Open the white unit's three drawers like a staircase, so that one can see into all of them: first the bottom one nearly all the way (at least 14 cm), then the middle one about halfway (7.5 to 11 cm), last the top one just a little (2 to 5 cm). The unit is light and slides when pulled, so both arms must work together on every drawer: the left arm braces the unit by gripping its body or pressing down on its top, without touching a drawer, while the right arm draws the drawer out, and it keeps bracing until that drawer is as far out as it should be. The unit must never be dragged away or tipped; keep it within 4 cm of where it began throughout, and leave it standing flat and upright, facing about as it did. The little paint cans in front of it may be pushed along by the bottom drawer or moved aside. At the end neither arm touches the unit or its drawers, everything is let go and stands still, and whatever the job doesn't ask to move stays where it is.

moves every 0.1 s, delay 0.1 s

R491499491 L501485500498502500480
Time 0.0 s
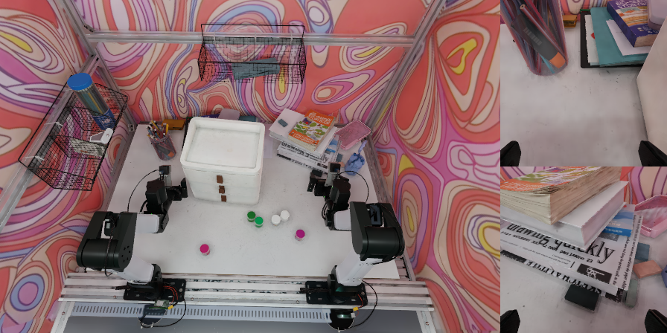C556 R576716393499533594600506499097 L423717387498543590600503501098

R482498482 L502470500495503500480
R478496477 L502461501495504500490
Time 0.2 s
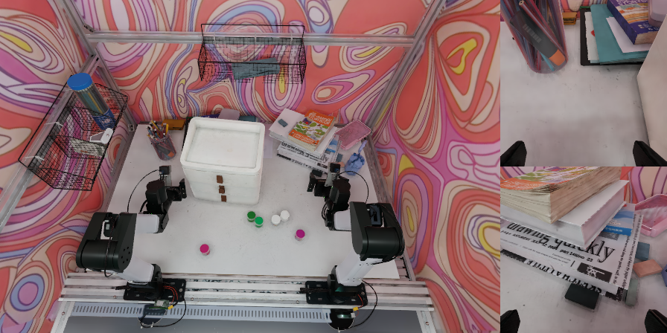C556 R574718391498535594600506500097 L423716387498545589600503500079

R477491478501502500493 L502454503494505500477
R481490479502504500493 L502465498489506500477
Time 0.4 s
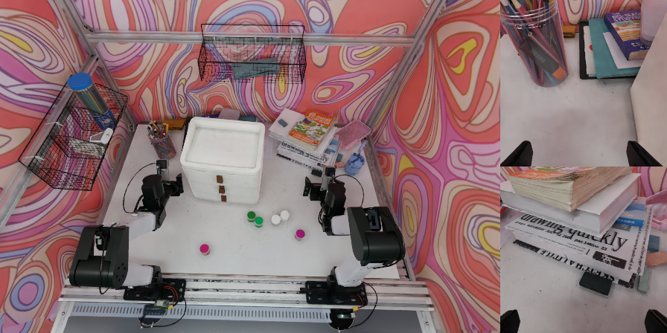C556 R570717388496535594600506502096 L423707388499542591600502499073

R482494477501505500500 L503470494485507500487
R491498482500505500500 L503481493487506500500
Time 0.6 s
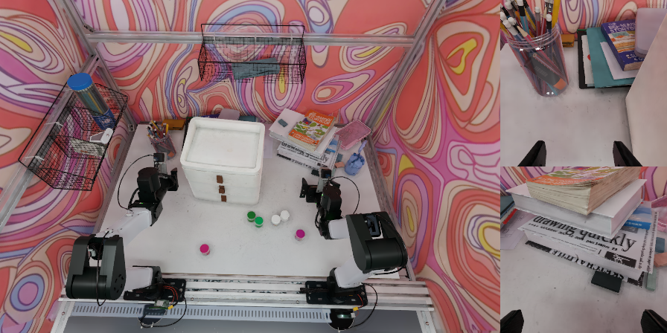C556 R565715385496533594600505502091 L423699389501545589600502497056

R492498483500505500500 L505479492488506500477
R490497482500505500500 L505477491488507501477
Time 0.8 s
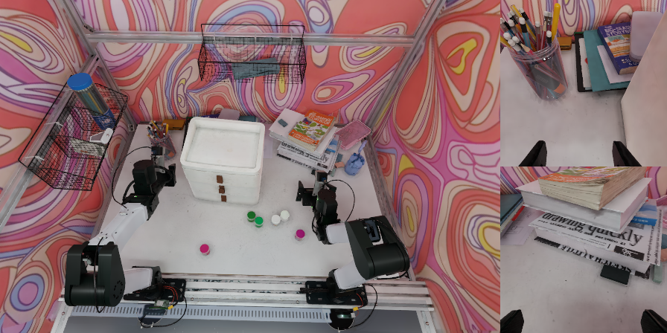C556 R562715382498533594600505500091 L424694389504550587600502494045

R483496477500504500500 L505465493489508501488
R489496482500504501500 L504465495493507500500
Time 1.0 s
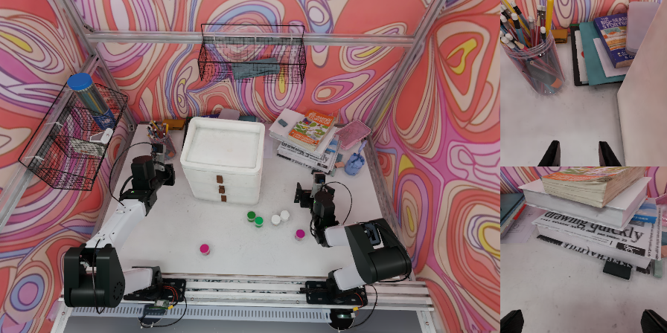C556 R558714379497533594600505502091 L424689389506554584600502491033

R492498482499505500493 L508466493493509500482
R491500480499506500493 L511469491492511500482
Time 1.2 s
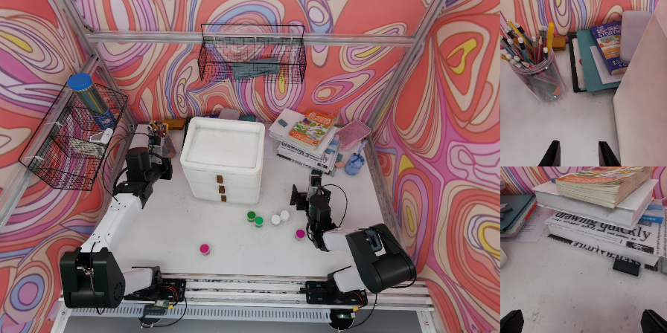C556 R556713377498533595600505500088 L425683389509556583599502488024

R485500475499505500500 L514462492493513500490
R491500481499505500500 L511470495495511500500
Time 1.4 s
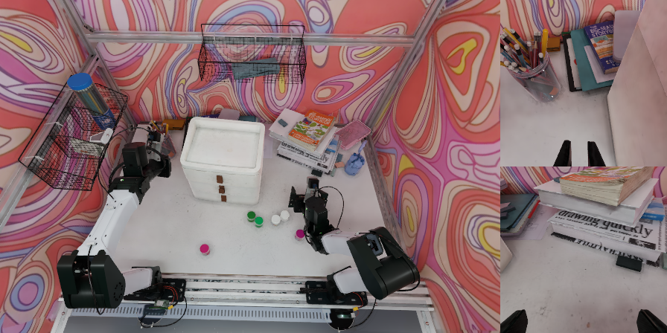C556 R552713374497533594600505501085 L426678389512557581599502484015

R493499480499506500500 L516476495494514500493
R490500478499507499500 L520480494493517501493
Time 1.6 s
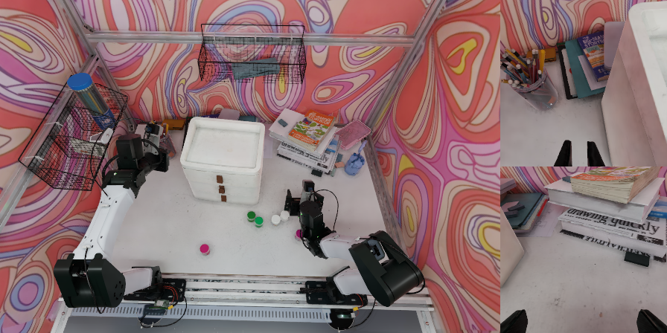C556 R549712371498533594600505500085 L428670389517557580597502478011

R486499475499505499500 L522475496495519501500
R485500473499507499493 L527472495497522501500
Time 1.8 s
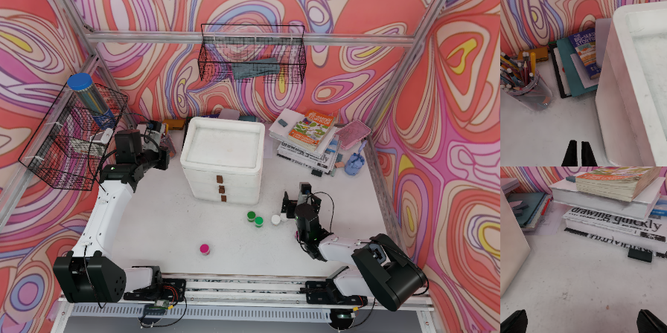C556 R545712368497533594600505502085 L430668389522559578596502472006

R485498471499508499493 L531476494496524501500
R489497477500508499500 L528486494496521501500
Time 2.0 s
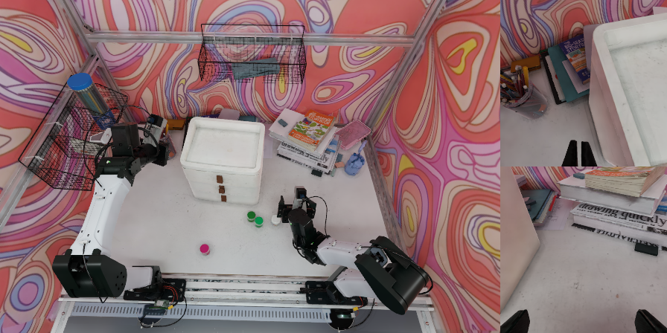C556 R540713363497534594600504502080 L433662389528559576593502464006

R489493479501509500500 L530496494494522502494
R487492478501509500500 L535503492493524502494
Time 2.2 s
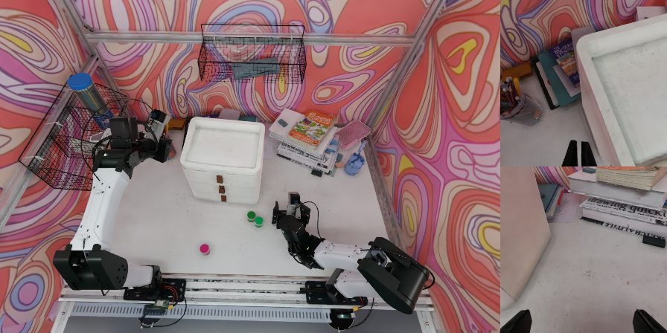C556 R536713359498535594600503501078 L437659389536561571588503453000

R488492480501508500500 L531502494494521502500
R486494480501508499492 L532503494494521502500
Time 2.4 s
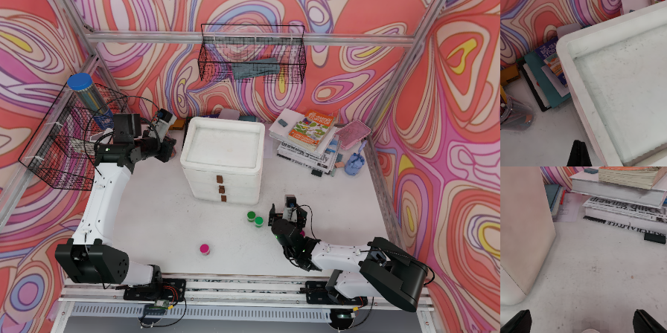C556 R530711355497534594600505502078 L442660390542564565583502444000

R484498480501509498492 L533504493494522503500
R486499482501507498500 L529502494495520502500
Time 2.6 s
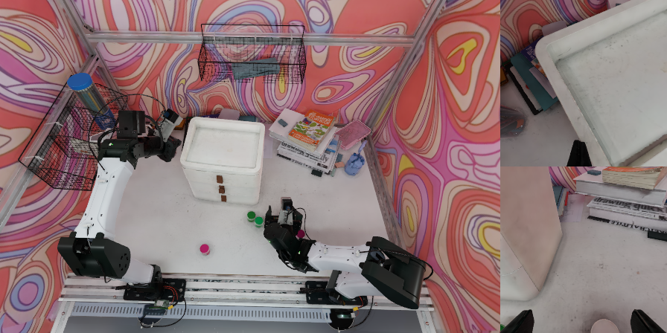C556 R528710353499535594600505500073 L444660390545565561579502439000

R485499486501508498500 L533509493494520503500
R485499489502508498500 L537515492493520504500
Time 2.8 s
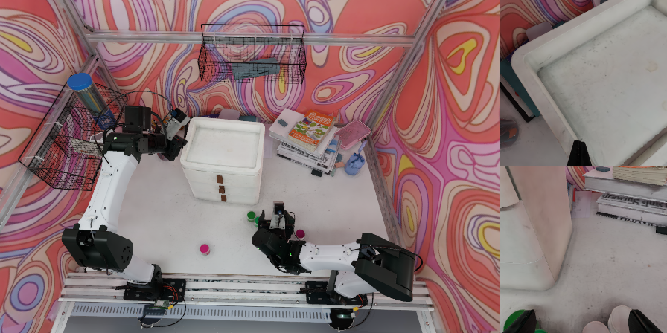C556 R523711350499535594600505499071 L449661390549568555573502432000

R481499489502507497500 L540516493494519505500
R477500491502506497493 L529517494495514503500
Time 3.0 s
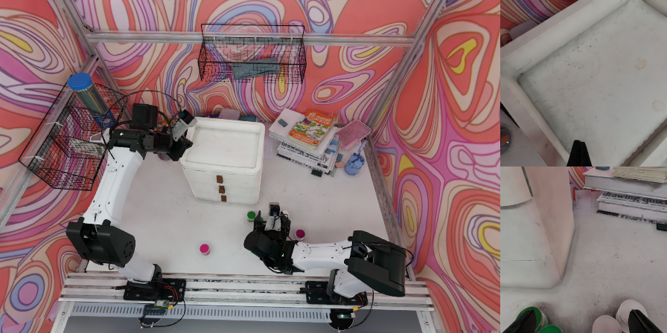C556 R517711348501536593600504497071 L456664389553571546565502424000

R474501494502507497493 L516516495497508501500
R480501496502506497500 L507511496499504500500
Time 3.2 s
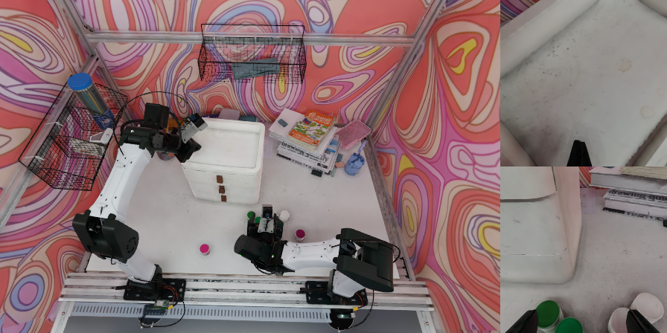C556 R511712347503536593600504495065 L459667389554573542561501421000

R478501497502505497500 L504512497
R477501499503505496500 L503509498
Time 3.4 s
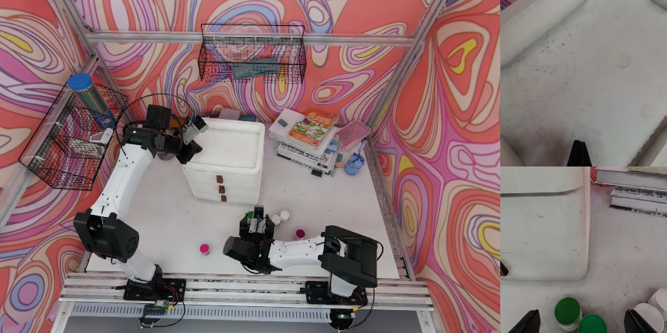C556 R507713347504537593600504494065 L459669388554574541561500420000

R479500500503504496500 L503503499
R475502500503504496494 L503502498502502499500
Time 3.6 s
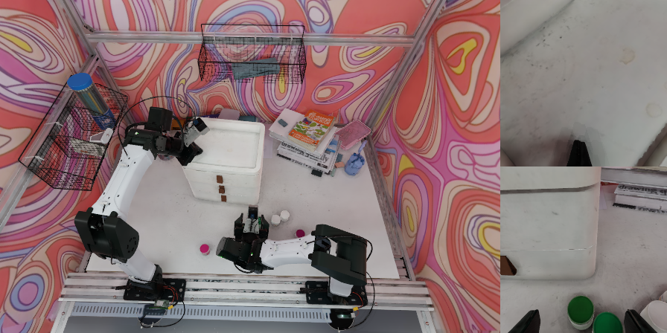C556 R502713347505537593600505493065 L459672388553574540560500420000

R474502500503504496494 L503501498502502499500
R477500500503504496500 L503502496
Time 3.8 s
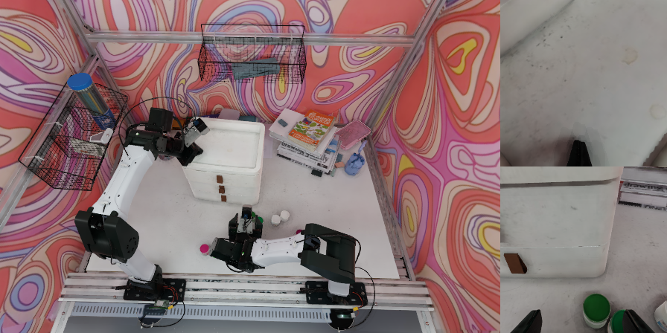C556 R495714348506538592599505491059 L459672389554573541560501420000

R476501499503503495500 L501506494499502500500
R475501499503503494500 L500509492496501501500
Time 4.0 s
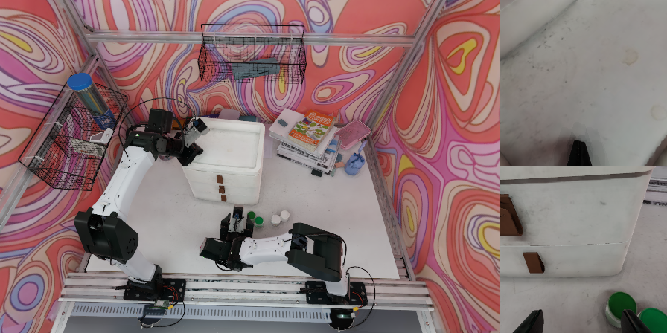C556 R491715348507538592599506491059 L460672389554573542560501420000

R478501499504503494500 L500510491495501501500
R480504504504503494495 L498518488491500503500
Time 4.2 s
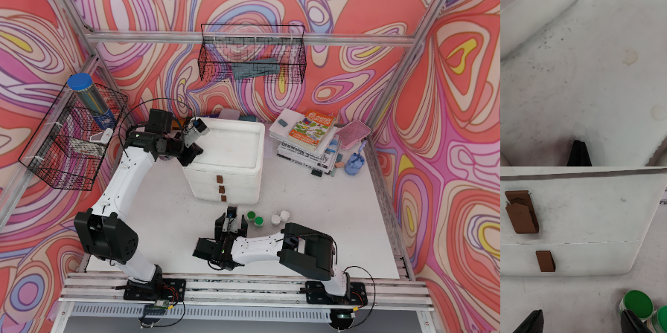C556 R483716349507538592599506489059 L460672389554573542560502420000

R485505509503503493495 L496525485488500504500
R484505513503502494500 L495530482486500505500
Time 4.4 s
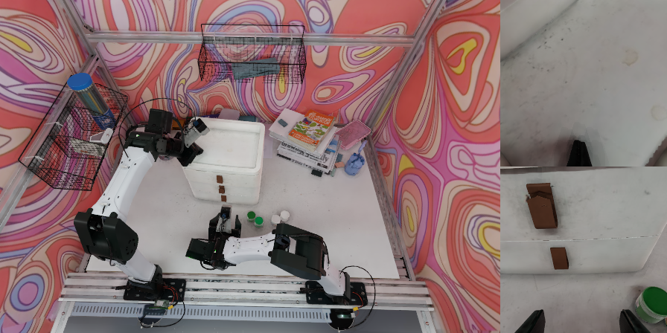C556 R479717349508538592599505489055 L460672389554573542560502420000

R492502510503502494500 L495530482486500505500
R499502513503502494500 L493534481484499506500
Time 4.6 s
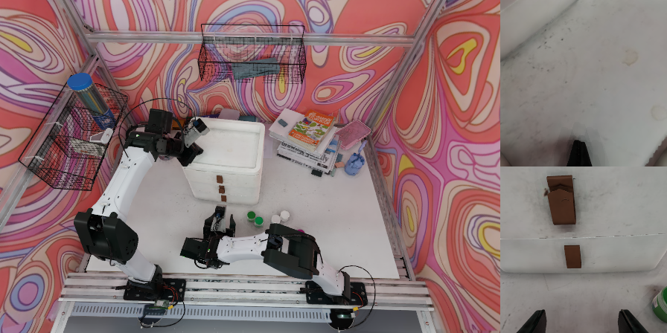C556 R476719350508538592599506489055 L460672389554573542560502420000

R500502515503502494500 L493537480483499506500
R500503517503501494500 L492540478481499506500
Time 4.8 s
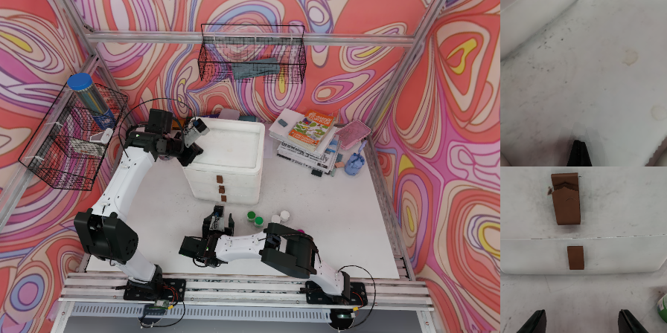C556 R476719351509538592599505488055 L460672389554573542560502420000

R499503515503501494500 L492542477480499507500
R499502513503501495500 L492544476479499507500
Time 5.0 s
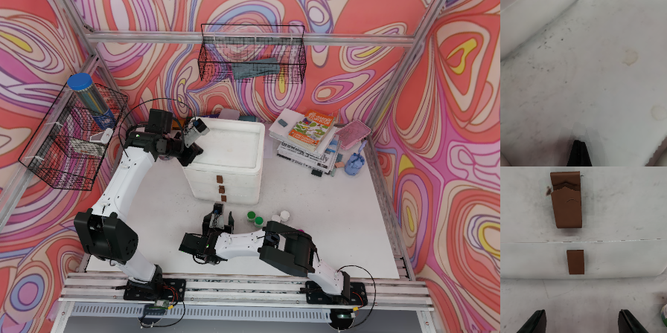C556 R476720354510537592599504488055 L460672389554573542560502420000

R498502511503500496500 L491546475478499507500
R498502511502500496500 L491548474478499508500
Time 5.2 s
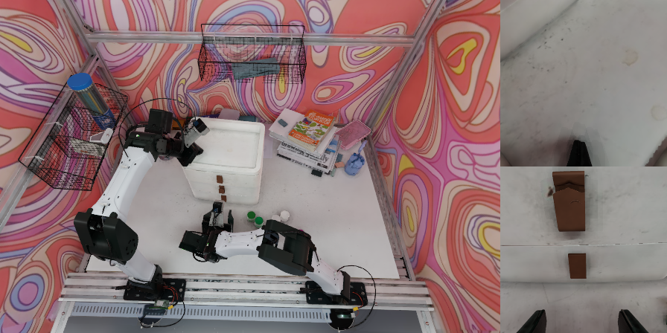C556 R475720355510537592599503488055 L460672389554573542560502420000

R499503512502501496500 L490550473477499508500
R500504510502501496500 L490552472476498508500
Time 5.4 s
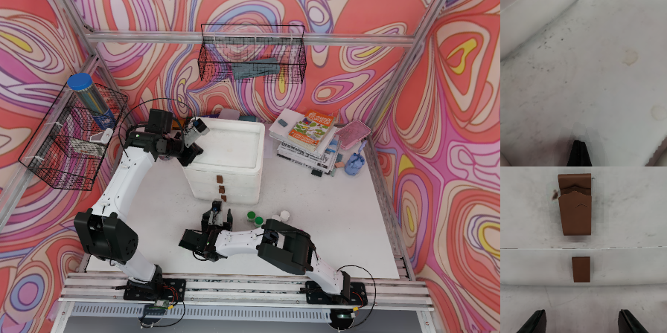C556 R474720357510536593599504488055 L460672389554573542560502420000

R501504507502501496500 L490551473476498508500
R501502505501501496500 L490551473476498508500
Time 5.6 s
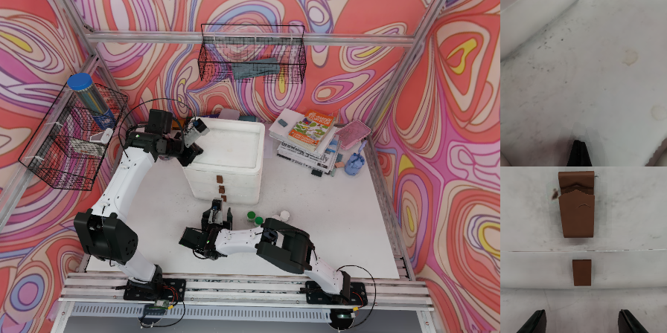C556 R474721358510536593599503488055 L460672389554572543560502420000

R502501503501501496500 L490551473476498508500
R502501503501501496500 L490551473476499508500
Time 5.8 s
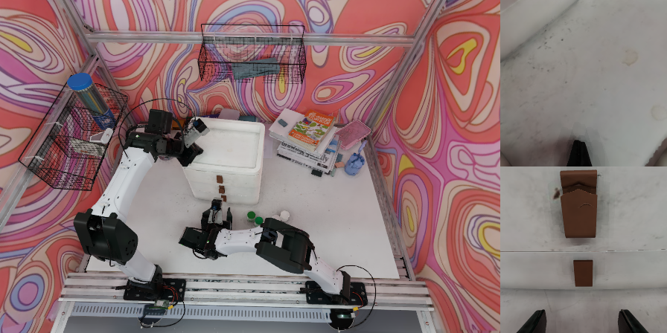C556 R474721358510536593599504488055 L460672389554572543560502420000

R504502503501501496500 L490551473476499508500
R504502503501501496500 L490551473476498508500
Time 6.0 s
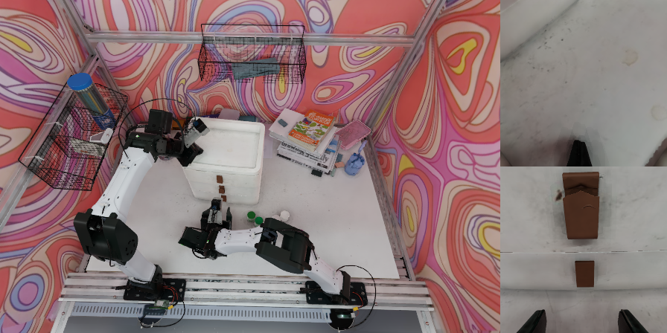C556 R474721358510536593599504488055 L460672389554572543560502420000

R504502503501501496500 L490551472476498508500
R504502503501501496500 L490551473475498508500
R504502503501501496500 L490551473475498508500
R504502502501501496500 L490551473475499508500
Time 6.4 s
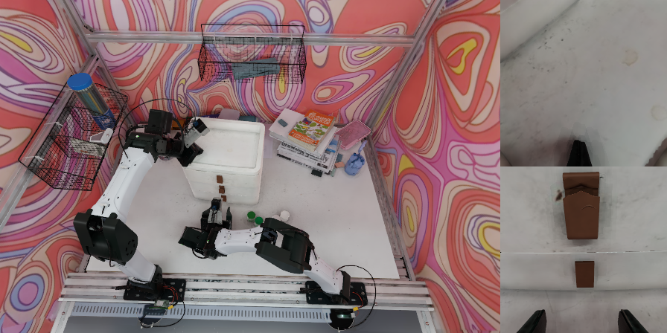C556 R474721358510536593599503488055 L460672389554572543560502420000

R503501501501501497500 L490551473475499508500
R502498501 L490551473475498508500
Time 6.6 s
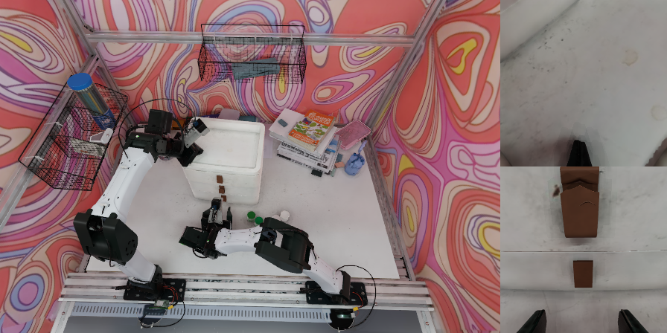C556 R474722359511536593599502488055 L460672389554572543560502420000

R501497501 L490551472475499508500
R501497501 L490551472475498508500
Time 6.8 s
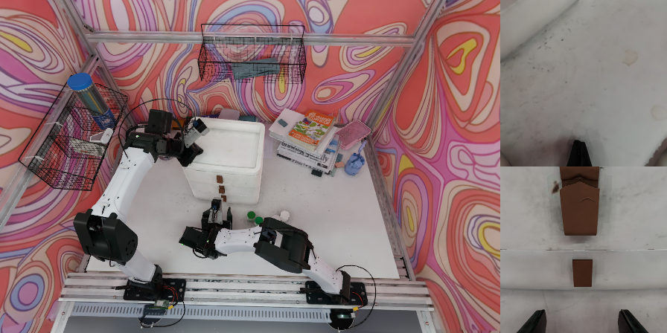C556 R474722359511536593599502488055 L460672389554572543560502420000

R502497500 L490551472475498508500
R502498500 L490551472475498508500
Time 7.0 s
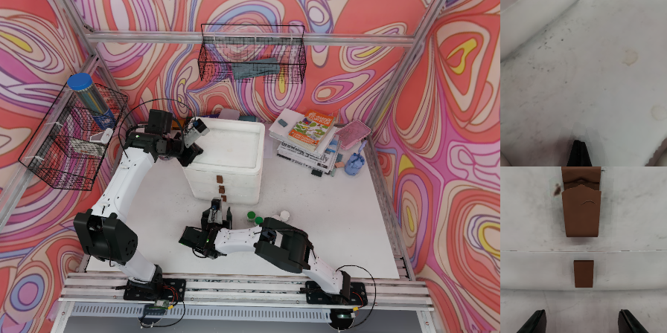C556 R474722359511536593599502488055 L460672389554572543560502420000

R502498500 L490551473475498508500
R502498500 L490551473475499508500
R502498500 L490551473475499508500
R502498500 L490551472475498508500
R502498500 L490551472475498508500
R502498500 L490551472475498508500
R502498501 L490551473475499508500
R501498500 L490551473475499508500
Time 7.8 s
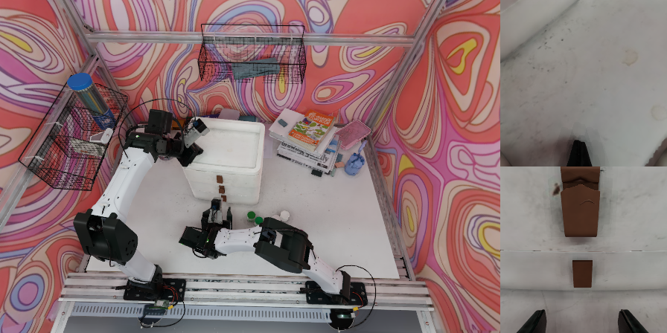C556 R475721359511536593599501488055 L460672389554572543560502420000

L490551472475498508500
L490551472475498508500
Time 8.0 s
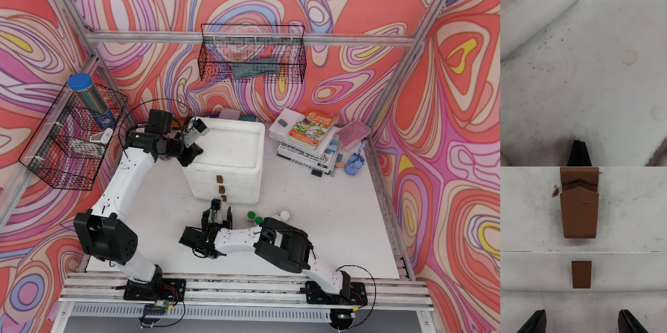C556 R475721359512535593599500488055 L460672389554572543560502420000

L490551472475498508500
L490551473475498508500
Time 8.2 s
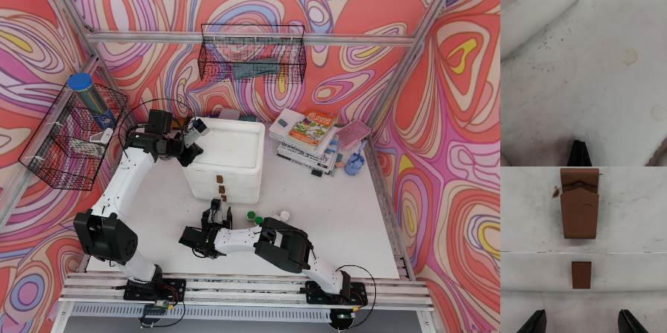C556 R475721359512535593599500487055 L460672389554572543560502420000

R500500503 L490551473475499508500
R500501506 L490551473475499508500
R500502507 L490551472475498508500
R500503509 L490551472475498508500
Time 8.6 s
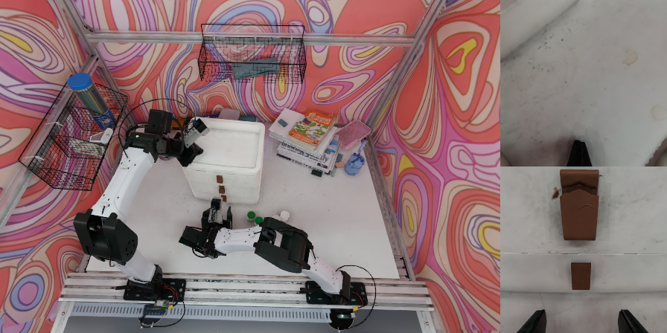C556 R475721360512535593599500487055 L460672389554572543560502420000

R500504509 L490551472475498508500
R499504507 L490551473475499508500
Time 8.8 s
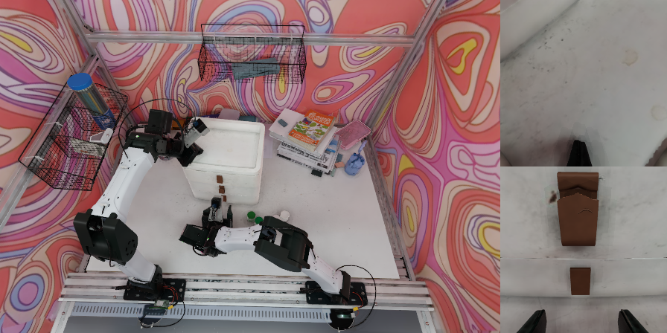C556 R475721361513535593599500487055 L460672389554572543560502420000

R499505507 L490551473475499508500
R500506508 L490551473475498508500
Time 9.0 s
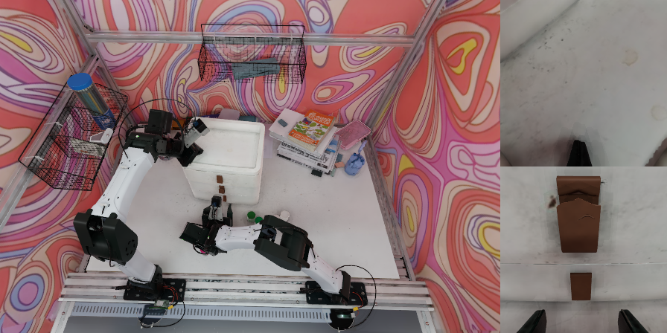C556 R475721362513534593599500486055 L460672389554572543560502420000

R500506507 L490551472475498508500
R500506508 L490551472475498508500
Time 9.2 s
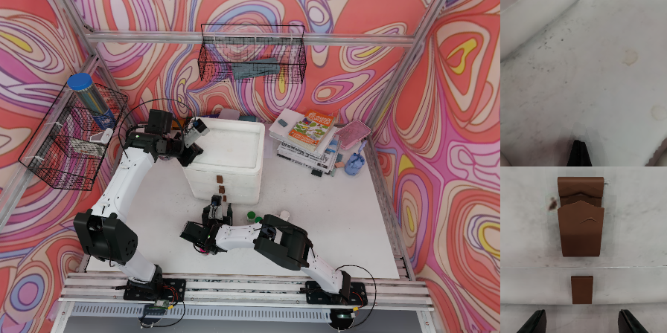C556 R475721364513534593599500486055 L460672389554572543560502420000

R500507508 L490551473475499508500
R500508506 L490551473475499508500
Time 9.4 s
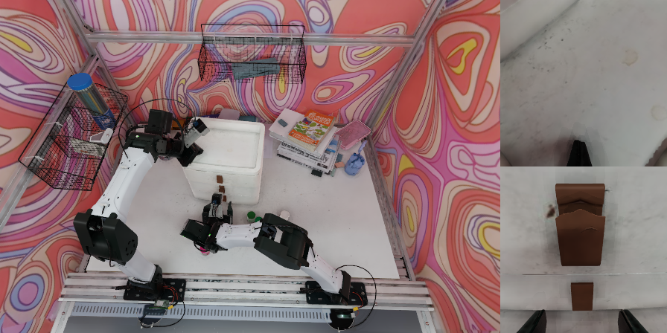C556 R475721365513533593599500486055 L460672389554572543560502420000

R500508507 L490551473475498508500
R500508507 L490551472475498508500
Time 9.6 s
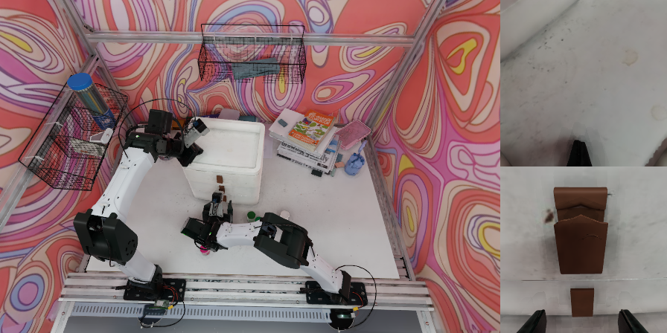C556 R475721366513533593599500486055 L460672389554572543560502420000

R500508506498498500500 L490551472475498508500
R500509507498498500500 L490551473475498508500
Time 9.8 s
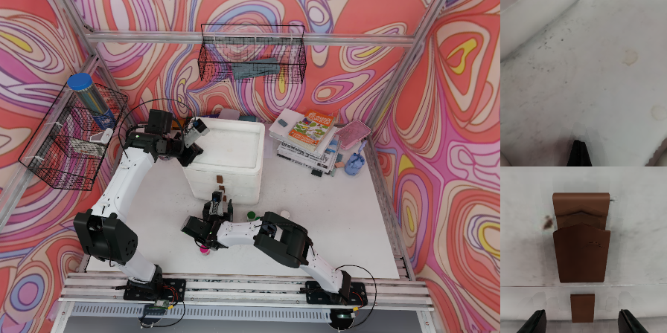C556 R475721367514533594599500485055 L460672389554572543560502420000

R500509507497497500500 L490551473475499508500
R500509506497497500500 L490551473475499508500
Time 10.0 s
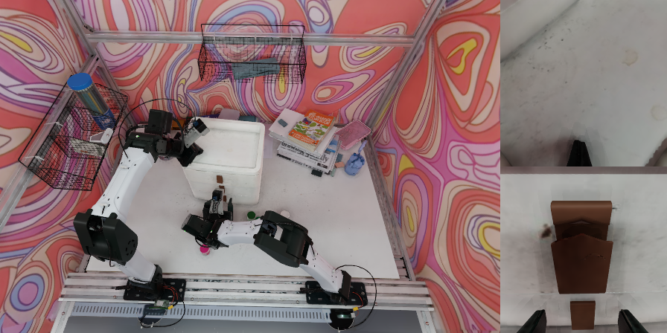C556 R475721369514532594599500485055 L460672389554572543560502420000

R500509506497497500500 L490551473475498508500
R499508507497497501500 L490551472475498508500
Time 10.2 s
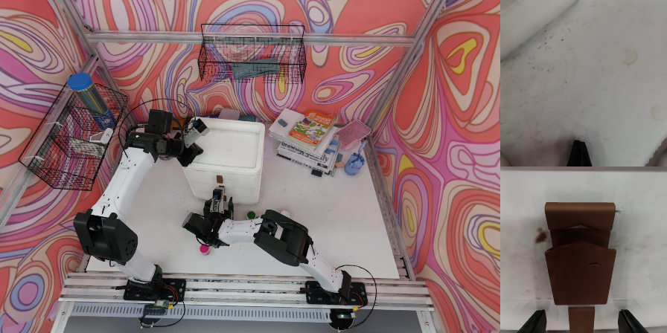C556 R476721369513533594599499486055 L460672389554572543560502420000

R500508508497498501500 L490551472475498508500
R501508510498499502500 L490551473475498508500
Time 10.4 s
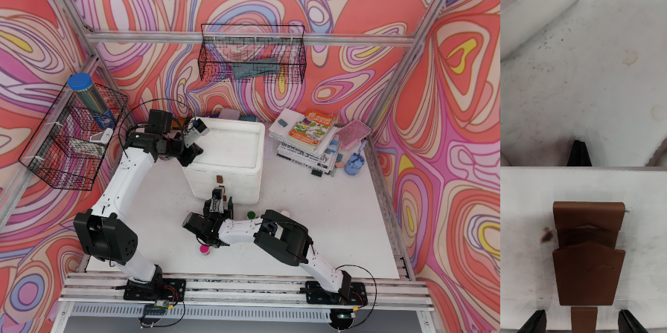C556 R475721369513533594599499487055 L460672389554572543560502420000

R502507513 L490551473475499508500
R500500500500500500500 L490551472475499508500
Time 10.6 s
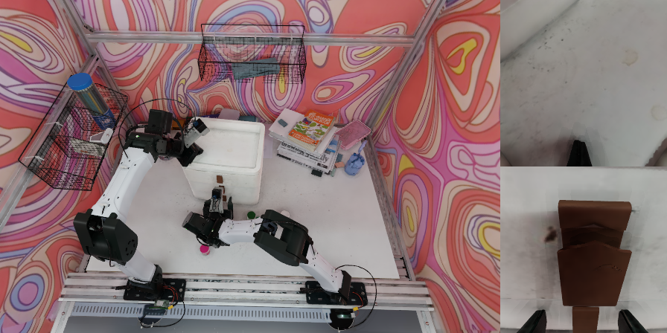C556 R475722370513533594599498487055 L460672389554572543560502420000

L490551472475498508500
L490551472475498508500
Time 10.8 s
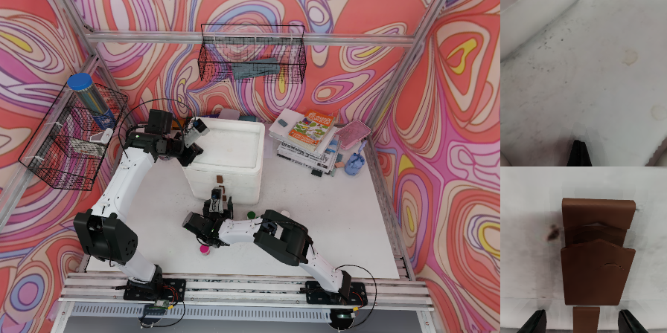C556 R475722370513533594599497488055 L460672389554572543560502420000

L490551472475498508500
L490551472475498508500
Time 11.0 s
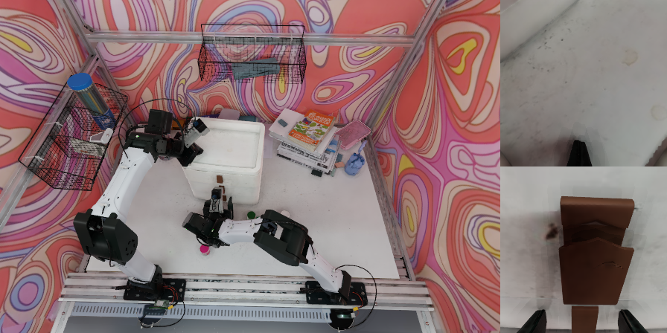C556 R475722369513533594599497487055 L460672389554572543560502420000

L490551472475499508500
R500500501500500501460 L490551472475499508500
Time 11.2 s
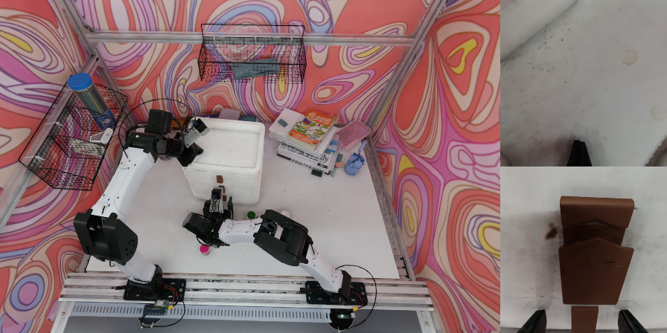C556 R475722369513533594599497487055 L460672389554572543560502420000

R499500501500500501460 L490551472475498508500
R499500501500500501465 L490551472475498508500
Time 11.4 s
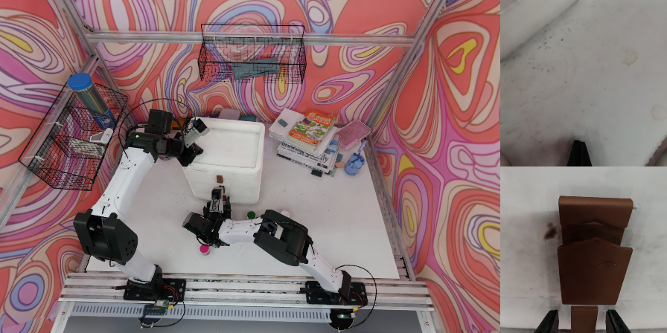C556 R476722369513533594599496487019 L459672389554572543560502420000

R498500501500500501481 L490551472475498508500
R499500501500500501482 L490551472475499508500
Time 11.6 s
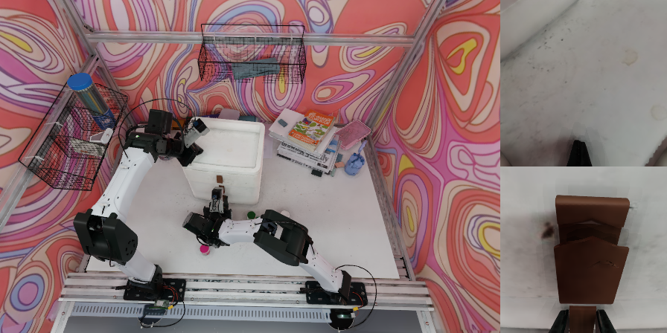C556 R476722369513533594599496487019 L459672389554572543560502420000

R498500501500500501482 L490551472475499508500
R498500493499499503490 L490551472475498508500
R498500485498499505490 L490551472475498508500
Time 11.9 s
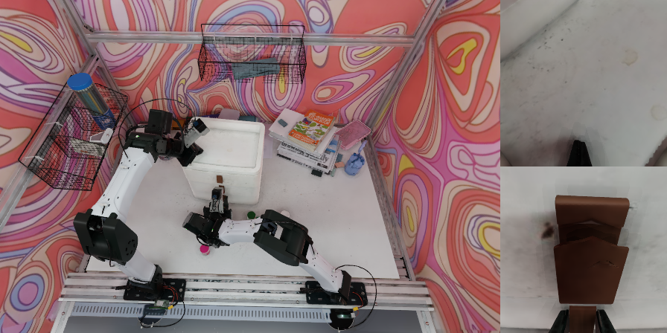C556 R476722369513533594599497487019 L459672389554572543560502420000

R497501471498499504490 L490551472475498508500
R497501458498499503490 L490551472475499508500
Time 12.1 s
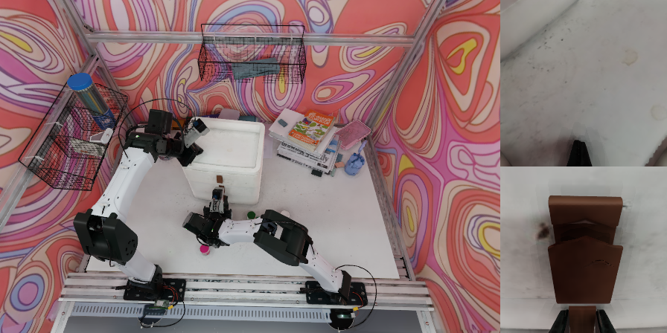C556 R476722369513533594599499486019 L459672389554572543560502420000

R497501457498499502490 L490551472475499508500
R497501454 L490551472475498508500
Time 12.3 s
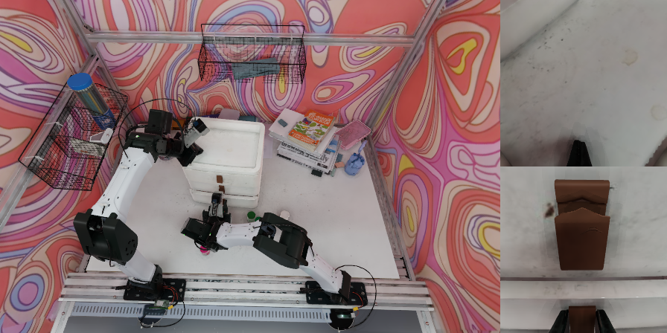C556 R475722362513533594599500486019 L459672389554572543560502420000

R497501452497499501490 L490551472475498508500
R497501458 L490551472475498508500
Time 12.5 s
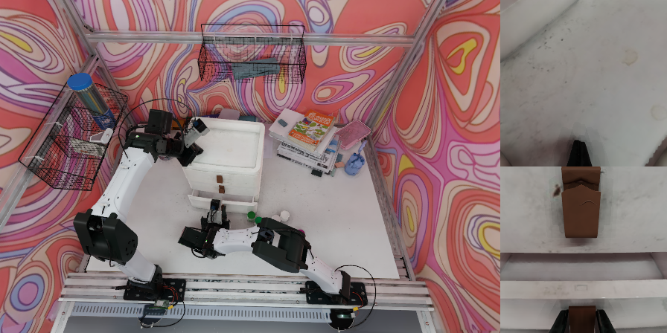C556 R474722356513533594599500486019 L459672389554572543560502420000

R497501455 L490551472475499508500
R497501453 L490551472475499508500
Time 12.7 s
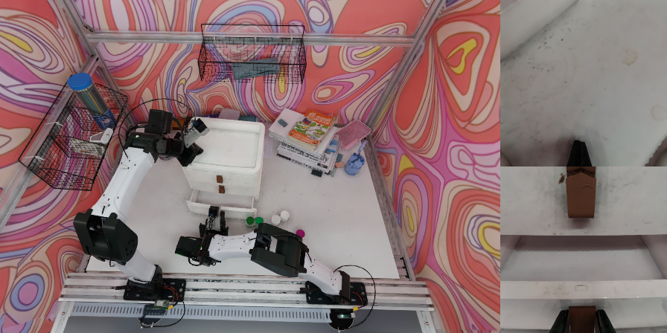C556 R473722352513533593599500486019 L459672389554572543560502420000

R497501457 L490551472475498508500
R498501454 L490551472475498508500
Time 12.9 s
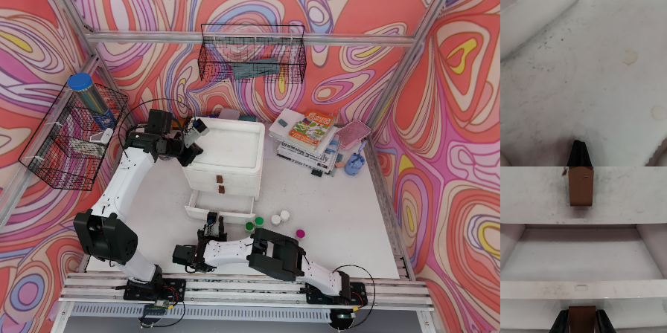C556 R473722346513533593599500486019 L459672389554572543560503420000

R498501451 L490551472475498508500
R497501455 L490551472475498508500
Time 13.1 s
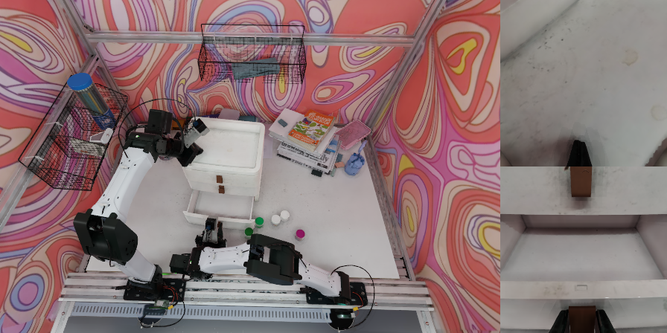C556 R472722339513533593599500486019 L459672389554572543560503420000

R498501461 L490551472475498508500
R499501467 L490551472475498508500
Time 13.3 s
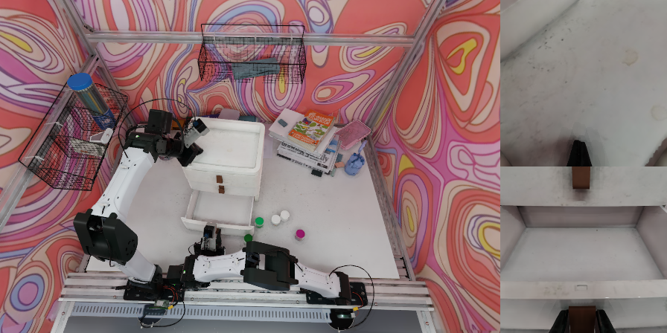C556 R471722335513533593599500486019 L459672389554572543560503420000

R500501476498499501536 L490551472475498508500
R500501482498499501536 L490551472475498508500
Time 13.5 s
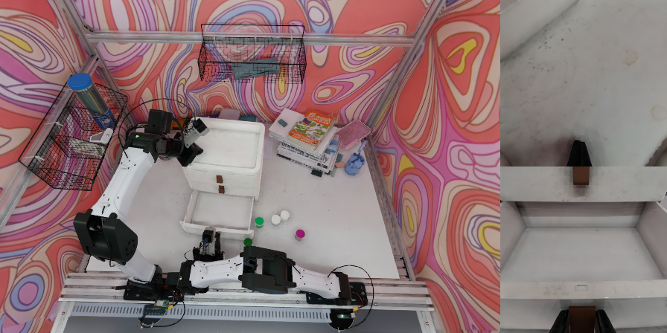C556 R470722331513533593599501486025 L459672389554572543560503420000

R501501488498499501528 L490551472475499508500
R503501493 L490551472475498508500
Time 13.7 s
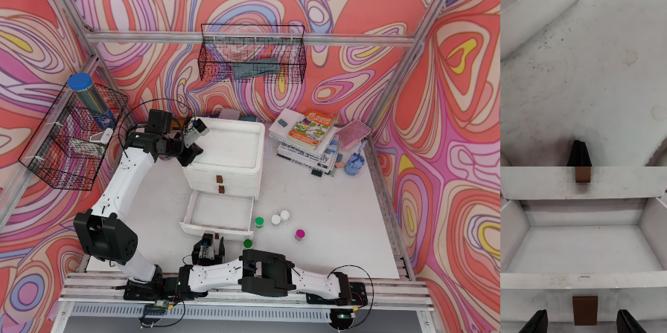C556 R470722330512533594599503487053 L459672389554572543560503420000

R504502495498501498500 L490551472475498508500
R504502495498500497500 L490551472475498508500
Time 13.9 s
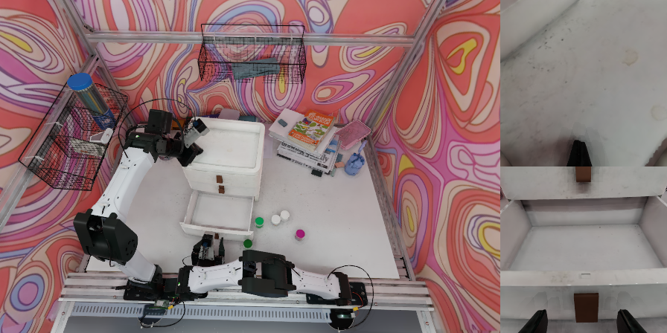C556 R469722329511533594599504487053 L459672389554572543560503420000

R504481492498496497500 L490551472475498508500
R505461488498491495500 L490551472475498508500
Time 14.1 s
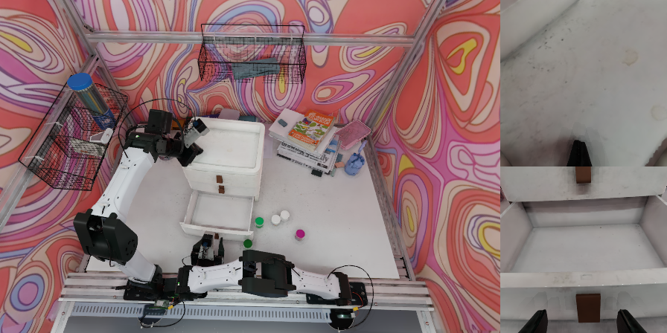C556 R469721329511533594599505487053 L459672389554572543560503420000

R506448501499489496500 L490551472475499508500
R503438515500489499500 L490551472475498508500
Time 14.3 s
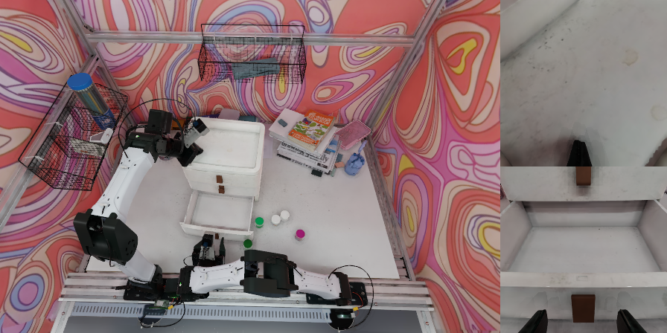C556 R470718329509533594599502490053 L459672389554572543560503420000

R502455531501493499500 L490551472475498508500
R501476541502498498500 L490551472475498508500
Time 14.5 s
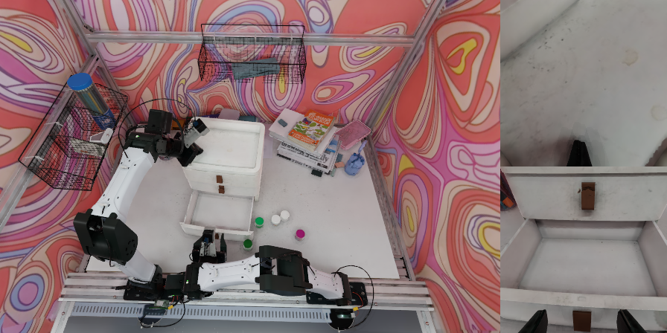C556 R471706331502534594600505496053 L459672389554572543560503420000

R501494544503501496500 L490551472475498508500
R502500542503501496500 L490551472475498508500
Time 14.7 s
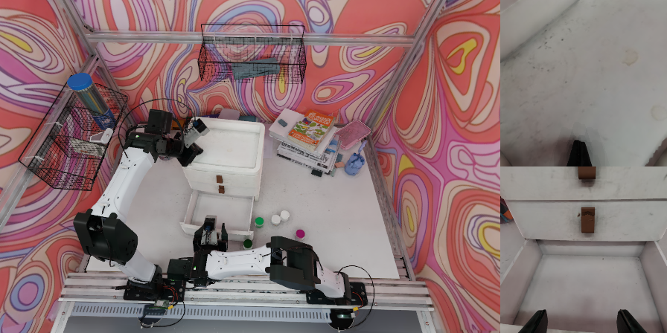C556 R472706340505533594600504493053 L459672389554572543560503420000

R501496540503501497500 L490551472475498508500
R501493539503501498500 L490551472475498508500
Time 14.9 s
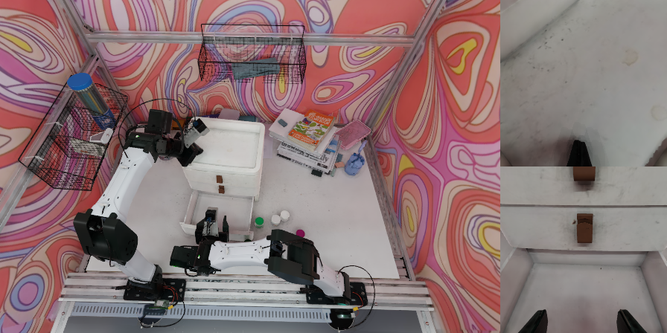C556 R473707345507533594600502492053 L459672389554572543560503420000

R501490540504502500500 L490551472475498508500
R502491536504501500500 L490551472475498508500
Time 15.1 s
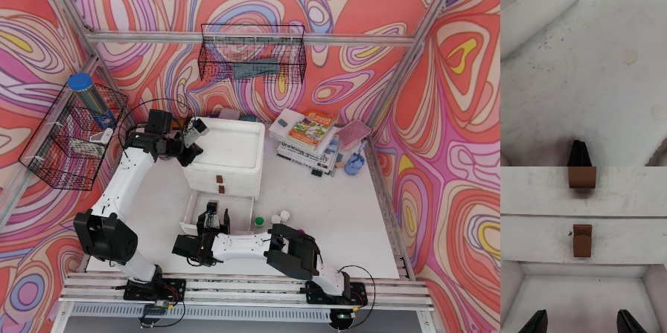C556 R474707352510532594599501490053 L459672389554572543560503420000

R501492531503501500500 L490551472475499508500
R500492525 L490551472475499508500
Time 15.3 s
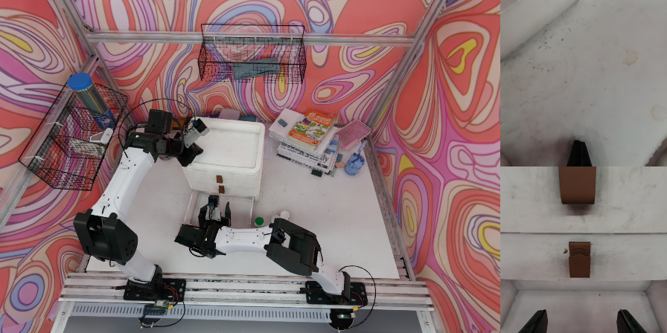C556 R475707360512530595599501487053 L459672389554572543560503420000

R498492516 L490551472475498508500
R498495513 L491551472475498508500
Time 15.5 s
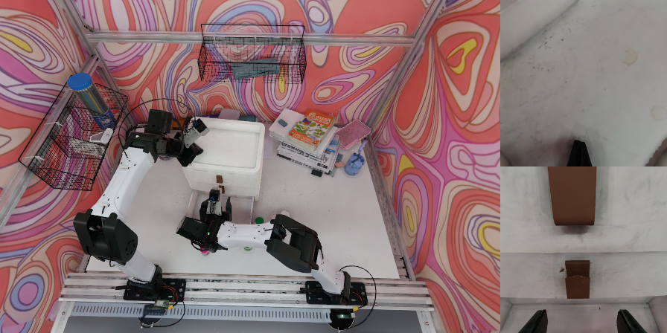C556 R475706364513529595599501486053 L459672389554572543560503420000

R499497511 L490551472475498508500
R500499511 L490551472475498508500
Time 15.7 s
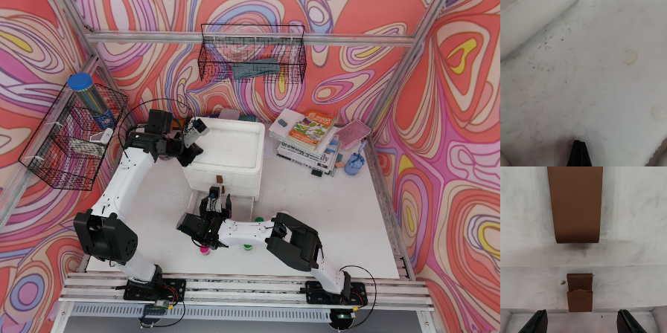C556 R475705365513528595599501486053 L459672389554572543560503420000

R500500510 L490551472475498508500
R498500505 L490551472475498508500
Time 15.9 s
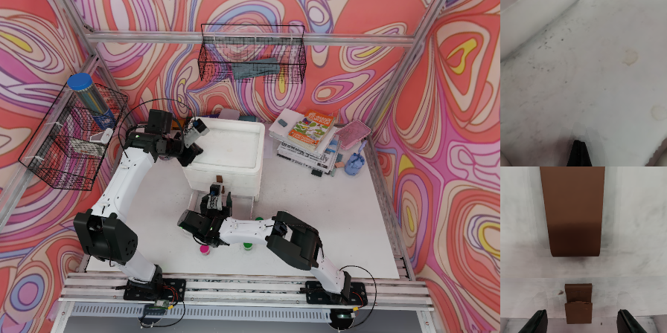C556 R476705368514527595599501485053 L459672389554572543560503420000

R497500504 L490551472475499508500
R498501504 L490551472475498508500
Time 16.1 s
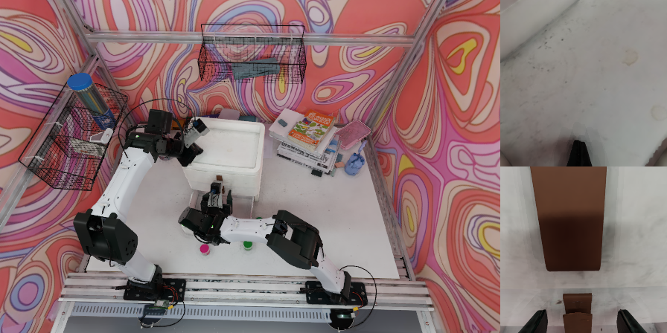C556 R476705368514527595599501486053 L459672389554572543560503420000

R498501507 L490551472475498508500
R499502507 L490551472475498508500
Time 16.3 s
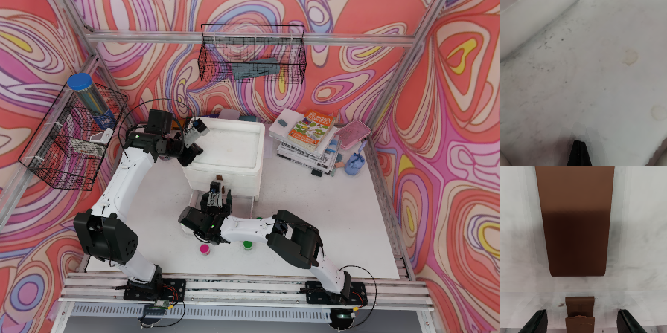C556 R476705369513527595599501486053 L459672389554572543560503420000

R499502504 L490551472475499508500
R500502503 L490551472475498508500
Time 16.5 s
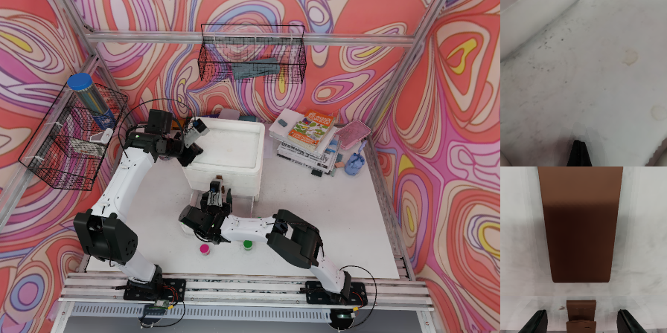C556 R475705370513527595599500487053 L459672389554572543560503420000

R500502503 L490551472475498508500
R500502503 L490551472475498508500
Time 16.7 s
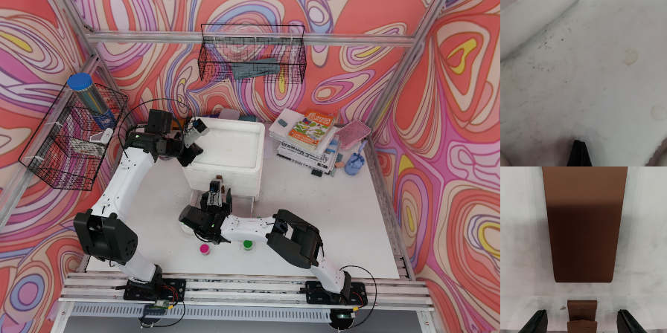C556 R475705370513527595599500487053 L459672389554572543560503420000

R500502503 L490551472475498508500
R500502503 L490551472475498508500
R500502503 L490551472475499508500
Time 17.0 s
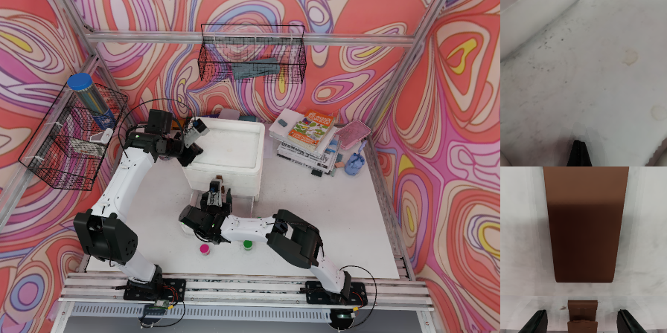C556 R475705370513527595599500487053 L459672389554572543560503420000

R501502503 L490551472475499508500
R501501503 L490551472475498508500
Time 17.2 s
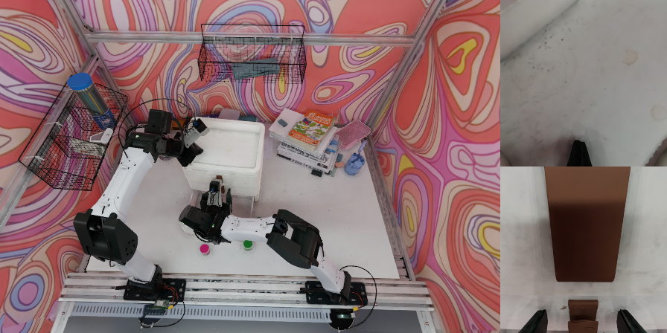C556 R475705370512527595599500487053 L459672389554572543560503420000

R501501503499499501460 L491551472475498508500
R501501503499499501460 L491551472475498508500
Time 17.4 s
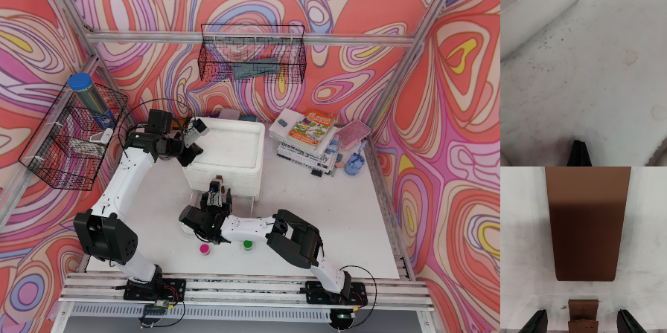C556 R475705370512527595599500487044 L459672389554572543560503420000

R500500503499499501466 L490551472475499508500
R500500503499499501481 L490551472475499508500
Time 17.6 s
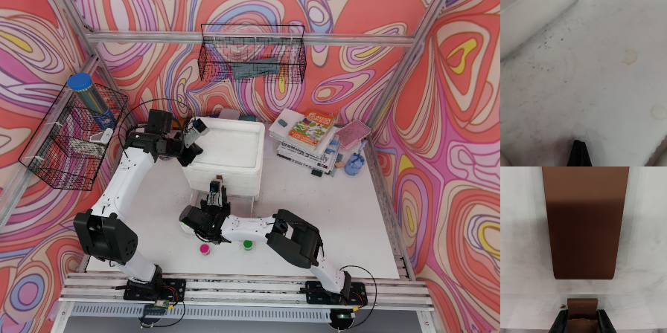C556 R475705370512527595599500487019 L459672389554572543560503420000

R500500503499499501482 L491551472475499508500
R500500503499499501482 L491551472475498508500
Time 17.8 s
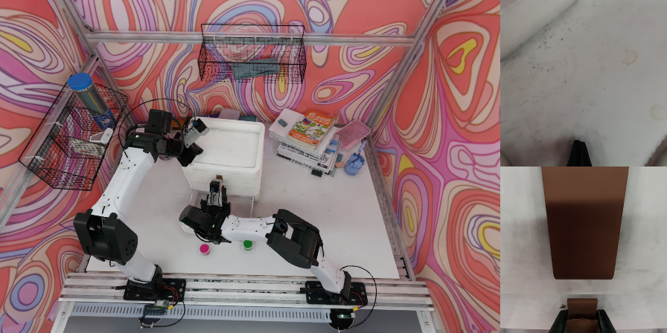C556 R475705370512527595599500487019 L459672389554572543560503420000

R499499493 L491551472475498508500
R498498484 L491551472475498508500
R497499470 L490551472475499508500
R498498458 L490551472475499508500
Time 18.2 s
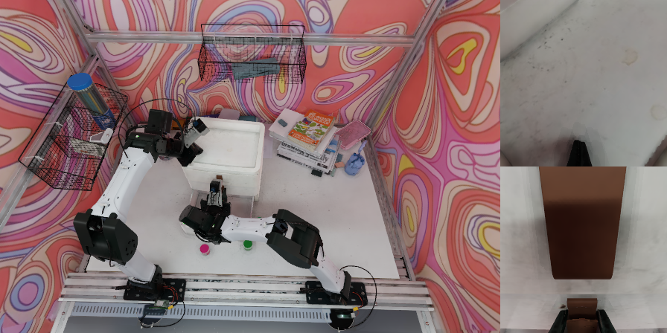C556 R475705369512527595599500487019 L459672389554572543560503420000

R497498455 L491551472475499508500
R498498452 L491551472475498508500
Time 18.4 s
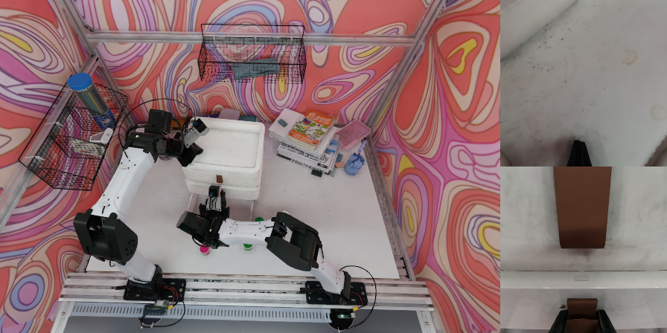C556 R475705364512528595599500487019 L459672389554572543560503420000

R497498451 L491551472475498508500
R498498456 L491551472475498508500
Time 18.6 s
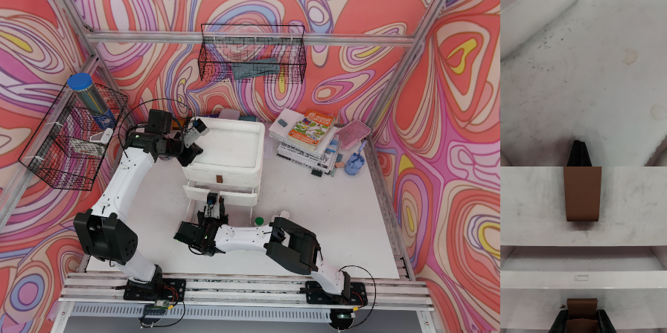C556 R474705357512528595599500487019 L459672389554572543560503420000

R499498463 L491551472475498508500
R500498468 L491551472475499508500
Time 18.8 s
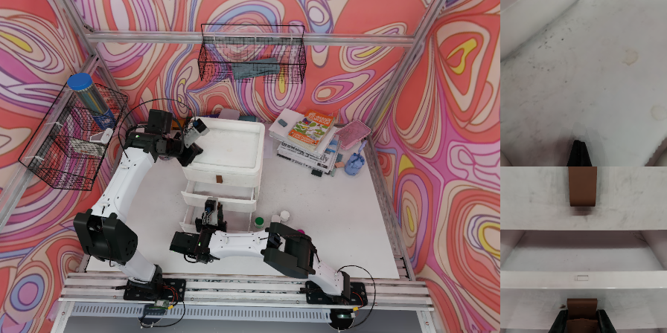C556 R473705351513528595599500487019 L459672389554572543560503420000

R500498477499500500536 L491551472475499508500
R501498484499500501536 L491551472475499508500
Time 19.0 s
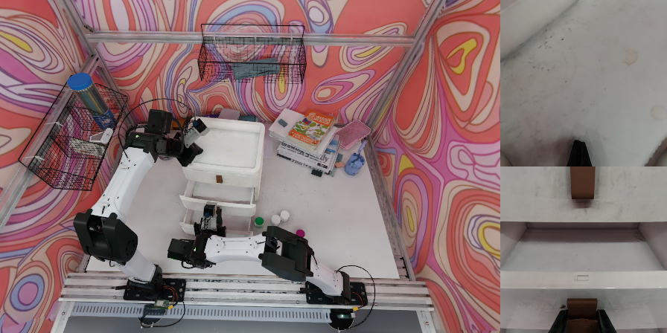C556 R472705347513528595599501487026 L459672389554572543560503420000

R501498490499500500527 L491551472475498508500
R503501493 L491551472475498508500
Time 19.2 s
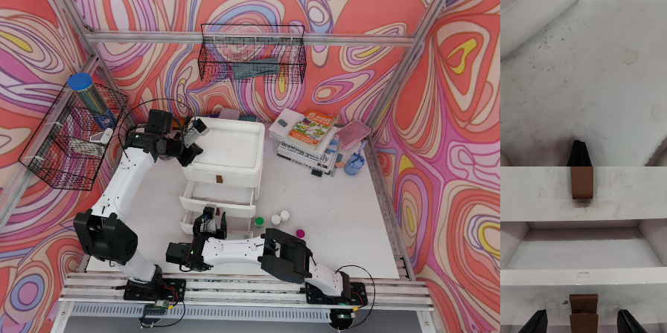C556 R472705346513528595599503486054 L459672389554572543560503420000

R501501494 L491551472475498508500
R501501494 L491551472475499508500
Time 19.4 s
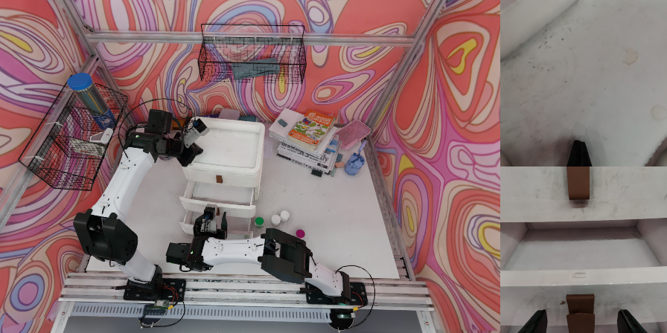C556 R472704346513528595599503486054 L459672389554572543560503420000

R500482490 L491551472475499508500
R500464486 L491551472475499508500
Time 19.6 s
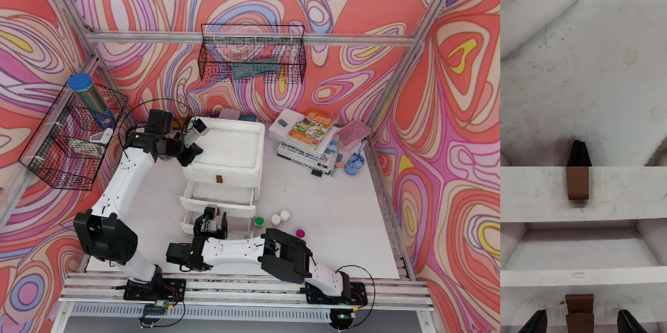C556 R472704346513528595599503485054 L459672389554572543560503420000

R500449492 L491551472475498508500
R504446499498498496500 L491551472475498508500
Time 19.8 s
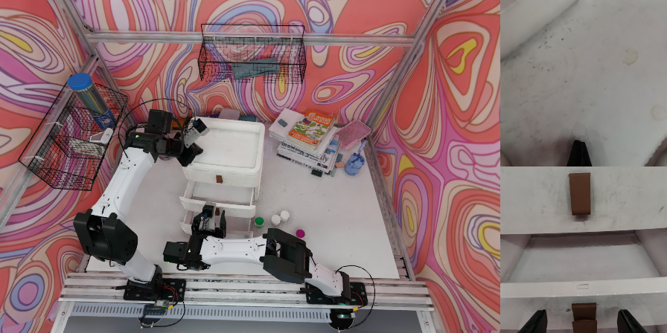C556 R470696346512528595599506485054 L459672389554572543560503420000

R510461516497498495500 L491551472475498508500
R512471529496498496500 L491551472475499508500
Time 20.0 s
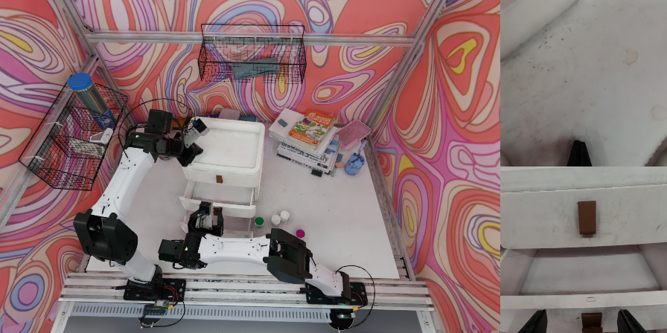C556 R470692346512528595599505486054 L459672389554572543560503420000

R511480532495499497500 L491551472475499508500
R506488533495498498500 L491551472475499508500
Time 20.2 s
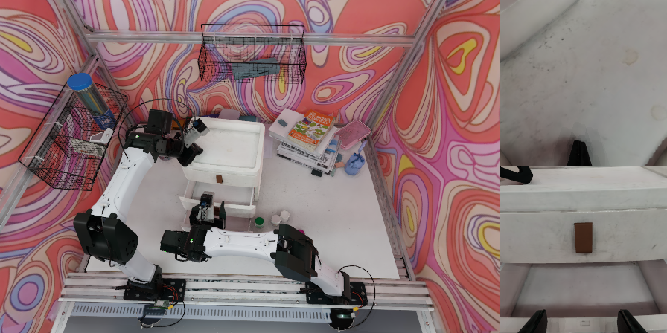C556 R474688353514529594599503484054 L459672389554572543560503420000

R500495527495496499500 L491551472475498508500
R499496523495495499500 L491551472475498508500
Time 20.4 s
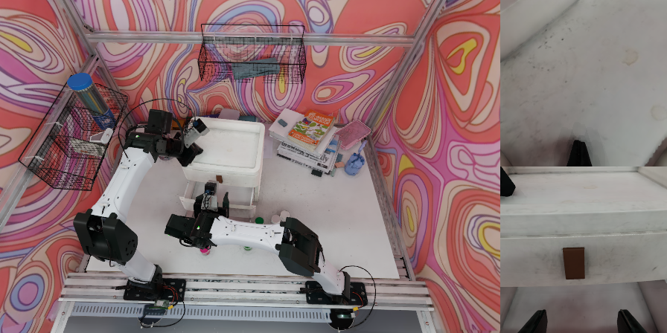C556 R475688358516531594599501483054 L459672389554572543560503420000

R497492519496495501500 L491551472475498508500
R497489512497496502500 L491551472475499508500
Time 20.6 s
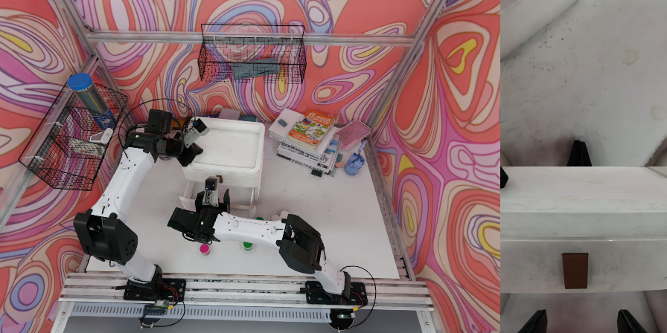C556 R475690363515533593599499485054 L459672389554572543560503420000

R498488509498497502500 L491551472475499508500
R498489506499497502500 L491551472475499508500
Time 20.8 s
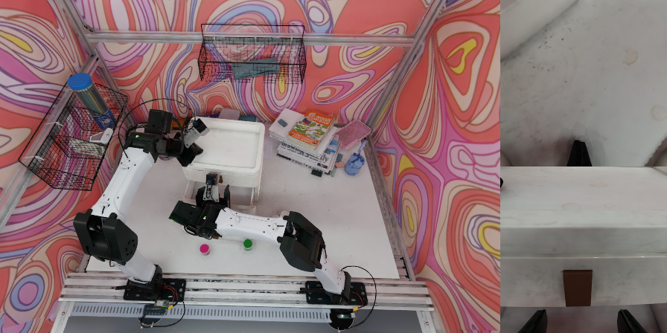C556 R475689365515534593599499485054 L459672389554572543560503420000

R499489507499497502500 L491551472475498508500
R500489507500497502500 L491551472475498508500
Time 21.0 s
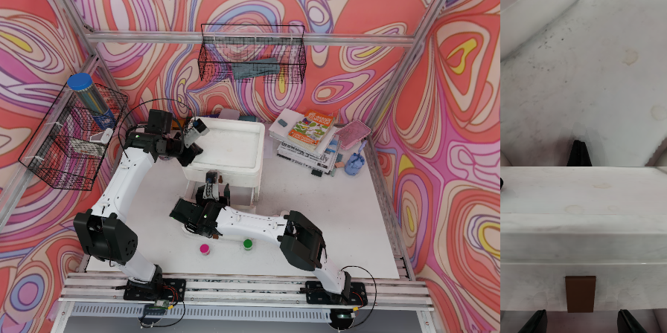C556 R475689367514534593599499485054 L459672389554572543560503420000

R501490506499497502500 L491551472475498508500
R500490505499497502500 L491551472475499508500
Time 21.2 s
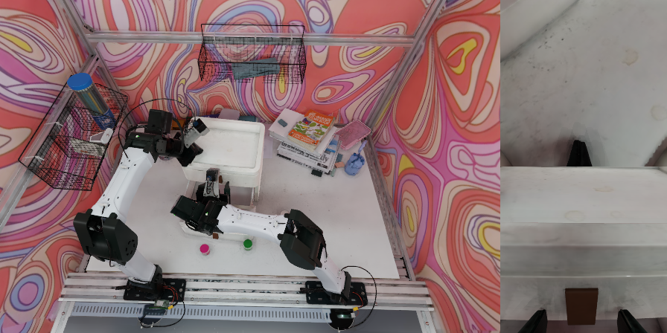C556 R475690369514534593599498486054 L459672389554572543560503420000

R500488505500498503500 L491551472475499508500
R501488506500498503500 L491551472475499508500
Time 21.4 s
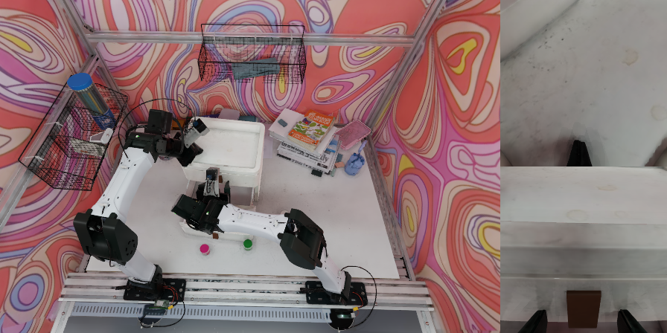C556 R475690369513535593599498486054 L459672389554572543560503420000

R502488504500499503500 L491551472475498508500
R502488502500499503500 L491551472475498508500
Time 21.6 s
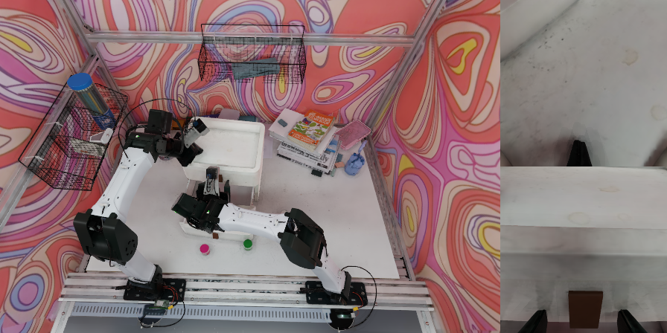C556 R475690370513535593599498487054 L459672389554572543560503420000

R502488502500499504500 L491551472475498508500
R502488502500499504500 L491551472475499508500
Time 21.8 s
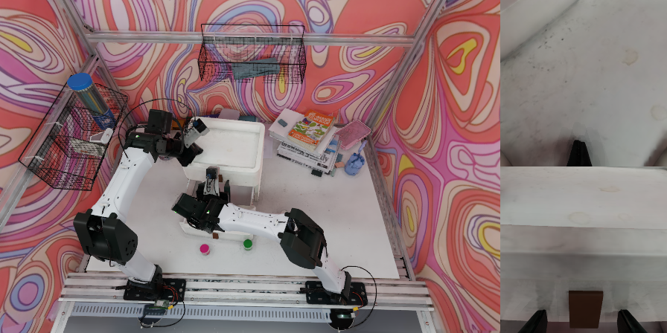C556 R475690370513535593599497487054 L459672389554572543560503420000

R502488502500499504500 L491551472475499508500
R502488502500499504500 L491551472475498508500
R502488502500499504500 L491551472475498508500
R502488502501500503500 L491551472475498508500
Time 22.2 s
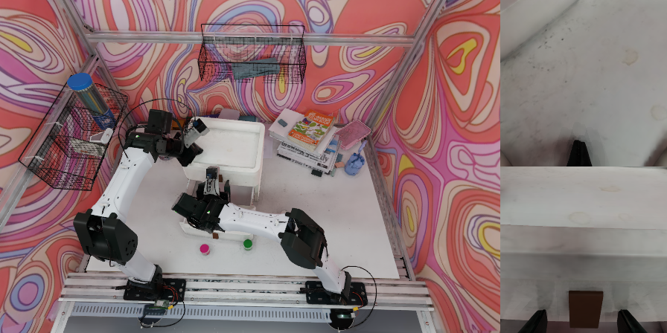C556 R475690369512536593599498488054 L459672389554572543560503420000

R502489502 L491551472475499508500
R502492502 L491551472475499508500
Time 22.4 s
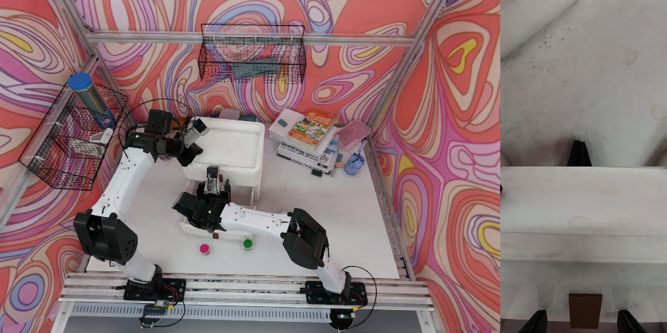C556 R475689369511536592599499489054 L459672389554572543560503420000

R502493502 L491551472475499508500
R502493502 L491551472475498508500
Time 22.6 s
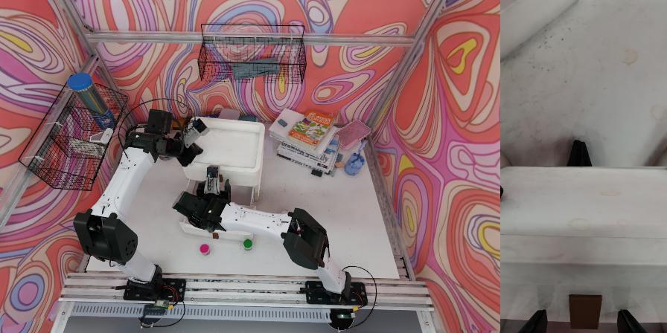C556 R475689369511537592599500489054 L459672389554572543560503420000

R502493502 L491551472475498508500
R502493502 L491551472475498508500
R502493502 L491551472475499508500
R502493502 L491551472475499508500
R502494502 L491551472475499508500
R502494502 L491551472475498508500
R502494502 L491551472475498508500
R502494502 L491551472475498508500
R502494502 L491551472475499508500
R502494502 L491551472475499508500
R502494502 L491551472475498508500
R502494502 L491551472475498508500
R502494502502501501460 L491551472475498508500
R502494502502501501460 L491551472475499508500
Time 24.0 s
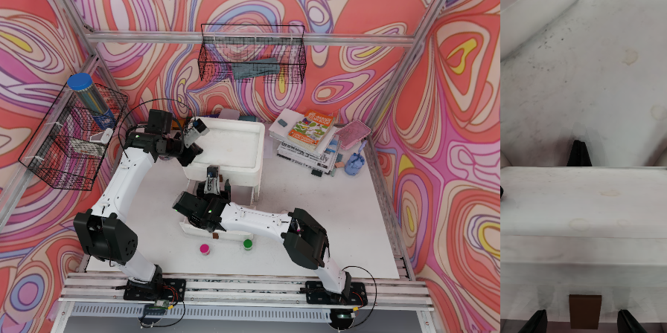C556 R475688370511536593599499488035 L459672389554572543560503420000

R500496502501500501466 L491551472475499508500
R499499500500500501482 L491551471475499508500
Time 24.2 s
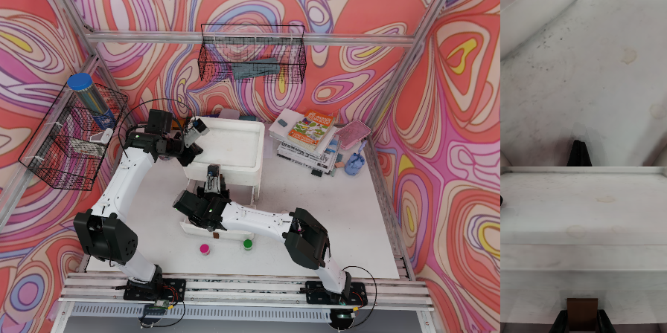C556 R475687370511535593599500488019 L459672389554572543560503420000

R499499500500500500482 L491551471475498508500
R499499500500500500482 L491551471475498508500
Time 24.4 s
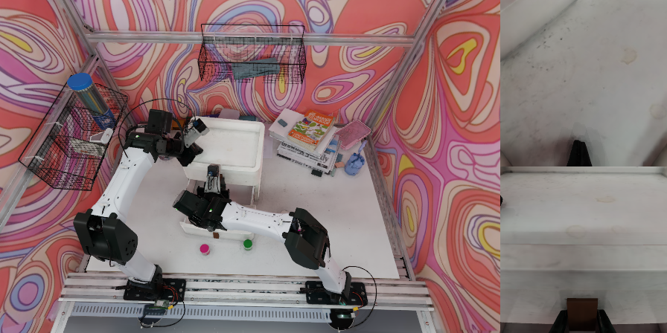C556 R475687370511535593599500488019 L459672389554572543560503420000

R499502494 L491551471475498508500
R499505488 L491551471475499508500
R498505475 L491551471475499508500
R497505463 L491551471475499508500
R498504462 L491551471475498508500
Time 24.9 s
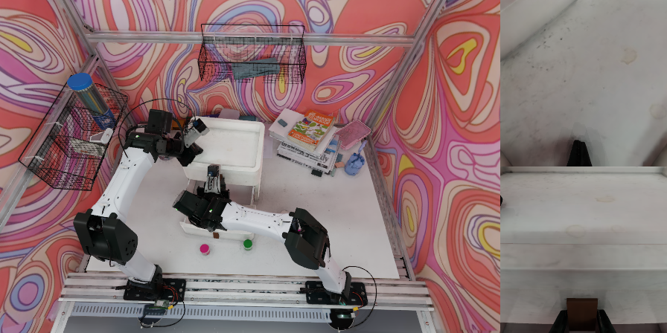C556 R475687369511535593599500488019 L459672389554572543560503420000

R499504465 L491551471475498508500
R500504475500501500536 L491551471475498508500
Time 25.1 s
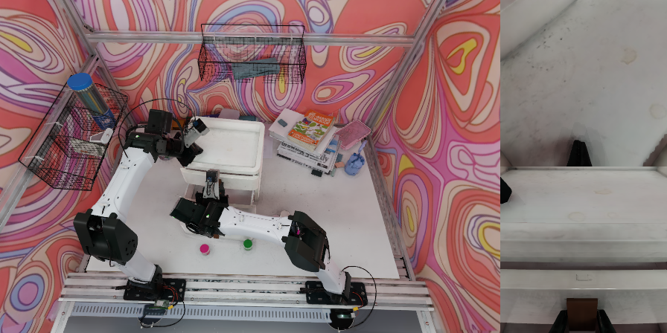C556 R475687363511535593599500488019 L459672389554572543560503420000

R500504483500501500536 L490551472475499508500
R500505488500500499528 L490551472475498508500
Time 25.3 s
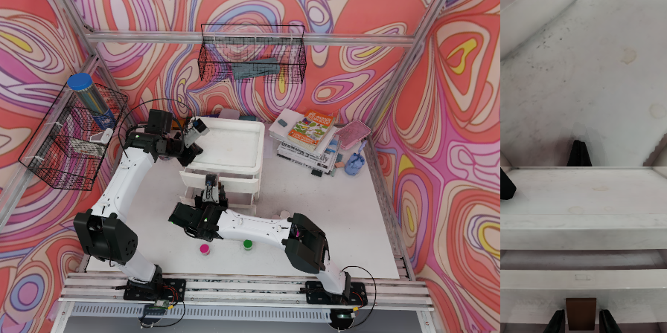C556 R475686362512534593599503486053 L459672389554572543560503420000

R498510488499499498500 L491551472475498508500
R497511488498498497500 L491551472475498508500
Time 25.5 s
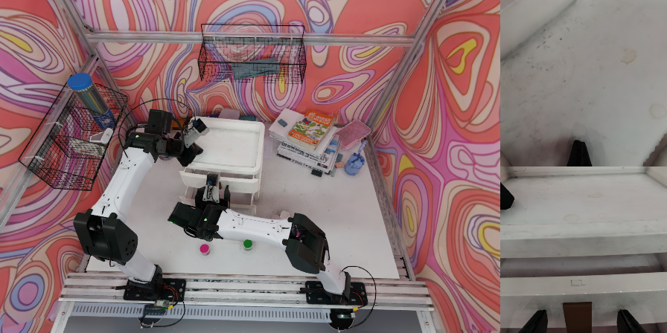C556 R475685362513534593599503486053 L459672389554572543560503420000

R498511488498498497500 L491551472475498508500
R497510482498498496507 L494539477480499506500
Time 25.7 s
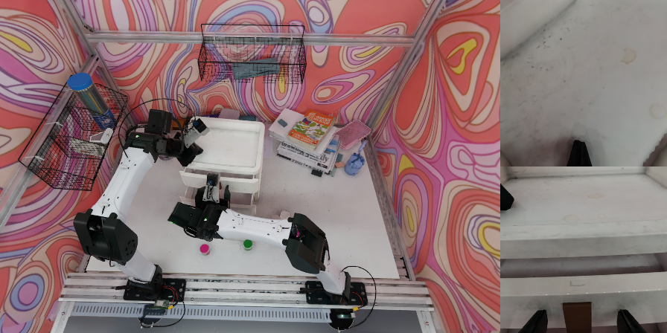C556 R475685362513533593599504485053 L459672389554572543560503420000

R496508476498498496507 L497527482486500504500
R495507470498498497510 L500516487491501501500
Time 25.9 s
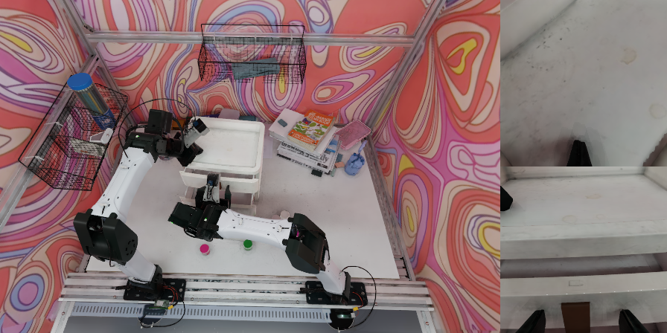C556 R476685362513533593599504485058 L459672389554572543560503420000

R493509467497497496507 L503504493496502499500
R495513468496497495510 L503492494498502498500
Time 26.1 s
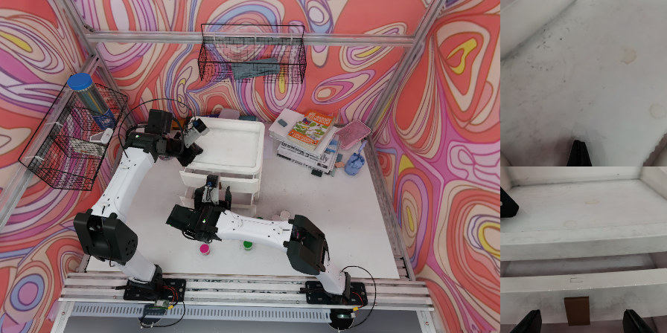C556 R475682358512532594599507485066 L459672389554572543560503420000

R497517472496498493507 L503483494499502497500
R497520476496498493500 L503476495500502496500
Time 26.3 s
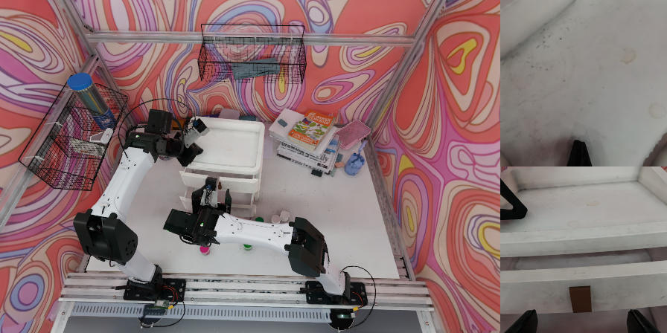C556 R474680356511532594599508485070 L459672389554573543560503420000

R497523480496498492500 L504478496501502496500
R496526481496497491506 L505481496500502495529
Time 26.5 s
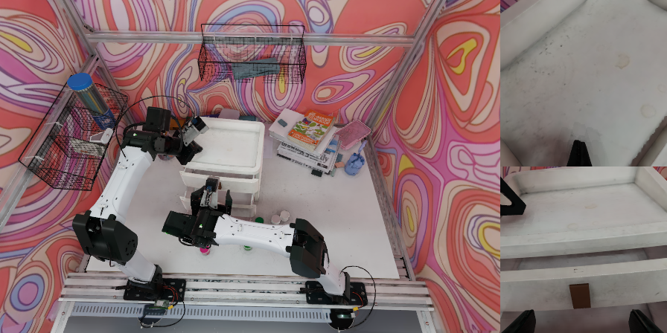C556 R475679354512532594598509485072 L460667389555571544560504420000

R495526481496497491506 L503484495499502496529
R493526481496497491500 L503482496499501495519
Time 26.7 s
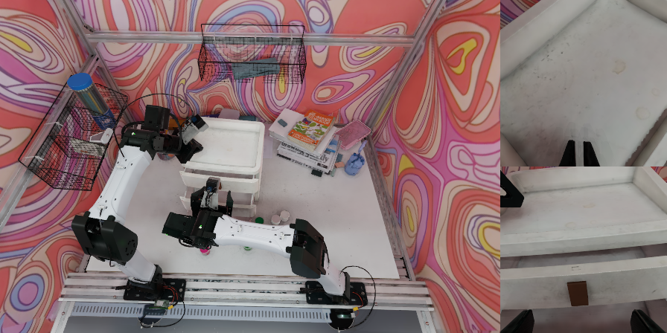C556 R475679354512532594598509485077 L460665388556570544559503420027

R493525481496497491500 L502483497500501495500
R493525482496497491500 L502487497499501496500
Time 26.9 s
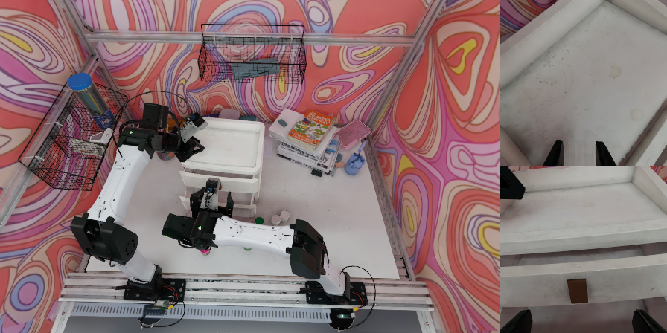C556 R475678353512532594598509485077 L460663388557569545559504419028

R494526482496497491500 L502489497498501496500
R494526482496497491500 L502486498499501496500
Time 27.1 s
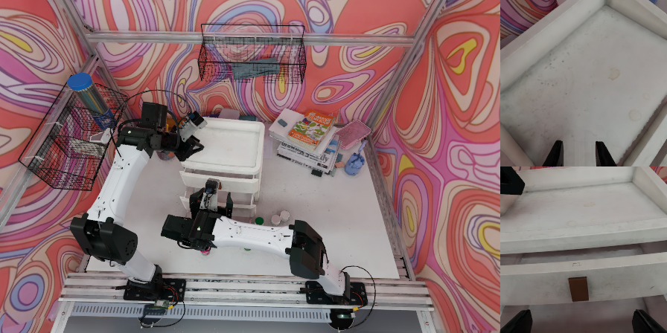C556 R475678353512533594598509485077 L460662388557568545559504419028

R494526482496497491500 L502488498499501496500
R494526483497497491500 L501492498498501496500
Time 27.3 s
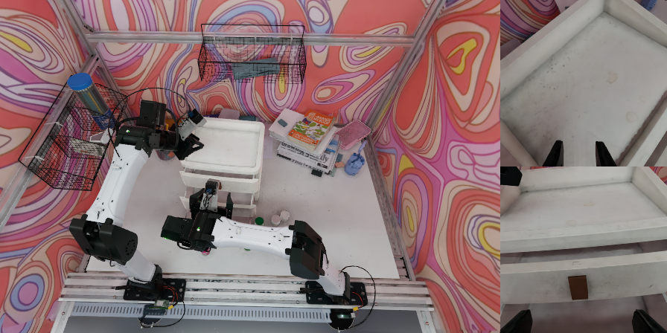C556 R475678352512533594598509485077 L460659388558567546559504419028

R494526484497497491500 L501495498497500497500
R494526485497497491500 L501497499497500497500
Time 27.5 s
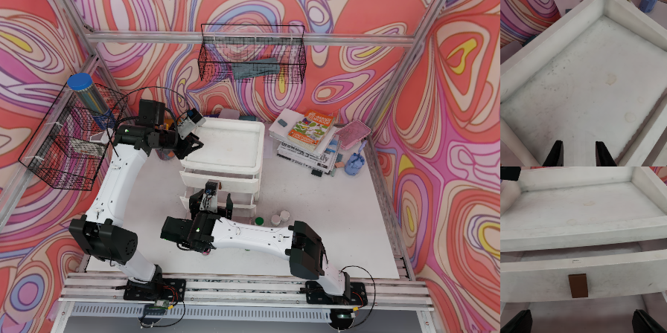C556 R475678352512533594598509485077 L460658388558567546559504419028

R494526486496497491500 L502498499497501497500
R494527486496497491500 L502498499498501498500
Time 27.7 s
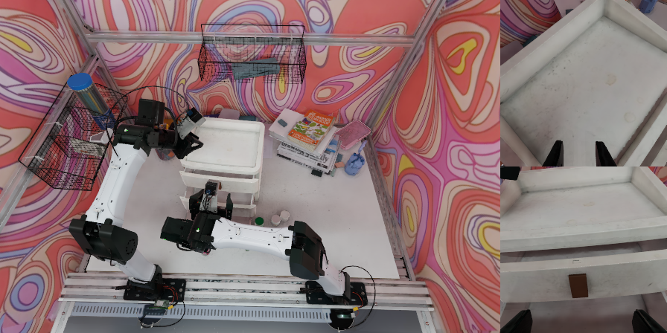C556 R475678351512532594598509485077 L460658388559567546559503419028

R494527486496497491500 L502498499498501498500
R494527486496497491500 L502497499
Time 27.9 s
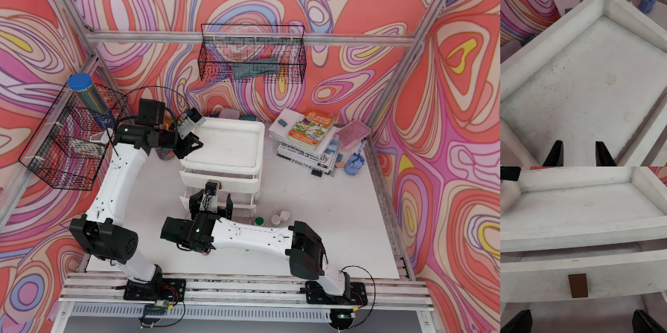C556 R475678351512532594598509485077 L460658388559567545559503419028

R494526486496497491500 L502497499
R494527486496497491500 L502497499
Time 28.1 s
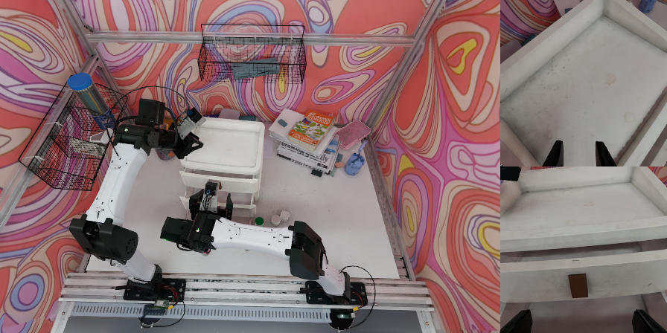C556 R474679351512533594599508485077 L460658388559567545559503419028

R495523488497498492500 L502498499
R497518490497498494500 L502498499
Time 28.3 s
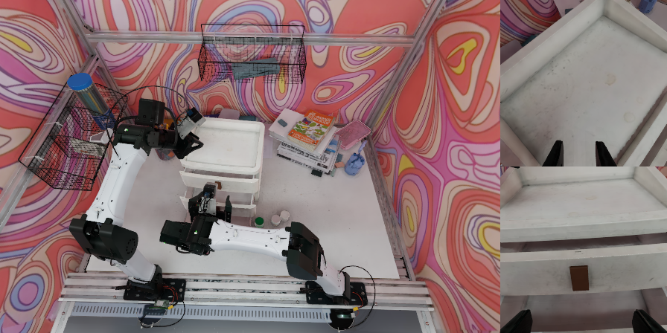C556 R474680350512533594599506485077 L460658388559567545559503419028

R497516491497498495500 L501498499
R497516491497498495500 L501498499
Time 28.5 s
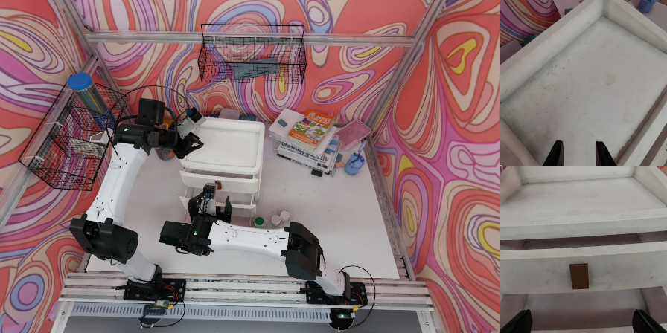C556 R474681350512533594599506485077 L460658388559567545559503419028

R497516491497498495500 L501498499
R497516491497498495500 L501499499
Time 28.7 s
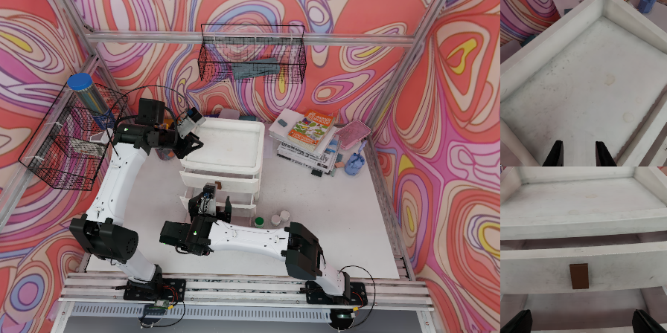C556 R474681350512533594599506485077 L460658388559567545559502419028

R497516491497498495500
R497516491497498495500
R497515492497498495500
R499513494497499496500
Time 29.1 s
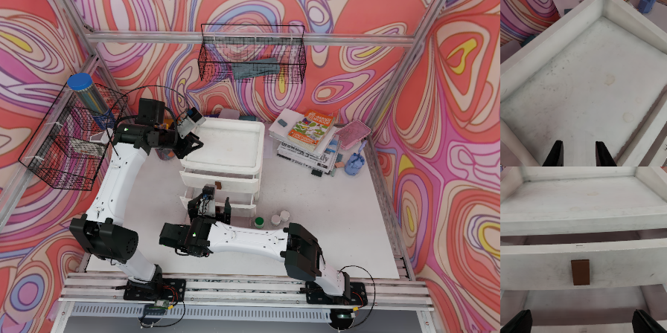C556 R473682349511533594599504487077 L460658388559567545559502419028

R500509497498500497500
R501506499
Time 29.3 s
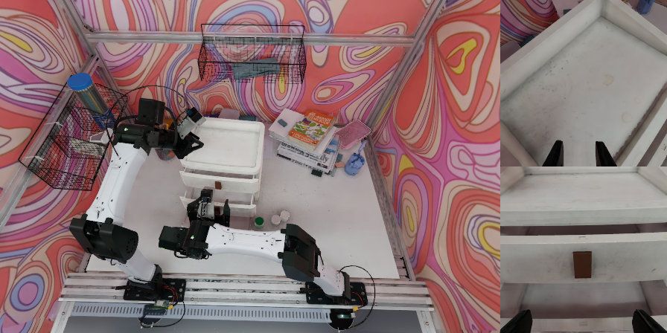C556 R473684348512533594599502487077 L461658388560567544558501419028

R500505499
R500503499
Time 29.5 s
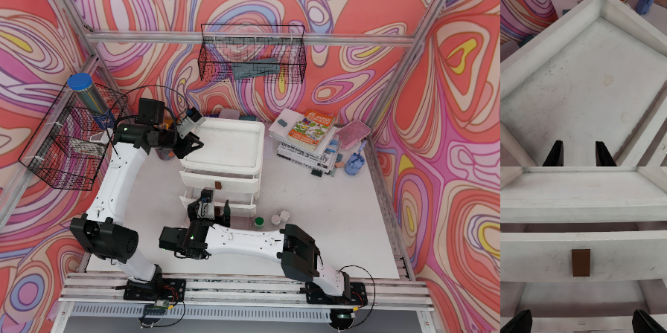C556 R473684348512533593599501486077 L461658388560567544558501419028

R500502499
R500502499
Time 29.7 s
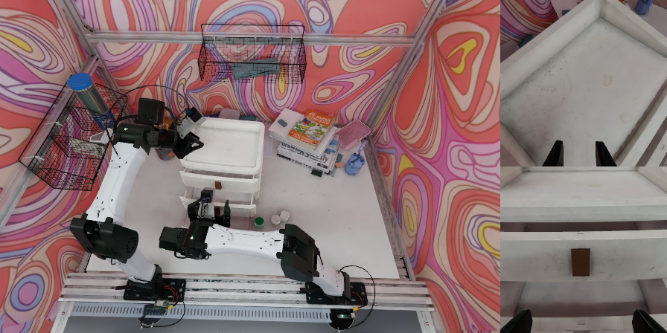C556 R473684348512533593599501486077 L461658388560567544558501419028

R499502499
R499502499
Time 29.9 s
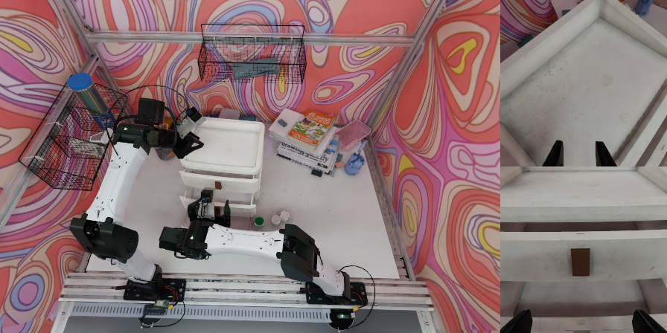C556 R473684348512533593599501486077 L461658388560567544558501419028

R500502499
R499502499
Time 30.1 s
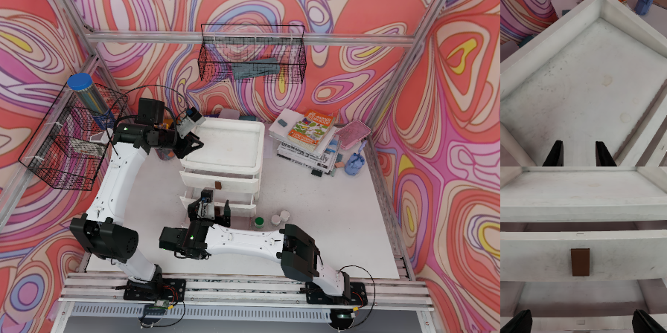C556 R473684348512533593599501486077 L461658388560567544558501419028

R499502499
R499502499
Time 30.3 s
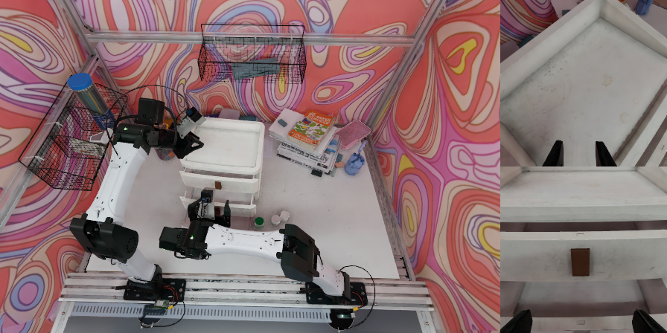C556 R473684348512533593599501486077 L461658388560567544558501419028

R499502499
R499502499
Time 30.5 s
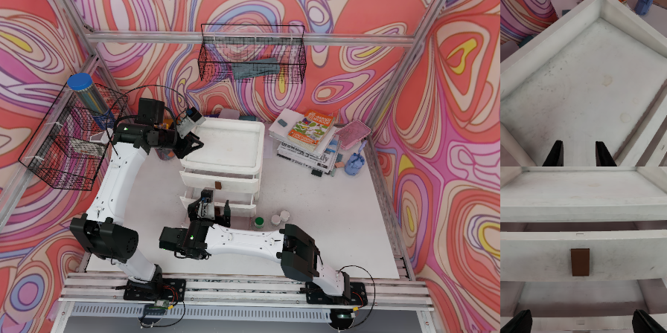C556 R473684348512533593599501486077 L461658388560567544558501419028

R499502499
R499502499
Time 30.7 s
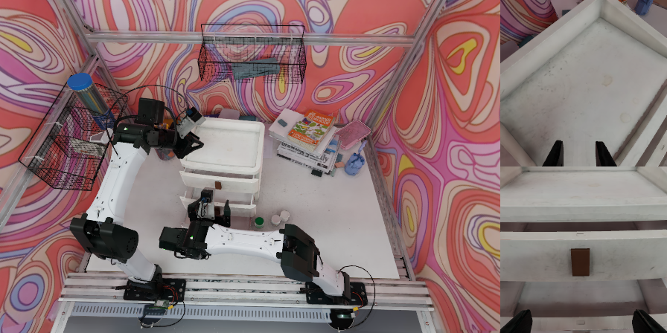C556 R473684348513533593599501486077 L461658388560567544558501419028

R499502499
done
